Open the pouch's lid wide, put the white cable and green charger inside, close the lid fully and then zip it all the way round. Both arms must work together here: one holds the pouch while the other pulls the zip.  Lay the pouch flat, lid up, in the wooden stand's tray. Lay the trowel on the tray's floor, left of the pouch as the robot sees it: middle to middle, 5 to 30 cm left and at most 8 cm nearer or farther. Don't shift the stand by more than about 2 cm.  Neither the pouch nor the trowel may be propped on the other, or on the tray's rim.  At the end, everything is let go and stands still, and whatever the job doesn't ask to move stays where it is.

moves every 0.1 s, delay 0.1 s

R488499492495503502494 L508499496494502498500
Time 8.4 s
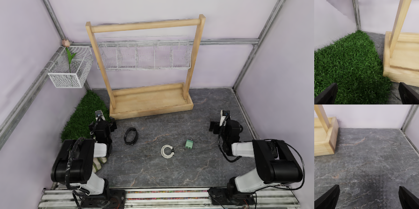C550 R595693384508539592600496493091 L420688381460532586592506540091

R475498483489506505494 L517498493488504496500
R470495480488508506500 L520495492486505495500
R472491479487512507493 L524492493485506494500
R477496477484516507493 L525500489480506494500
R480500475483516506500 L524506486479505494500
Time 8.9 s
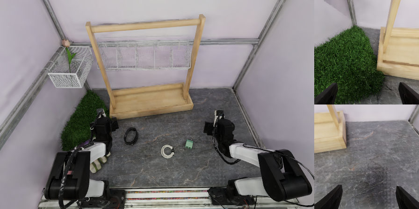C550 R583691379508549587600500491080 L425685379466543584594507535091

R480501472482516506493 L525507484478506494500
R480501469481517506493 L525507482478506494500
R481499471483516505500 L523505483480505494500
R479498470484517505493 L525503482480505494500
R480502468482518505494 L525502482480506494500
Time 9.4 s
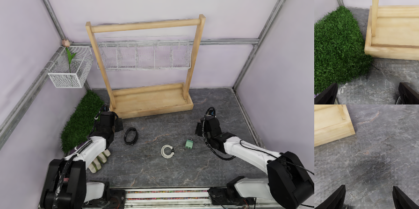C550 R569690371512567574598506479070 L434686375476564573596507526091

R482504470483516504500 L524501483481505494500
R481505469483516504493 L524504483481505494500
R480504468483517504493 L525508481479506494500
R479503470484515504500 L524510482480506494500
R477503470484515504494 L524510481480506494500
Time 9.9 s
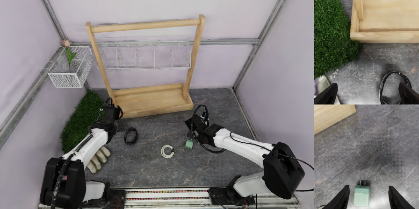C550 R557691362515581557593508465059 L443686370486579559598505517091

R475505468483515505494 L526510481480506494500
R474505469483513505500 L525509482481505494500
R473507468482513506493 L525510482480506494500
R472508467482513506493 L525510482480506494500
R473507469483513505500 L524509483481505494500
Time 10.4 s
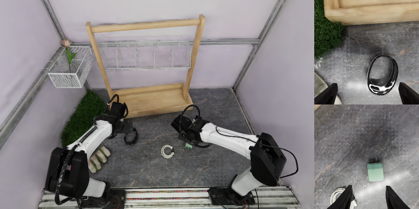C550 R544692353514591539587507451049 L452689366496591541600500509091

R470508468482512505493 L524508486483505495500
R472507468482512505493 L522507489485505495500
R474507470483511504500 L521505492487505496500
R483505475487509502500 L516503493490503497500
R486503478489507501494 L510501493493502498500
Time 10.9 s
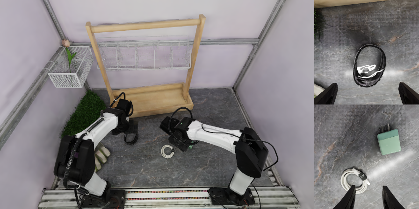C550 R531696345509597521580505440041 L460692364504597524600495503091

R489502481490506501494 L505500494495501499500
R488501484491505500500 L503499495497501500500
R490502485492504499500 L502498497
R493502486493503499500 L502498498
R495501487494502498500 L502498498
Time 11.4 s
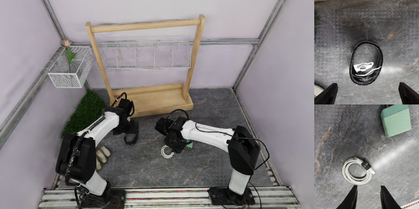C550 R525698341506599512576503435035 L462693363506598521600494502091

R496500488494502498500 L502499498
R495500489495502498500 L501500498
R495501488495502498500
R498500489495501498500
R501500491496501497500
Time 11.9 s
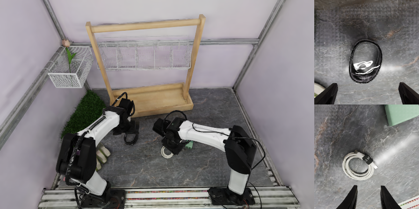C550 R522698339504600508575502434035 L462693362505598519600494502091

R503499492497501497500
R504499493497501497500
R504499493497500497500
R504499494497500496500
R503499495498500497500
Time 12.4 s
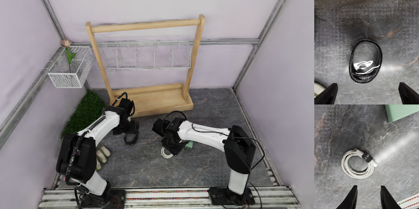C550 R521698338504600506574501433035 L462692362505598519600494502091

R502499496
R502500497
R502500499
hold
hold
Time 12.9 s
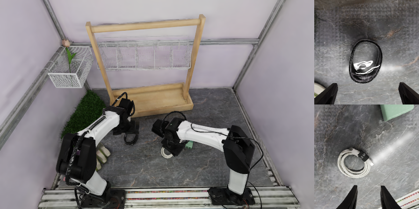C550 R522698337506600504574498433035 L462692362505598519600494502091

hold
R497512502499508502500 L501510503497507499500
R495523503498515505500 L502518505495514498500
R495524503498515505500 L502518504495514498500
R497528503498515504500 L499518504495513498500
R496525505499514505500 L497513506497510498500
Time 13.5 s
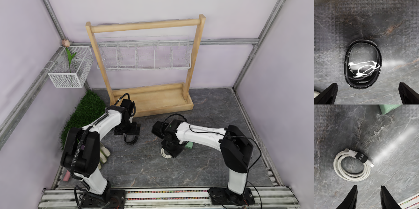C550 R521703336505600502568498426035 L463698362508599513599493493091

R497524507499513505500 L496514507497509499500
R498521506499511504500 L496512505497507499500
R498518505499508503500 L497510504498505499500
R500516503499505502500 L498508503500503499500
R502515502499503501500 L498508503
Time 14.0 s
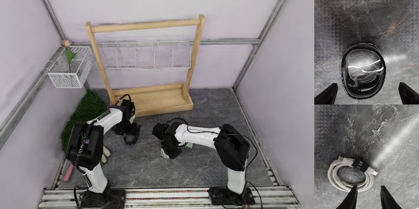C550 R520709337502600500558499419035 L463702364510599507598492485091

R503515502 L498509502
R504515502 L497511500
R504515502 L497513498498502500500
R504513502499502500500 L496513496
R503510502 L496511495
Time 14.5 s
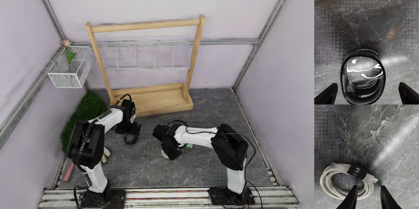C550 R520713337502600500558499418035 L463704366510599509598491484091

R502507502 L496508495
R503505502 L496506495
R503505502 L496506495
R503505502 L496506495
R503505501 L496506495
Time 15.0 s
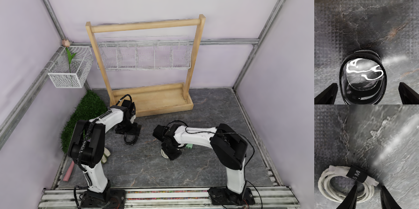C550 R521714337501600499557499418035 L463705366510599508598491483091

R502504500 L497505496
R501502500 L498502498
R501502500
R501502500
R501502500
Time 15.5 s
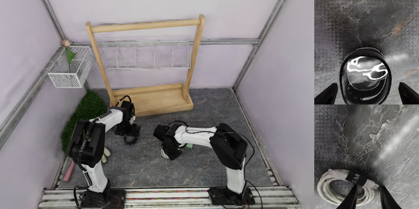C550 R521715337501600499556499417035 L462706364510599507598491482091

R501502500
R501502500
R501502500
R501502500
R501502500
R501502500
R501502500500500500465 L500500500500500500467
R501502500500500500465 L500500500500500500467
R502502498499500499486 L500500500500500500482
R503502498499500498495 L500500500500500500488
R503502498499500498495 L500500500500500500488
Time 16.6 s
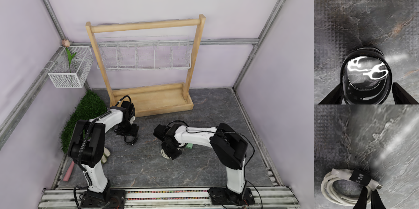C550 R520715338500600500556500417007 L462706364510599507598491482071

R503502498499500498494 L500500500500500500488
R506491495498500497494 L504494502499498492490
R509480493497500495494 L507488505498496483490
R508470494498500496494 L513484506497494477490
R504462498 L519480508497493473490
R501460502502499502494 L526478509498493472490
R501460505504499504494 L529478509498491471490
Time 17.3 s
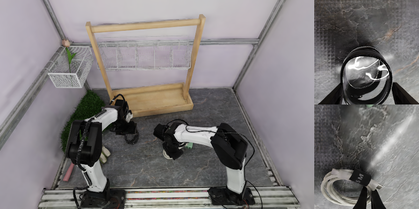C550 R523711336505600496556493417007 L463703366529595506595471490070

R504465504504499504494 L529479511499490471490
R505471505503499503494 L530478513500489471490
R507477504503498503494 L530478514501488471490
R509480504503497503494 L529479513502487471490
R510480505503497503494 L529476514504487471490
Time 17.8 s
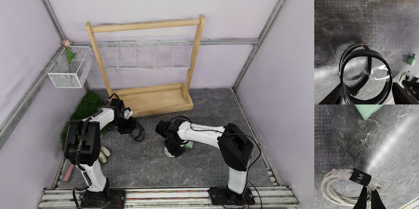C550 R525706337504600496555495416007 L472698369557582510582443503070

R510482505503497503494 L529471517506486471490
R508484507502496503494 L529464521510486471490
R506485508502494504494 L529458523512485471490
R500485513501491507494 L530457521513486471490
R496485517500489510494 L530456519513486471490
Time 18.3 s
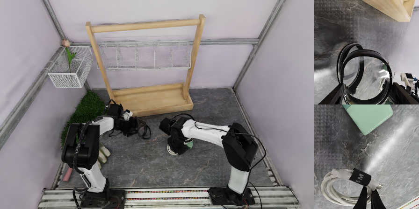C550 R529705339503600496556495417007 L479696372574562525560422518070

R491485523500488511494 L532456517514487471490
R485484529500488512494 L532454515516487471490
R481486533500488512494 L531453515519486472490
R482490531499488511494 L530452516521485473490
R485491528498488510494 L528454516522484474490
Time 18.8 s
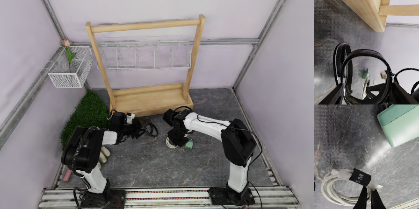C550 R527703349493600494563500422007 L489692372582537543531407520070

R485490527498488510494 L526457515522483474490
R485489527498488511494 L528467509519485477490
R485488527498488511494 L530475505516487480490
R486489527498489510494 L518483503513491487490
R486489528498489510494 L504487503510493493490
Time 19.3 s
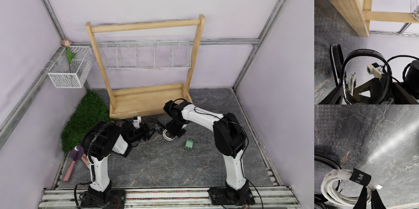C550 R524704361485598488569502428007 L501692373580515558510401512070

R482487528499489512494 L496491502507496497490
R483487523500490511494 L496495500505497499490
R487488516499491509494 L498499500504498500490
R490489512499492507494 L498500499504499501490
R492489511500494506494 L499499500504499501490
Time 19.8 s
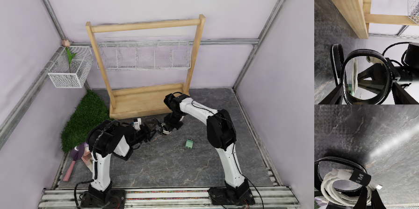C550 R519704372476596485574508433007 L501694373578514561509401511070

R493489510501495505494 L499498500505499501490
R493489509501495505494 L498498501504499500490
R492489509501496505494 L498499501504499500490
R493490510501496504495 L498497501504499500490
R494490509501496504495 L498496502505499500490
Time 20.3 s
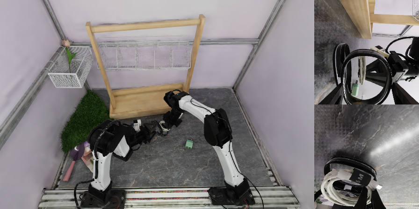C550 R518704376473595483576510435007 L500696372578516560511401513070

R495490507501496504494 L498494502505499500490
R496490503501497504494 L498493502505499500490
R496489502501497503494 L499492502505499500490
R495489502502498503495 L500492502505499499490
R495489502502498503494 L500491502505499499490
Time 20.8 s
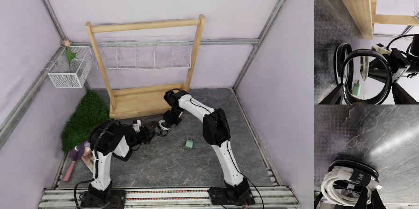C550 R517704377472594482576510436007 L500697372578517561512402513070

R495490502502498503495 L500491502505499499490
R496490502502498503494 L500492502505499499490
R497492501502498502495 L500493502504499499490
R498494500 L500495501
R499496500 L501498500
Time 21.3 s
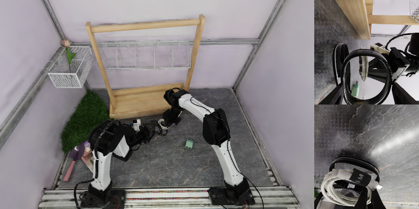C550 R516703378471594483577512438007 L500696372577515562511401509070

R500496501
R500497501
R500497501
R500497500
R500497501
R500497500
R500497500
R500497500
R500497501
R500497501
R500497500
R500498500
R495505502503499498495
R491511504505498496495
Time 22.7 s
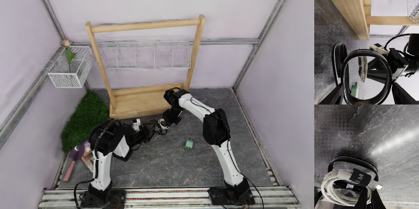C550 R516702378471594483577513438006 L500695372577514562511401508070

R491513505505499496495
R489517503505499496495
R489521500503499496495
R491523500502500496495
R494523498500500496495
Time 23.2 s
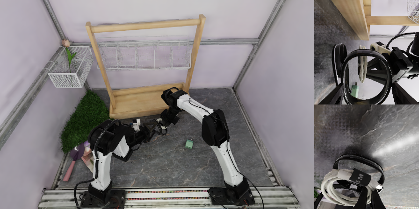C550 R513702379471595487579516441006 L500695372577514562511401508070

R496526497499500496495
R498528495498500496495
R498530494497501495495
R498531493497501495495
R497529494498501496495
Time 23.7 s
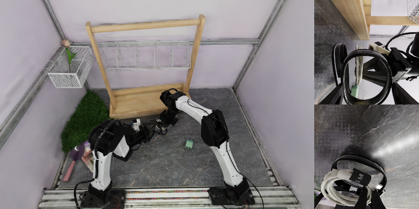C550 R512704378472595488579516441006 L500695372577514562511401508070

R498529494497500495495
R499525496498500496495
R500523497498500496495
R500523497498501496495
R500523497498501496495
R501522496497500496495
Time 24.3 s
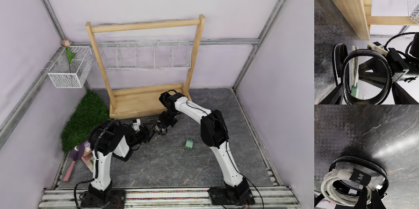C550 R511706377473595488579515441006 L500695372577514562511401509070

R501518497498500497495
R501510498
hold
R500497501
R500497500
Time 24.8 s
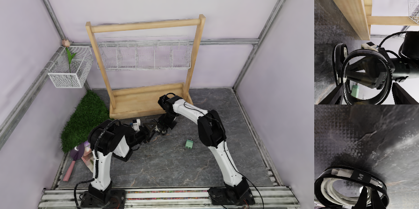C550 R511712377475596486580512441006 L500695372577514562511401509070

R500497500
R500496500
R500496500
R500496500
R500496500
R500496500
R500497500
R500497500500500500514
R500497500500500500509
R500497500500500500506
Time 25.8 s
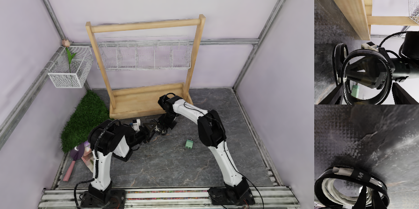C550 R511712377475596487580512441012 L500696372577514562511401509070

R500497500
R500497500
R499497501
R499497501
R505488501499499500500
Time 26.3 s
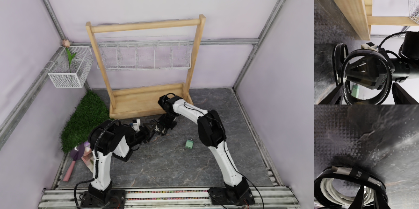C550 R512712376476596486580511441015 L500696372577514562511401509070

R511479501498499499500
R517470505500498499500
R522466508503498499500
R532473499508496495513
R540481490513495491513
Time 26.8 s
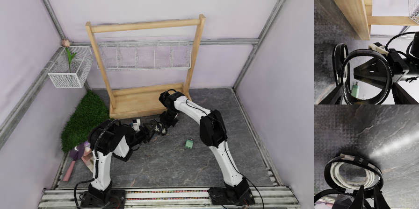C550 R514704377477596486581511442017 L500696372577514562511401509070

R536490485513494490507
R533497487515493490512
R530503488516492489512
R531506486516491488507
R532503484516491488512
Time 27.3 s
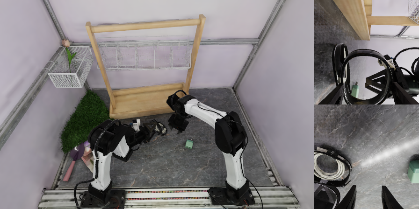C550 R529699367490599497585507448039 L500695372577514562511401509070

R532500486517491489512
R531501486516492489506
R522501494513494491500
R517503496511495493512
R515505496509495494512
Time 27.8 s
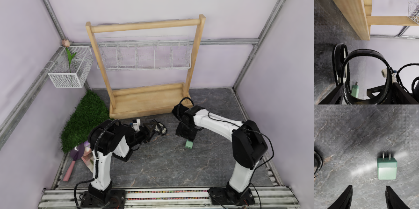C550 R541698358502599510590503457053 L500695372577514562511401509070

R516505492507496494507
R514503493506496494500
R511502496506497495500
R510504497505497496500
R510504497505497496500
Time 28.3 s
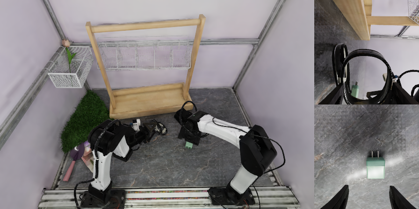C550 R545698353507598516592500461062 L500695372577514562511401509070

R509504497504497496500
R508504497504497496500
R508504497504498496500
R507505499503498497500
R505504501503499498500
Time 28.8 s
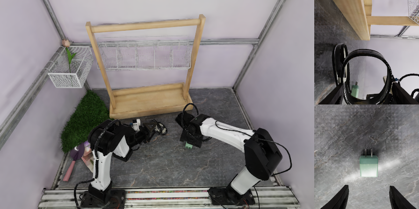C550 R548698351509598519593499463062 L500695372577514562511401509070

R503504503503499498500
R503504503502499498500
R503504503
R503504502
R502504502
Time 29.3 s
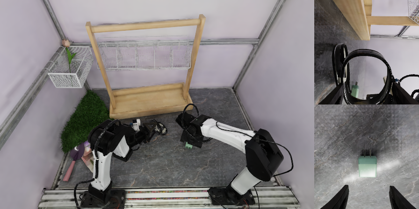C550 R549698351509597520593499463062 L500695372577514562511401509070

R502503502
R501502502
hold
hold
hold
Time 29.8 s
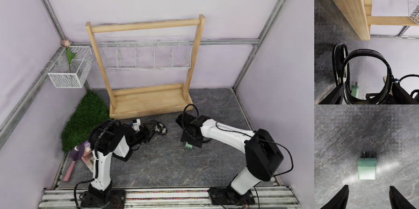C550 R549699351510597522593498464062 L500695372577514562511401509070

hold
R498511504501499501500
R496518507501498501500
R496519508501497501500
R497519508
R498518507
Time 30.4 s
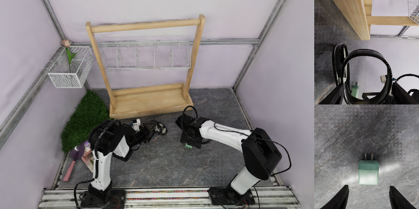C550 R548703352509597523594499466062 L500695372577514562511401509070

R499518505
R500514504
R501512504
R501511504499501500500
R501513503
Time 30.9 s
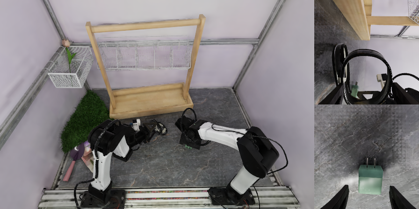C550 R548707353509597524595500468062 L500695372577514562511401509070

R502514502
R503514501497501499500
R503511502
R502508502
R501505501
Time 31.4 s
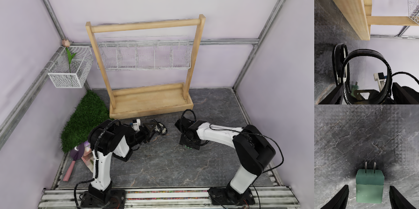C550 R549711353510597523595498468062 L500695372577514562511401509070

R500504501
R500504501
R500503500
hold
hold
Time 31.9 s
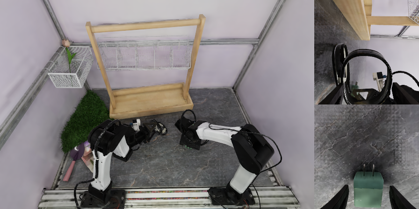C550 R549712354511597522594497467062 L500695372577514562511401509070

hold
hold
hold
hold
hold
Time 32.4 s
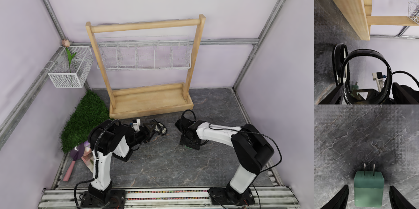C550 R549712353510597521594497467062 L500695372577514562511401509070

R500499501501500500464
R500499501501500500464
R500499501501500500481
R500499501501500500489
R500499501501500500489
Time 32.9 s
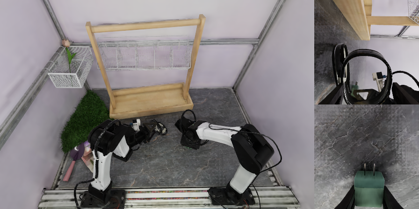C550 R549712353510597521594498467038 L500695372577514562511401509070

R500499501501500500489
R502483498499500499490
R505467494497500498490
R496458501499496501490
R489456507500491504490
R481469512500484507490
R476482514498479508490
R472491515497475509490
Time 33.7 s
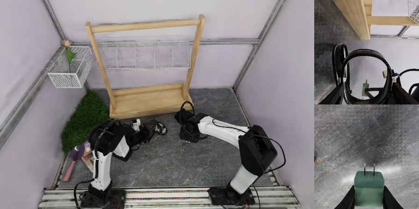C550 R544699358503597524597503475038 L500695372577514562511401509070

R468497516496472509490
R466501517496471510490
R463500518497470511490
R462498520498470512490
R462497521499471513490
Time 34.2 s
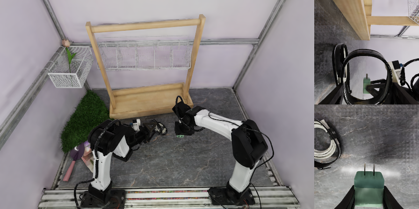C550 R534699366487598518599512505038 L500695372577514562511401509070

R463497521499472513490
R465498520498473512490
R467498518498475511490
R471499514497477510490
R477499507497481508490
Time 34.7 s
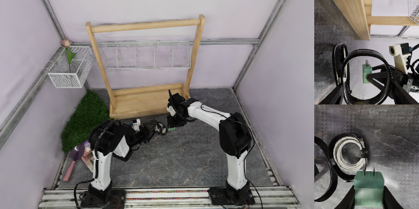C550 R521698377470595512591524533038 L500695372577514562511401509070

R481500504496484507490
R484499502497487506490
R486499502497490505490
R489500501497492505490
R490500500497493504490
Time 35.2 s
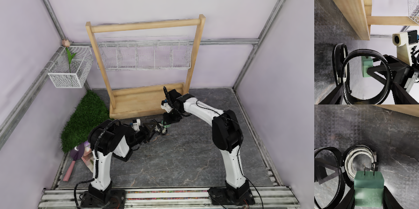C550 R515698381463593506583530547038 L500695372577514562511401509070

R491501500497493504490
R490500501497493504490
R490500501497494504490
R493500499497495504490
R495501496497496503490
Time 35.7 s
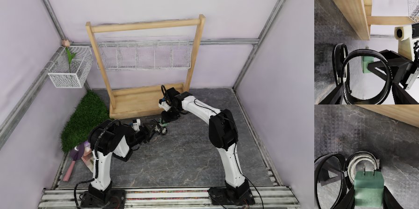C550 R512698384461592504580532552038 L500695372577514562511401509070

R497501494497497502490
R496501495497498502490
R496501495497498502490
R496500496497498503490
R496500496497498502490
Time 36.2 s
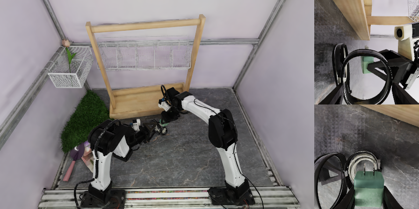C550 R512698384460592503579533553038 L500695372577514562511401509070

R497500497
hold
hold
hold
hold
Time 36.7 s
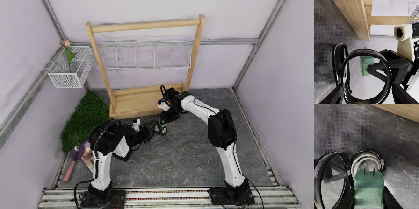C550 R511698383459591500577535553038 L500695372577514562511401509070

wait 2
R496507501501500500490
R493512501502499501490
R492513501
R494516500
R494517497
R493517495
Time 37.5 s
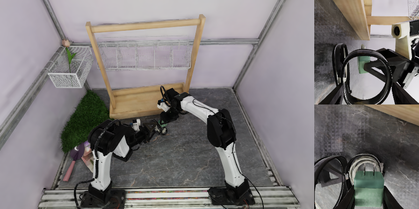C550 R510700384458591501577535553038 L500695372577514562511401509070

R493514495
R493512494499499499490
R494512493
R494513493
R494512493
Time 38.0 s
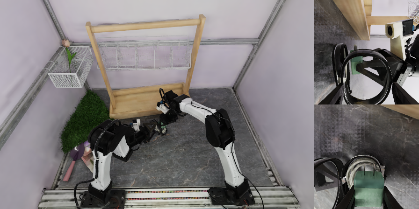C550 R509704383458591500576535554038 L500695372577514562511401509070

R495511493
R496510494
R497507495
R497506496
R497506495
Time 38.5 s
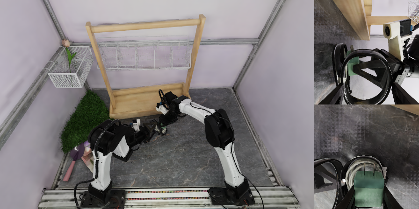C550 R509705382458591500576535555038 L500695372577514562511401509070

R497506495
R497505496
R498503498
hold
R502501501
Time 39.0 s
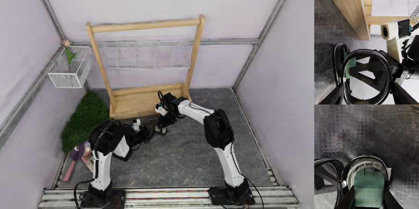C550 R507707381458591500576535554038 L500695372577514562511401509070

R502501501
hold
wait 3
R501500500500500500514
R501500500500500500510
R501500500500500500507
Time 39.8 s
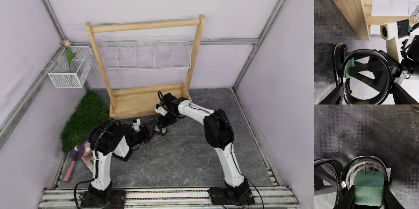C550 R508707381458591500576535554045 L500695372577514562511401509070

hold
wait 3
R505489502
R508478503500499499500
R515468502503498498500
R519459502508496497500
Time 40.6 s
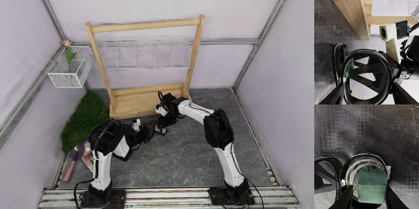C550 R508706381459591499577535554048 L500695372577514562511401509070

R523460493516494495500 L498505496497497503490
R522459484523492495500 L495510491495494507490
R522463477527490494500 L493515486491492511490
R516466480531488494500 L490518482488492514490
R511469482532488493500 L488519483486492516490
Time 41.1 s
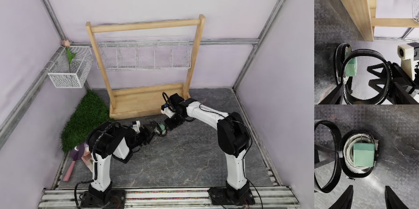C550 R519698373467594510575520563048 L499697370573521565515402514070

R510471484533489493500 L486523482484492518490
R506471485533489493500 L484526481482493520490
R502471484533490493500 L483530478480493522490
R496472489532490494500 L481532477478493524490
R493475492531490494500 L482532477478493525490
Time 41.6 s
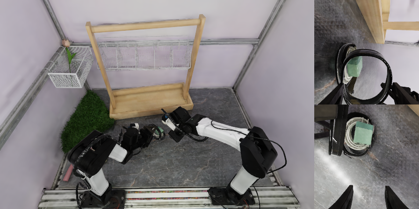C550 R524693359473590534564490576048 L497698365563541566530409528070

R492476497531491494500 L482527479477493525490
R492477499531491494500 L482524480477492526490
R490475499531491494493 L481520479476492525490
R489474499531491495493 L480518478476492525490
R487473498531492495494 L478518477475491524490
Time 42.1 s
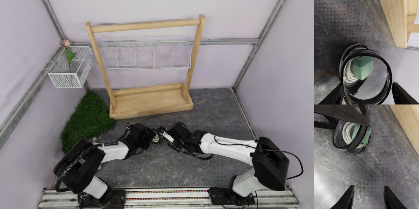C550 R522692353476579556549460578044 L496700361546567558548426548070

R486472498531492496500 L477517476475491524490
R484472497531492496500 L477516476474491524490
R483471497531492497500 L477518475474491524490
R482470496531493498500 L475521473473492525490
R481469495530493498500 L473521471473492524490
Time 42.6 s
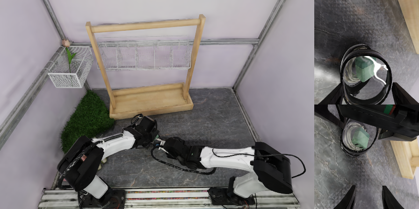C550 R517691347473562573530433568040 L496700359526586544557449565070

R480469494530493498493 L473519471473492524490
R479472493530493498493 L473517471473491523490
R480476492529493497494 L473515471474491523490
R480476490529493497500 L473514471474492522490
R481475489528493498500 L475513474478493519490
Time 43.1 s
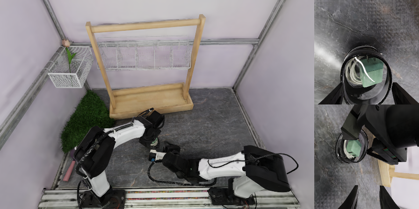C550 R511689341465541585514413547032 L494703356507597523558478578070

R481475488527493499500 L478511478481493516490
R483478488525493499500 L479509479485495513490
R485479489522494499500 L480506480488496511490
R487478491519495501500 L481505481490497509490
R489479493516497502493 L482504482491498508490
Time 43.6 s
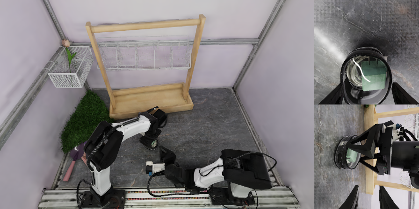C550 R505690336457522587498403524031 L493705355498599511556492583070

R492482494513498503493 L484504484492498508490
R494485494511498502500 L484504484492498508490
R495488494510498501500 L485504486493498507490
R494489493510498501500 L487503488495499506490
R495490494508498502500 L490501491496499504490
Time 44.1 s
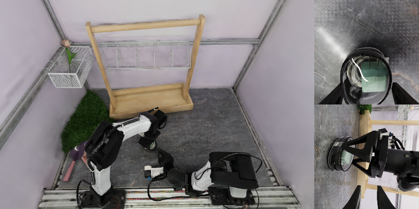C550 R502689334453512587493401510024 L491706352494600507555498584070

R497489496506499503500 L493501495498500503490
R498487498504500505500 L495501497
R498488498502500505500 L498501499
R499491498502501504500
R499492498501501504500
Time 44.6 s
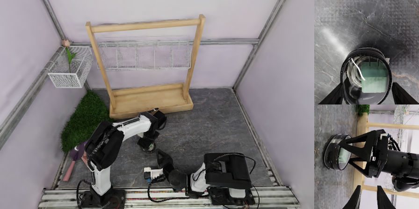C550 R501688333451508587492400505024 L489706351491600504555502584070

R499493499501501503500
R499495500
R499496500
R499497500
R499497500
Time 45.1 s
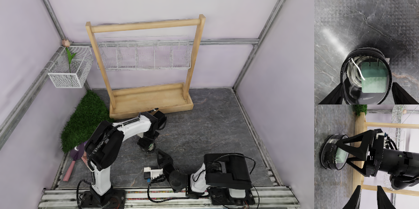C550 R501687332452507587494400504024 L489706351490599504555502584070

R499498500
R499498500
R498498500
R499498500
R499498500
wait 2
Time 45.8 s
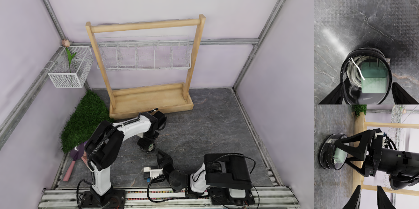C550 R501687332452506587495400504024 L488706350490599504555502584070

L501505501
L501511501
L501511501
L501508501
L501508500
L501508500499500500521
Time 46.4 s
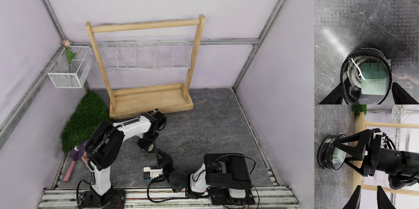C550 R501687332452506587495400504024 L488707350490599504555502584070

L500508500499500500521
L501507500499500500515
L501503499
hold
hold
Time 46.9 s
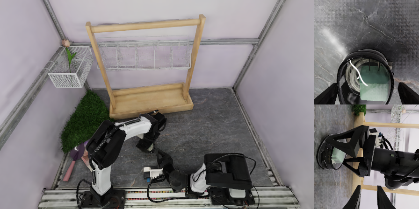C550 R501686332452506587495400504024 L488709351490599504555502584089

L504496503502500496500
L508493505505500493500
L509494505508501489500
L508493504510501486500
L508490505512501484500
L508490508513501483500
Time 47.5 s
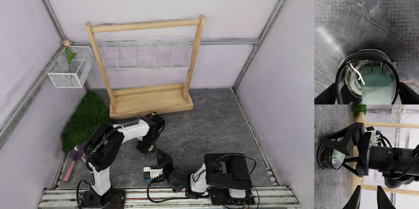C550 R501686332452506587495400504024 L489711349496600508555495583089

L508491509512501483500
L507493508511501485500
L509491509509501488500
L509490509507501492500
L508489508505501494500
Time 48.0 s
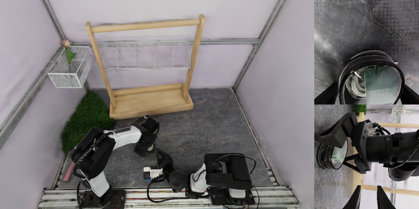C550 R501686332452506587495400504024 L488712349509598517553481582089

L506490507504501495500
L505490505503501496500
L504490505503501496500
L503491504503500497500
L502494503502500498500
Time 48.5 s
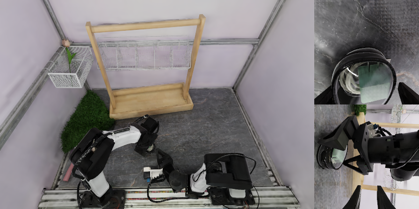C550 R501686332452506587495400504024 L490710350512597520553477581089

L501498501
hold
hold
hold
L499501500500500500460
L499501500500500500460
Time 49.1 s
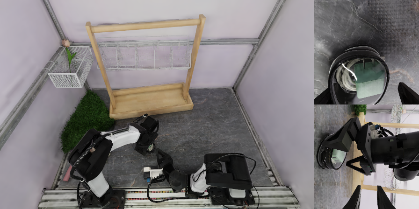C550 R501686332452506587495400504024 L490709351514597521553475581081

L500501500500500500460
L500500500500500500460
L500500500500500500460
L496487496498496501490
L491473492496493503490
L492458494497491502490
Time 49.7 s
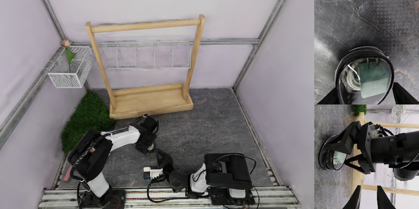C550 R501686332452506587495400504024 L489708350513597520553476582073

L496447499500490501490
L500444504503490499490
L499446504503490500490
L497464500501492501490
L496479499500494502490
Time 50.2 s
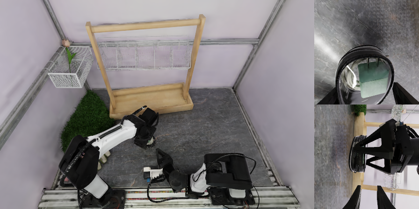C550 R501686332452506587495400504024 L490690351513597523544474586073

L496492497499496502490
L497494498500497502490
L499493501
L500493502
L501493502
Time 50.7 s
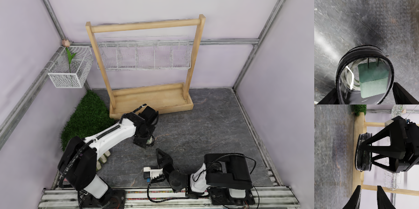C550 R501686332452506587495400504024 L488689350511597521542476588073

L502494502
L502496501
L502497500
L501498500
hold
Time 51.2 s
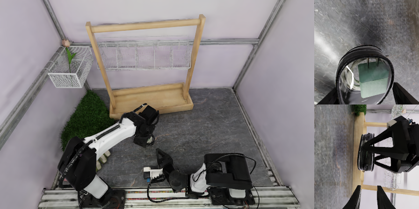C550 R501686332452506587495400504024 L488687351510597523541475588073

hold
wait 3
R494503508500499500500
R488505514
R485507518501498499500
R486510519
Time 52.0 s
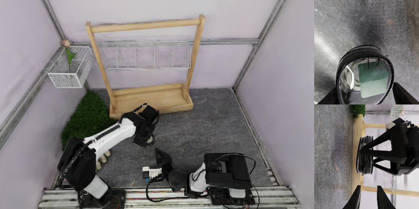C550 R499686334451505587497400504024 L488687351510597523541475588073

R490512515501498497500
R492509511501498497500
R494507510
R496507511501501498500
R497508513501502498500
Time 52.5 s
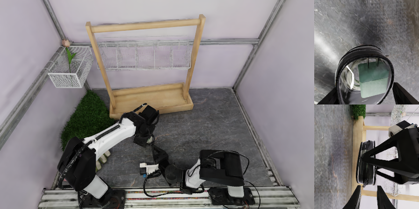C550 R495687338449506586497400504024 L488687351510597523541475588073

R498509514501502497500
R499509514501502497500
R499508511501502497500
R499509508501501497500
R500509506501501497500
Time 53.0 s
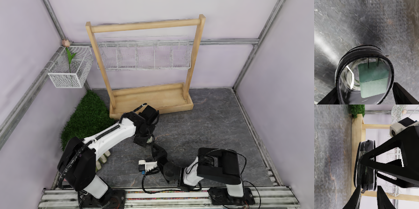C550 R494687341451505587497400504024 L488687351510597523541475588073

R501509505501501497500
R501508505501501497500
R501507505
R501505505
R500502503501501499476
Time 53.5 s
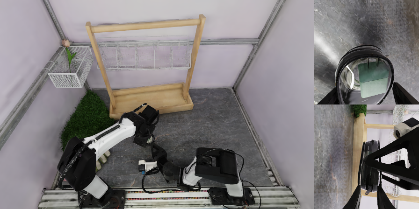C550 R494689342451506587495400504024 L488687351510597523541475588073

R500500501500500500476
R500500500500500500492
R500501500500500500492
R500501500500500500492
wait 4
R500500499499499500492 L502500499499506500490
R500499497499498499492 L503500498499512500490
R499499496499496500492 L503500497499518500490
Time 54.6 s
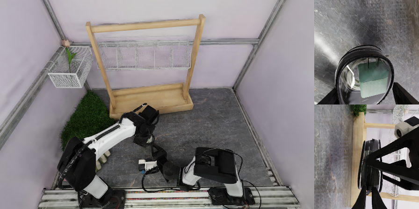C550 R494689342451505587495400503009 L488687351510597523542475587073

R498498495499495500492 L503500497500521500490
R498498494499493500492 L504499496500525500490
R497498492499491500492 L504499495500527500490
R495497491499488500492 L504499495499529500490
R494496490499486499492 L504499495499531499490
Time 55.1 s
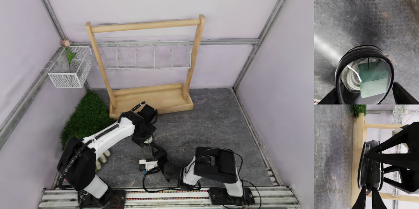C550 R495689342450505586496400504009 L488687350514597520561476576073

R496496491500485499492 L504498495499530499490
R497496492500484499492 L505498495500529499490
R498496492500485500492 L505498496500530499490
R497496492500486499492 L505497496500531498490
R496496491500487499492 L505497497499532498490
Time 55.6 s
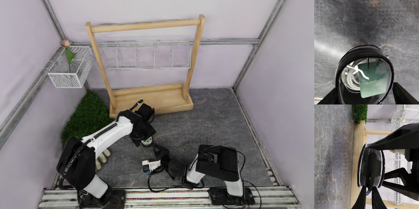C550 R496689342440506580495400504009 L488687349519597514581477554073

R496496491500488499492 L506497498499533498490
R495496490500488499492 L507497499499533498490
R494497489500488499492 L507498498499532497490
R493497488500487499492 L506498498499532497490
R492497487500487499492 L505498498499532497490
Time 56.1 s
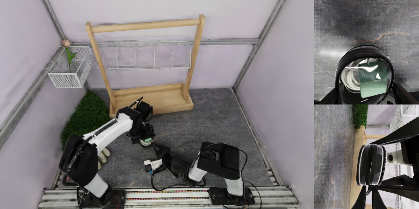C550 R496689343435506576496400504009 L487687348521598505595478523073

R491497487500486499492 L505498499499532497490
R490497487500485499492 L505498500499532496490
R490497486500483499492 L505498501499531496490
R490497486500482498492 L505498501499531496490
R491497486501481498492 L505497502499530496490
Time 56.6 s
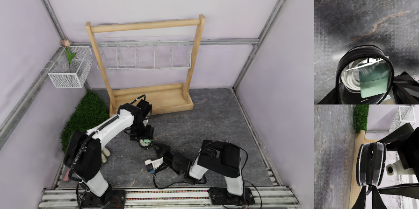C550 R495689344429506570496400504009 L487687347521598496597478489073

R491497486500479499492 L505497501499531496490
R493498486500478499492 L504498501499528496490
R495499488500478498492 L505499502499524496490
R497499490500479498492 L506499502499520496490
R499499491500480498492 L506499502499517496490
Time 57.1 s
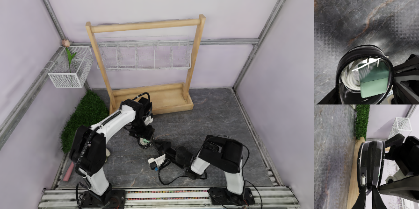C550 R495689346420506559495400503009 L486686348519597489590478462073

R501500493499481499492 L505499501499514496490
R503500494499482499492 L505499500499513496490
R503501495498483499492 L504499499498516497490
R504500497498484499492 L503499499498518497490
R504500499497486499492 L502499499498523497490
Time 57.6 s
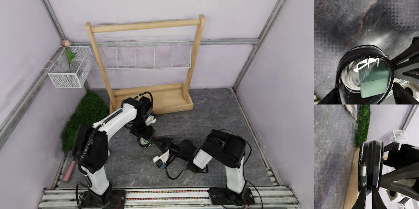C550 R497689348411506544494400501009 L486686348519597486582477448073

R504500499497486499492 L501499498498526497490
R504500499497488500492 L500499498497529498490
R505500499496489500492 L500499497497530498490
R504500497496491500492 L499499497497531498490
R503501495496491500492 L499500496497531498490
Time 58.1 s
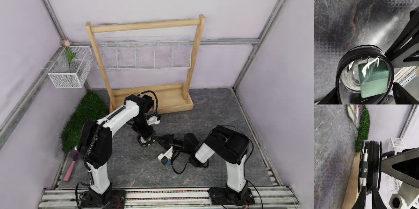C550 R499688350405506532494400500009 L486686349515597482564476427073

R502501494496492500492 L498500497497531499490
R502501493497492500492 L499500497497531499490
R501501492497491499492 L499501498497531499490
R500502490497490499492 L499501498497532499490
R499502489497490499492 L499501498497532499490
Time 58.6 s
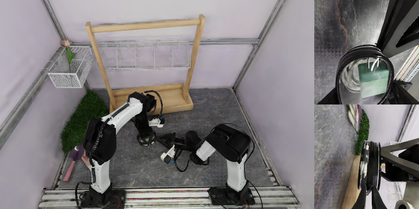C550 R501688350404505526494400500009 L486686350508597477535476410073

R498502487497489499492 L499501499497531499490
R498503486496488499492 L499502499497531499490
R497504486496487499492 L500502500497530499490
R497504488496486499492 L500503501497529500490
R498504491497485499492 L500503501497527500490
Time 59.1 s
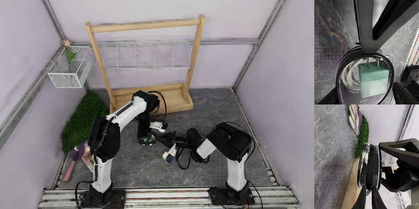C550 R501687351402505519495400500009 L486685350500597475502475403072

R498504490497485498492 L499503501498528500490
R498504488497486498492 L499503501498529500490
R497504486496487498492 L499503501497531500490
R497505485496487499492 L500504502497531500490
R497505484496487498492 L500505503497531500490
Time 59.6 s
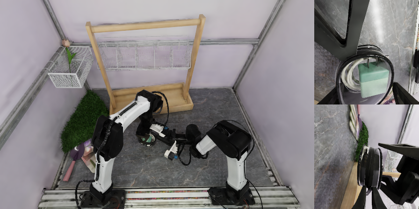C550 R501687352401505510495400499009 L486685351492597476471475408072

R497505482496487498492 L499505503498531500490
R497504481497486498492 L499504503498531501490
R496504481497485499492 L499503504498530501490
R496504481497485499492 L499503505498530501490
R496505481496485499492 L498504506498529501490
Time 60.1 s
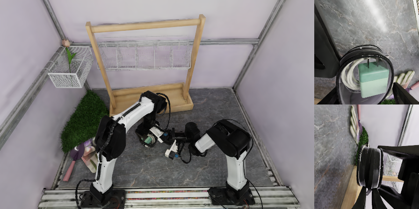C550 R500687352400505503495400499009 L486685351485597480441475423072

R496505481496484498492 L499504504498529501490
R495505482496483498492 L500504501498531502490
R496504485496484498492 L501504499497526502490
R496504487497487498492 L502504496496521501490
R497503491497489499492 L502504494495516501490
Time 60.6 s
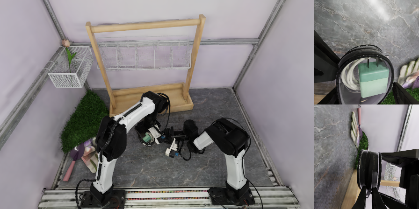C550 R499687352400505495495400499009 L486685354480597486426476437072

R497503493497491499492 L503504493494514501490
R497502493497492499492 L503504492494512500490
R498502492497494499492 L504504490494510500490
R498502492497495499492 L504504490494509500490
R499502493497496499492 L504504490494507500490
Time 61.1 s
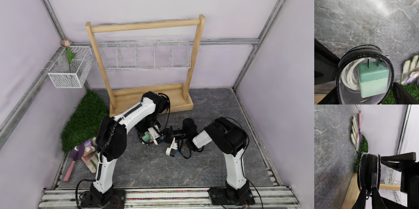C550 R498688352401505490495400499009 L485685355478597489422476443072

R498502494498496499492 L503504491494504500490
R498501496498497499492 L502502491495502500490
R498499498 L502501492496500499490
R498498499 L501500494497499499490
R498498500 L501499495497498499490
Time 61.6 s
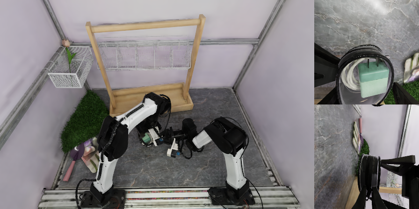C550 R498689350401506486494400501009 L486686354476596488419473448072

R498497501 L501499495497499499490
R498498501 L501499496
R498497502 L501499497
R498497502 L501499497
R499497503 L501499498
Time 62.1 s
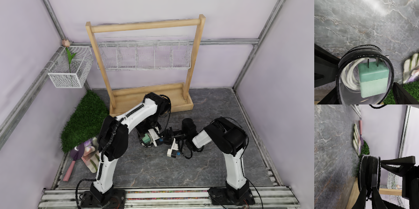C550 R498689349401506484494400502009 L486686353476596486419472449072

R499497503 L502499498
R499498503 L502499499
R499498503 L502499499
R499498503 L502499499
R499498503 L502499499
R499498503 L502500499
R499498503 L502500499
R499498503 L502500499
R501498501501502500514 L502500499500499498507
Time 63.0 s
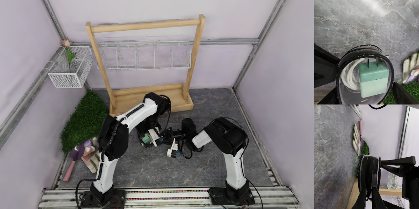C550 R498689349402506484494400502009 L486686353476596485419472449072

R502498498501502500512 L502500499
R512497499501502500512 L502500499
R522497498 L501501507505497500500
R532497500498509498500 L500501511507496501500
R538496501495515497500 L497501512507496502500
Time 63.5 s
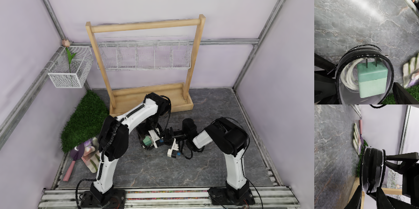C550 R500688349401506486494400502022 L488686349480596480416472453073

R542497500492520495500 L491499514509488504500
R542501498488522494500 L488498516510481504500
R543506495485523493500 L489497516511476503500
R543510494483523492500 L488495516512472503500
R542507492485521493500 L489493517512470502500
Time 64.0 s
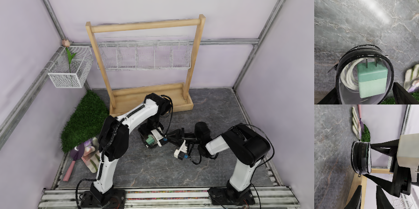C550 R514684349401510511491401509022 L490688352484597483425477439073

R540503490487519495500 L491490517513470501500
R529507491489513496500 L492489519512469499500
R519514492489507497500 L492489520511469498500
R511520494489503497500 L493490523511469497500
R509521493490501497500 L494490524511469497500
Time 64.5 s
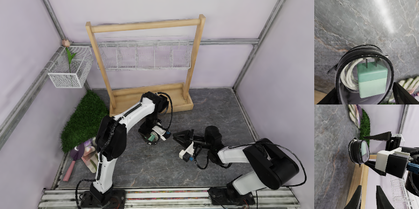C550 R523679348405513528490402514022 L490687356490599487450484415073

R508519492491501498500 L495489527511469496500
R508518492492500498500 L496488529511469496500
R506514493493500498500 L497487532512468495500
R503508496496499499500 L498486534512469494500
R500504496 L499488536512469493500
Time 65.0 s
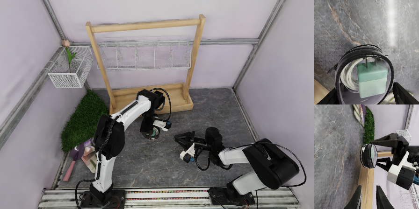C550 R525684347406518530488403521022 L490687362499600492482491402073

R500502497 L499488537512469493500
R500501497 L499488539512469493500
L499488541512468492500
L500489543511468492500
L499490544511468492500
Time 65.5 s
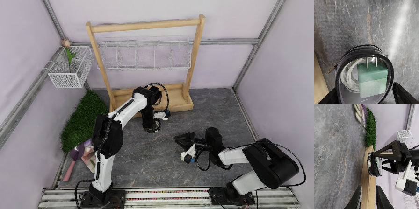C550 R525685347406518528488403523022 L492685370509600500517498401073

L500491547510469491500
L500495548510469491500
L499497549509469491500
L498497550510469491500
L499494551510469490500
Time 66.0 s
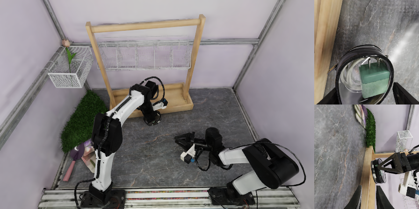C550 R525685346406518528488403523022 L493684381518598510549500413073

L499493552511469490500
L499492555511469489500
L499491558511470488500
L499491560511470487500
L498490561512469487500
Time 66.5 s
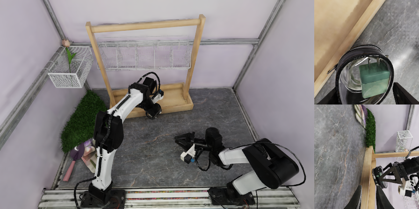C550 R525685346406518528488403523022 L496684393525595521574496433073

L497490561512469487500
L497489562512469487500
L497488563513469487500
L496487564513469487500
L495492560513471487500
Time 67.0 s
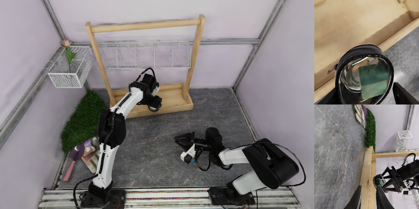C550 R525685346406518528488403523022 L498684408530589534590485460073

L495496557513473488500
L492510549511478492500
L492520545510482495500
L490531538508485497500
L488537531506486498500
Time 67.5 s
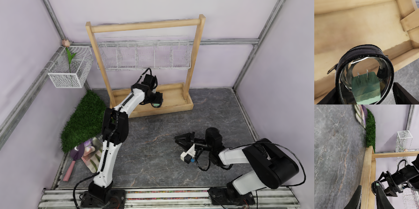C550 R525684346406518528488403523022 L502690418533584543594474479073

L486531527506488500500
L486536523503490502500
L485541521501491504500
L485543518500492505500
L484540517499493506500
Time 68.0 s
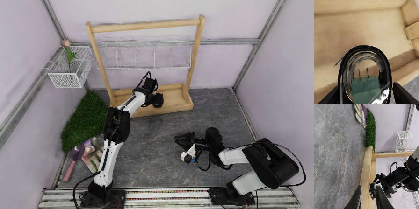C550 R525684346406518528488403523022 L503696423535581548594469484072

L484532517499493506500
L485521519501494505507
L486513521503494505500
L485514520503494505500
L485515520503493505500
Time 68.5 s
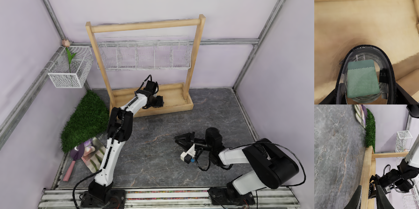C550 R525684346406518528488403523022 L504704425534583545594470485070

L485516520503493505500
L484516518502494505500
L483515515502494505500
L482514513502494505500
L482514512502493506500
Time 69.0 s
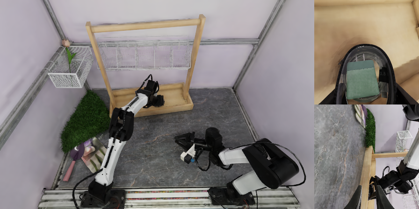C550 R525684346406518528488403523022 L505705428534582546594469485069

L481514512502493506500
L482514512502493505500
L482514512502494505500
L483513510501494505500
L484511508500495505500
L484510505500495505500
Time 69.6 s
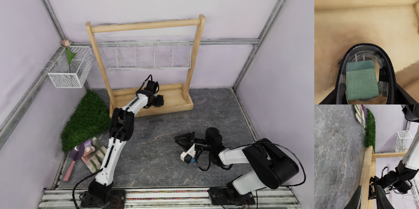C550 R525684346406518528488403523022 L504706429533581548594470485069

L486509503499496504500
L488508500498497503500
L492507498498498502500
L496506496
L499505496
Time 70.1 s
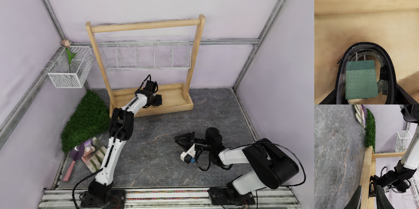C550 R525684346406518528488403523022 L501707432529581551596473489069

L500504495
L500504496
L500503496
L500503496
L500502496
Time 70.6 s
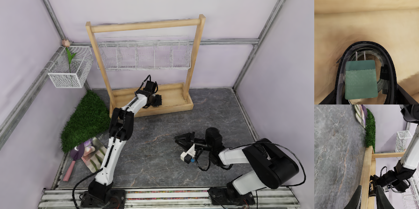C550 R525684346406518528488403523022 L500708431528582550596474489069

L501501497
L501500498
L501500498
L501499499
hold
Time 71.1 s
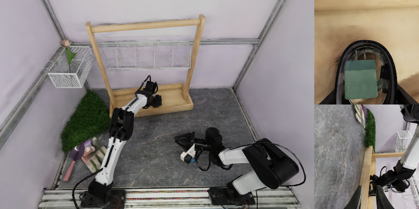C550 R525684346406518528488403523022 L500708431528582550596474489069

L502499500
L502499500
L502498500
L502498500
L502498500
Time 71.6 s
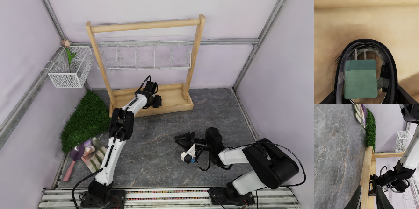C550 R525684346406518528488403523022 L500709430527583549596474490069

L502498501
L502497502
L502497502
L502497502501501499521
L502497502501501499521
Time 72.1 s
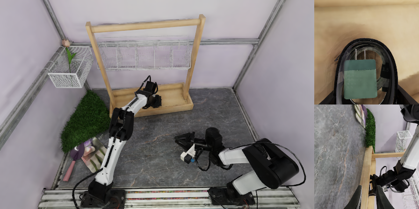C550 R525684346406518528488403523022 L500709430527584548596475490073

L503495503502501499512
L502496503
L502496503
L502496503
L500485498501501500500
L497475492500501500500
L495462488
L493450484
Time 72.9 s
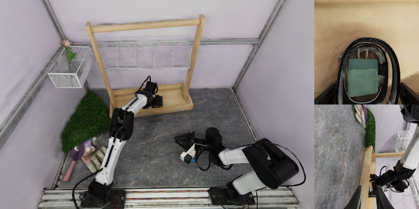C550 R525684347406518528488403523022 L499709429527584547596475491089

L493430480
L494410479506501497500
L498418486508501497500
L491430483508502499500
L484448479506503501500
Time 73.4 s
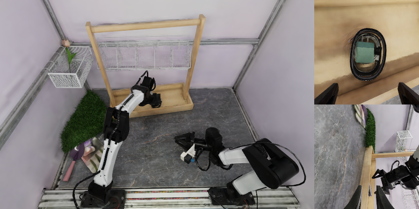C550 R525684347406518528488403523022 L495694422525586544597476492089

L480464476503503503500
L476467476504503504500
L475465477506503504500
L473466473506504505500
L483464486508504502500
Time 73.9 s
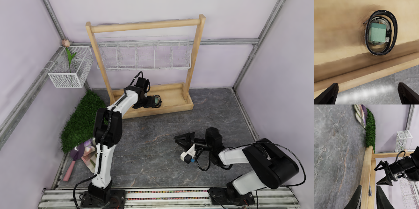C550 R525684347406518528488403523022 L485692410520590538598482493089

L483465487508504502494
L480469484507504503494
L474474475505504504500
L481471483507503503500
L481470484507503503500
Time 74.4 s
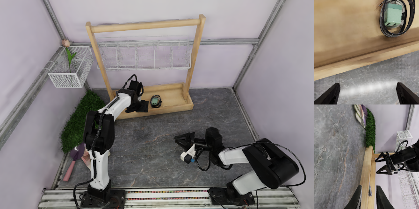C550 R525684347406518528488403523022 L474691400515592535599487492084

L480472481506504504500
L474476474504504504500
L479476481505504503500
L479476481505504504494
L478478479505504504494
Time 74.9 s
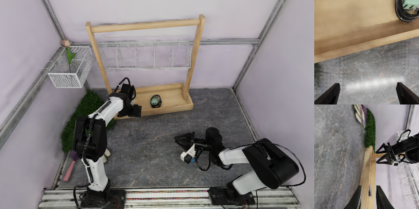C550 R525684347406518528488403523022 L464689391510594533599492491083

L474480472503504505500
L479479479504504504500
L479479480504504504500
L478481478504505505500
L473484471502505506500
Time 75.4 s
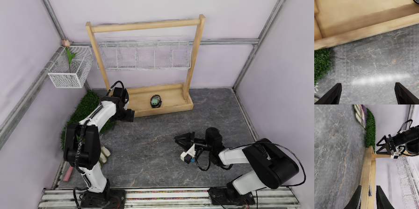C550 R525684347406518528488403523022 L454689381505595530599498490079

L479482479503504505500
L480482480504504505494
L478484478503505505494
L472486471502505506500
L479484479503504505500
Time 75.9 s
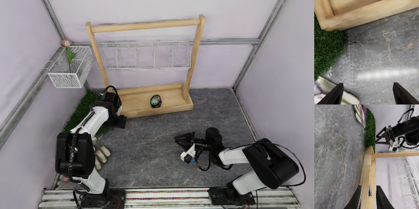C550 R525684347406518528488403523022 L444689370500596527599503488073

L480485479503505505500
L478486477503506505500
L471488471501505506500
L479487479502505505500
L481487480503506505493
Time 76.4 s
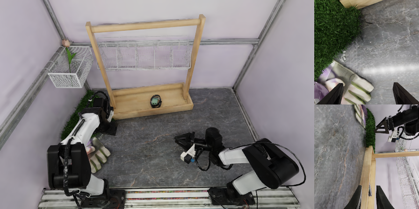C550 R525684347406518528488403523022 L432688360494597523599509488073

L479489477502506506493
L472490471501505506500
L480488481502505505500
L480489481502506506500
L478490479502507506500
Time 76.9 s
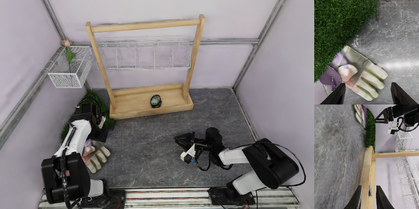C550 R525684347406518528488403523022 L423688351489597521598514486067

L471491472502507507500
L469490471502506508494
L470490471501506508494
L471492472501506508500
L481492482501506506500
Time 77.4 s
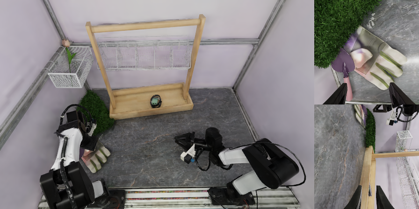C550 R525684347406518528488403523022 L410688339483597518597520485062

L481496484502506507500
L478500484503505507500
L473502481504504508500
L476503486504504508494
L482503494505505508494
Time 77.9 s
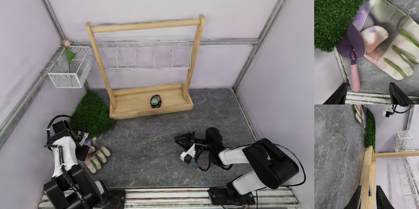C550 R525684347406518528488403523022 L401692327479597513596523485061

L486503499505505507500
L488501500505504506500
L488498502506503506500
L490497503506503506500
L492497504505503505500
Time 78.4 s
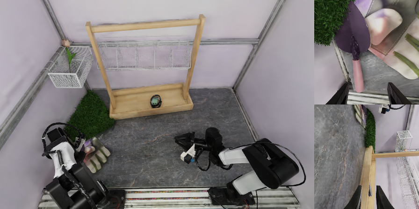C550 R525684347406518528488403523022 L396697323477596512595525484057

L493496505505503505500
L492495505505502505500
L492497503505502505500
L494496504505502504500
L495494505505502504500
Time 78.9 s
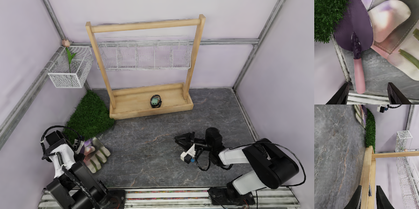C550 R525684347406518528488403523022 L395699321475596512595526484057

L496492508505503504500
L497491508505503504500
L497492508505502503500
L497492507505502503500
L498492507505502503500
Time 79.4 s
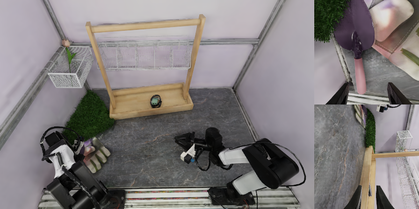C550 R525684347406518528488403523022 L394699321474596512595527484057

L499493506504502502500
L500496504
L501500502
hold
hold
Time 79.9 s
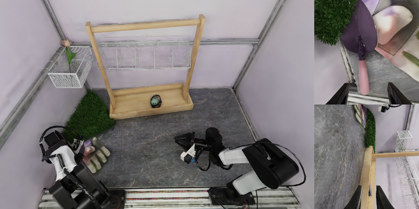C550 R525684347406518528488403523022 L393697322472595516594530483057

hold
hold
L490509504501496501481
L481517507502494503481
L480518507502493503490
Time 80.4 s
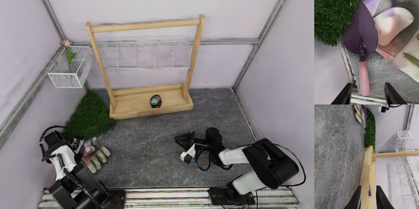C550 R525684347406518528488403523022 L393698323472594517594531484043

L482519504501494502500
L485516504501495503500
L487517502500496502500
L491513500500497501500
L492510499500497501500
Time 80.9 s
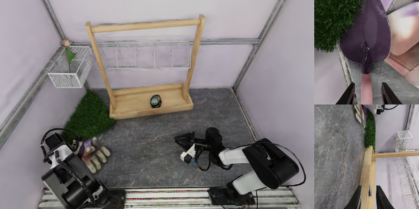C550 R525684347406518528488403523022 L389706325472594516594530487038

L493509499
L496511499
L497512498498498500500
L497511498
L496511498498498500500
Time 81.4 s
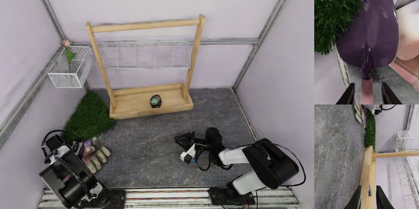C550 R525684347406518528488403523022 L387710325471594517594531489038

L497509498
L497507498
L498504497
L498503497
L499503496
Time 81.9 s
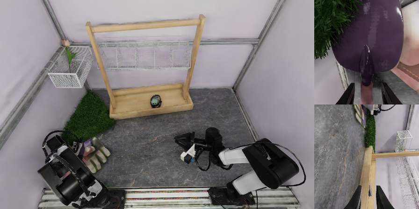C550 R525684347406518528488403523022 L387712325471594516595531489038

L499503496
L499503497
L499502497
hold
hold
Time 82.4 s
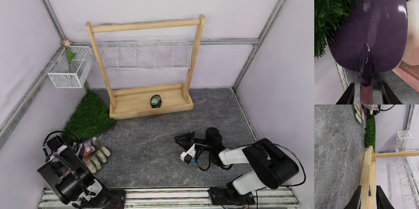C550 R525684347406518528488403523022 L387712324471595515595531489038

hold
hold
hold
L500500500500500499462
L500500501500501499462
L501500501500501499482
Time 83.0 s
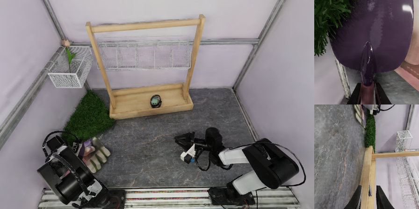C550 R525684347406518528488403523022 L386712324471595514595531490019

L501500501500501499482
L501500501500501499482
L513494494499508497490
L525489486497515495490
L533477485497518495490
L536468487497518496490
L532463503499517498490
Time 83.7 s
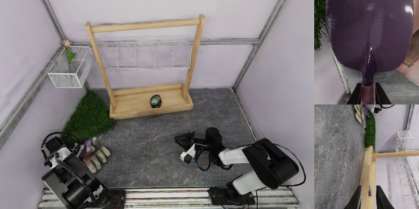C550 R525684347406518528488403523022 L391708321474595516594529480019

L527459519501517501490
L521464535502514502490
L517472539501509502490
L514480539500504502490
L507488525
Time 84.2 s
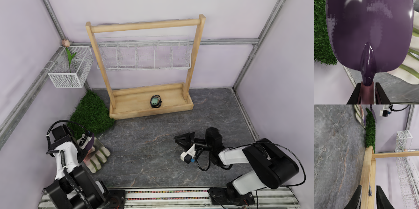C550 R525684347406518528488403523022 L400695332476595522587531462019

L506487525500500503490
L507485529500502503490
L510483540500505504490
L508485533501504503490
L510487531501503504490
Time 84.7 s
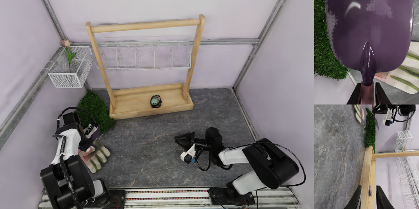C550 R525684347406518528488403523022 L404691345477595523584531456019

L512488531501504504490
L517488539501506504490
L512489531502504503490
L513491529501504504490
L516492530501505504490
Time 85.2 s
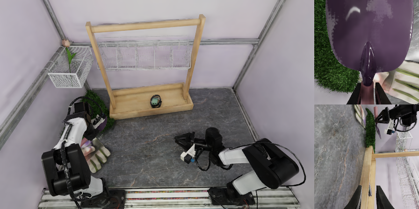C550 R525684347406518528488403523022 L409689357477594524580533449019

L522492538501507504490
L518493530502505503490
L518493529501505504490
L519493530501505504490
L524493538501508504490
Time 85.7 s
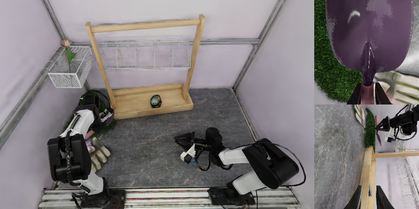C550 R525684347406518528488403523022 L417689369477594526574534442019

L519494529501506504490
L519495526501505504490
L520495528500505504490
L525495535500507504490
L520495527500505503490
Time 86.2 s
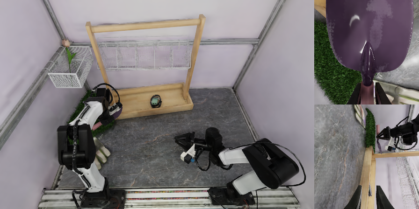C550 R525684347406518528488403523022 L426688382477593528567536435019

L520496525500506503490
L520495526499506504490
L525495534499508505490
L521497525499507504490
L521498522499507504490
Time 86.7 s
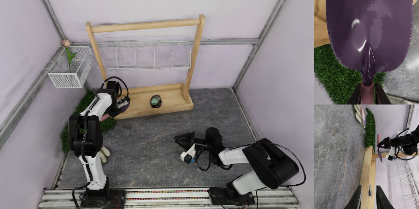C550 R525684347406518528488403523022 L434688395478593530560537429019

L520498523498508504490
L525496532498510505490
L521498523498508504490
L521500521498508504490
L520501521498507504490
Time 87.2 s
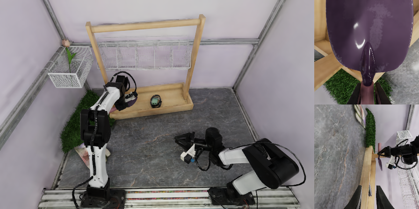C550 R525684347406518528488403523022 L443688406479593531553537424019

L524501532500508504490
L520502522500507504490
L516514515497506504490
L511524512494504504490
L507533516494502503490
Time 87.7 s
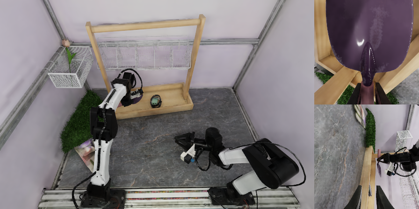C550 R525684347406518528488403523022 L450691416480592532546538420019

L506538512494502503490
L505535505493502503490
L505525504496502502490
L506515507
L505512505
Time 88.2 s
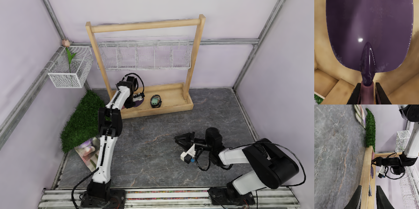C550 R525684347406518528488403523022 L450705421479594525546532417019

L506509506
L506509506
L506509505
L505510505
L505512503
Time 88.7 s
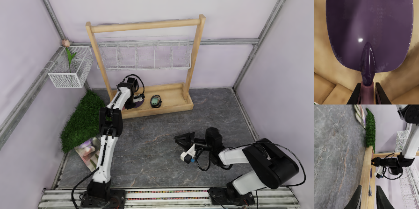C550 R525684347406518528488403523022 L450708422479594526546533417019

L505514502499502502490
L505513501
L505511501
L505504502
L505502502
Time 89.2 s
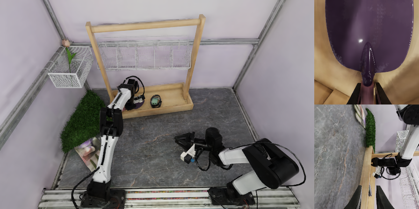C550 R525684347406518528488403523022 L450711422479595525546532417019

L505502502
L505502502
L504502501
L503502501
L502503500
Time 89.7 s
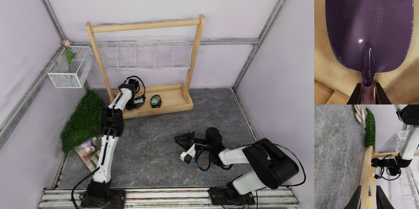C550 R525684347406518528488403523022 L451711423478594526544533417019

L500503500
L500503499
L500503499
L500503499
L500502499
L500503499
L500502499
L500502499
L500502499
L500502499499500500514
L500502499499500500514
L500502499500500500512
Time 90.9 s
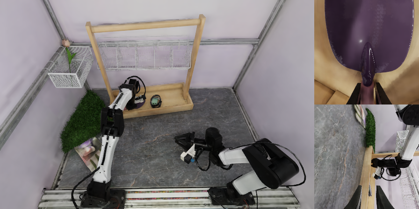C550 R525684347406518528488403523022 L451711423477594526544534417025

L500501498
L500501498
L500501498
L501492492498499499507
L501483487496499499507
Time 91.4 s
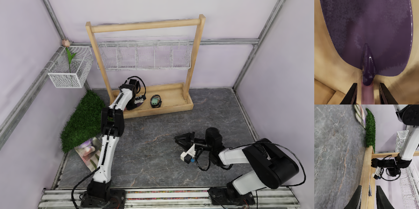C550 R525684347406518528488403523022 L451711423476593527543535417032

L505474486497498498510
L510465486498497496506
L520454493504492489500
L528444500509488484500
L534444501511484480493
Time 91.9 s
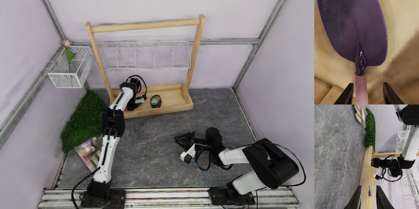C550 R525684347406518528488403523022 L454708420479595522547530417042

L537442502512481478493
L541448506513480476489
L544449511515480475492
L547453516517480475488
L549455521518480475492
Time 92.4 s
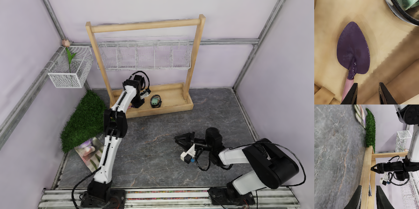C550 R525684347406518528488403523022 L468702420494596526568523431028

L536457519516485481500
L536460519515486481492
L537463519515485481492
L528464516513488484500
L531464515513489484494
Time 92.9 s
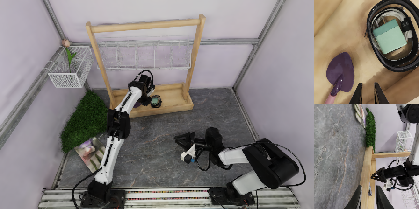C550 R525684347406518528488403523022 L482702424506593535583515446015

L530460516514489484494
L529460516514489484500
L522457515513492487500
L520454515513493488491
L518454514512494489491
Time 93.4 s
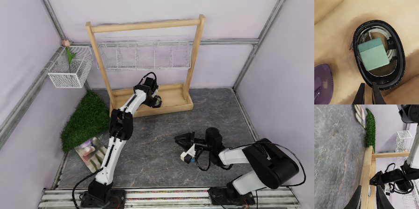C550 R525684347406518528488403523022 L491704425512591540589508455004

L517456513512494489500
L517458511511495490500
L515459510511496491500
L515459510510496491500
L515460509510496491500
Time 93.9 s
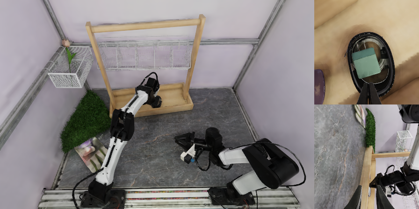C550 R525684347406518528488403523022 L496704427515589544592504460000

L514460509510497492500
L511461509509498493500
L507460508509498494500
L505461508508498494500
L505461509508499494500
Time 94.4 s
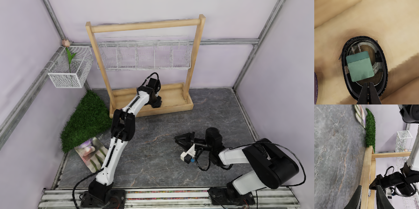C550 R525684347406518528488403523022 L498704427516588545593502462000

L504461508508499495500
L504461508508499495500
L503465508508499496500
L502475506506500497500
L501491504
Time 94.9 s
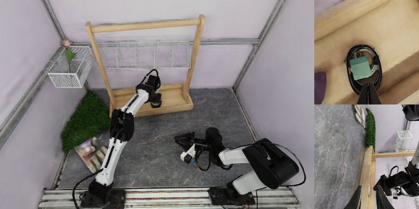C550 R525684347406518528488403523022 L500695429519584551593501463000

L500505501
L498511499
L498511499
L498510499
L499510499
L499510499
L499510499
L499510499
L500509498
L500507498
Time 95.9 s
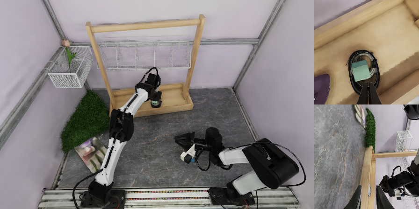C550 R525684347406518528488403523022 L500692430521582553593500463000

L499503499
hold
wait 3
L505509504
L509516507501499500500
L508517507
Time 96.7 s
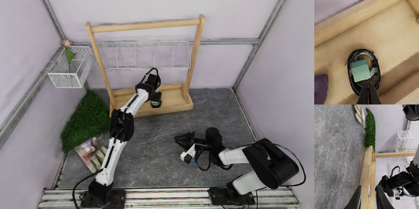C550 R525684347406518528488403523022 L500694430520583552593500463000

L508518505
L509511506
L509504507504500498500
L506502507504499498500
L505502506503499498500
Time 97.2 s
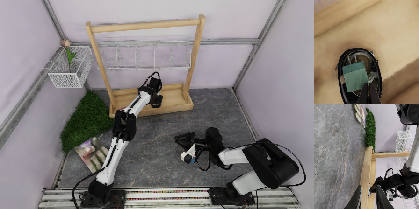C550 R525684347406518528488403523022 L502702431520584550593500462000

L503506503
L502510501
L501513500
L501514499
L501509500
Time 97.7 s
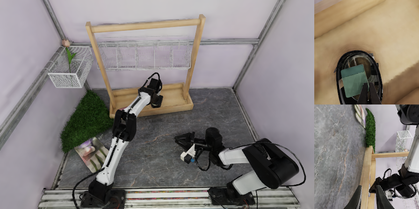C550 R525684347406518528488403523022 L503704432521583552593500462000

L500509497
L499510495
L498510494497499502500
L498510493497499502500
L498509493496499502500
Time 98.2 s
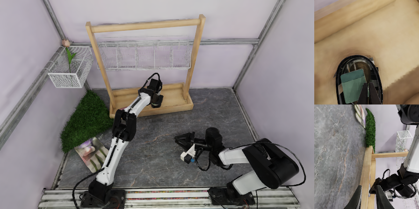C550 R525684347406518528488403523022 L503704433522581554593500462000

L499509493496499502500
L499509493496499502500
L498509493496499502500
L498509493496500501500
L499508494496500501500
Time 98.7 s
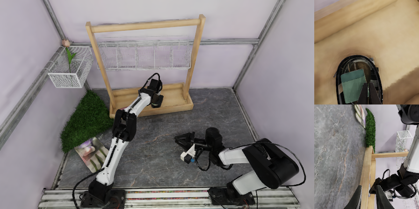C550 R525684347406518528488403523022 L503704433521581555593501463000

L499508495497500501500
L499507495497500501500
L499507495497500501500
L499507495497501501500
L499507495497501501500
L498507495497501501500
L498507496497501501500
L498507496497500501500
L498507496
L499506496
L499506497
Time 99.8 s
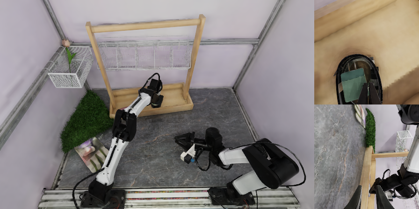C550 R525684347406518528488403523022 L503704433521581554593500464000

L499506497
L499506497
L499506498
L499506498
L499506498
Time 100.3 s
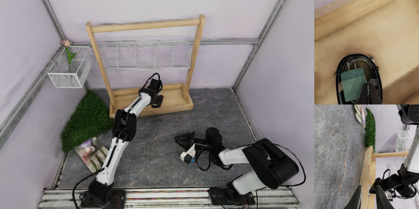C550 R525684347406518528488403523022 L503704433521582554593500464000

L499506498
L499506498
L499506498
L499506498
L499506499
L499506499
L499505499
L499505499
L499494498
L499483497
L492470491499501501514
L487457487502501500513
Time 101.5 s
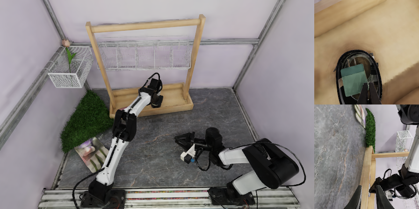C550 R525684347406518528488403523022 L503704431520584550593500464001

L480443483504500499525
L473430482507500499516
L481430499512499497525
L481419506516499495517
L492426514518500494508
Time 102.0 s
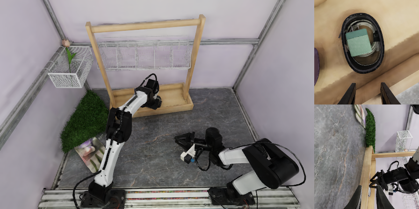C550 R525684347406518528488403523022 L494701416515591538593500463039

L498429520520500493500
L504429530523500491500
L506428536525500491500
L507427538526500491500
L507427538526500491500
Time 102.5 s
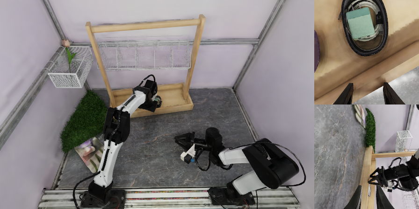C550 R525684347406518528488403523022 L492701411513594531593500463043

L507428538526500490500
L508433536525499491500
L500431524522499492500
L501450517516500494500
L501472511511500496500
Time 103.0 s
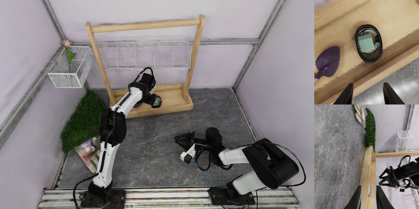C550 R525684347406518528488403523022 L491684416518587545593500463043

L502494510506500498500
L505508509503500499500
L505510509
L505510509
L504510508
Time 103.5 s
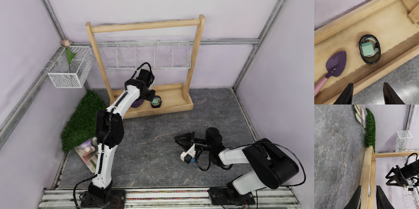C550 R525684347406518528488403523022 L490677417519584550593501463043

L504510507
L503510505
L502508504
L502507502
L501505500
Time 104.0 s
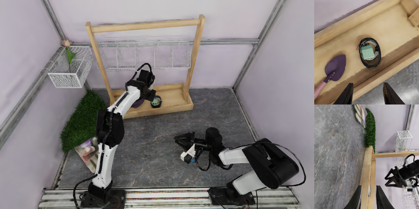C550 R525684347406518528488403523022 L491678419520583552593501463043

L500502499
hold
hold
hold
hold
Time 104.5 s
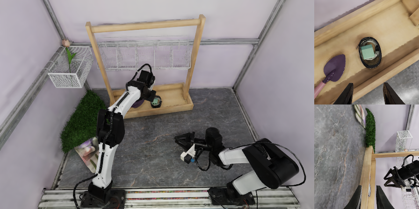C550 R525684347406518528488403523022 L491679419520583552593501463043

hold
hold
hold
hold
hold
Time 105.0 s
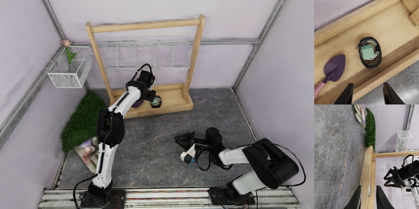C550 R525684347406518528488403523022 L491679419520583552593501463043

hold
hold
hold
hold
hold
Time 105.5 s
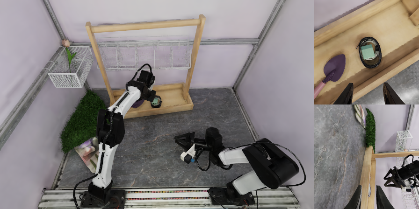C550 R525684347406518528488403523022 L491679419520583552593501463043

done
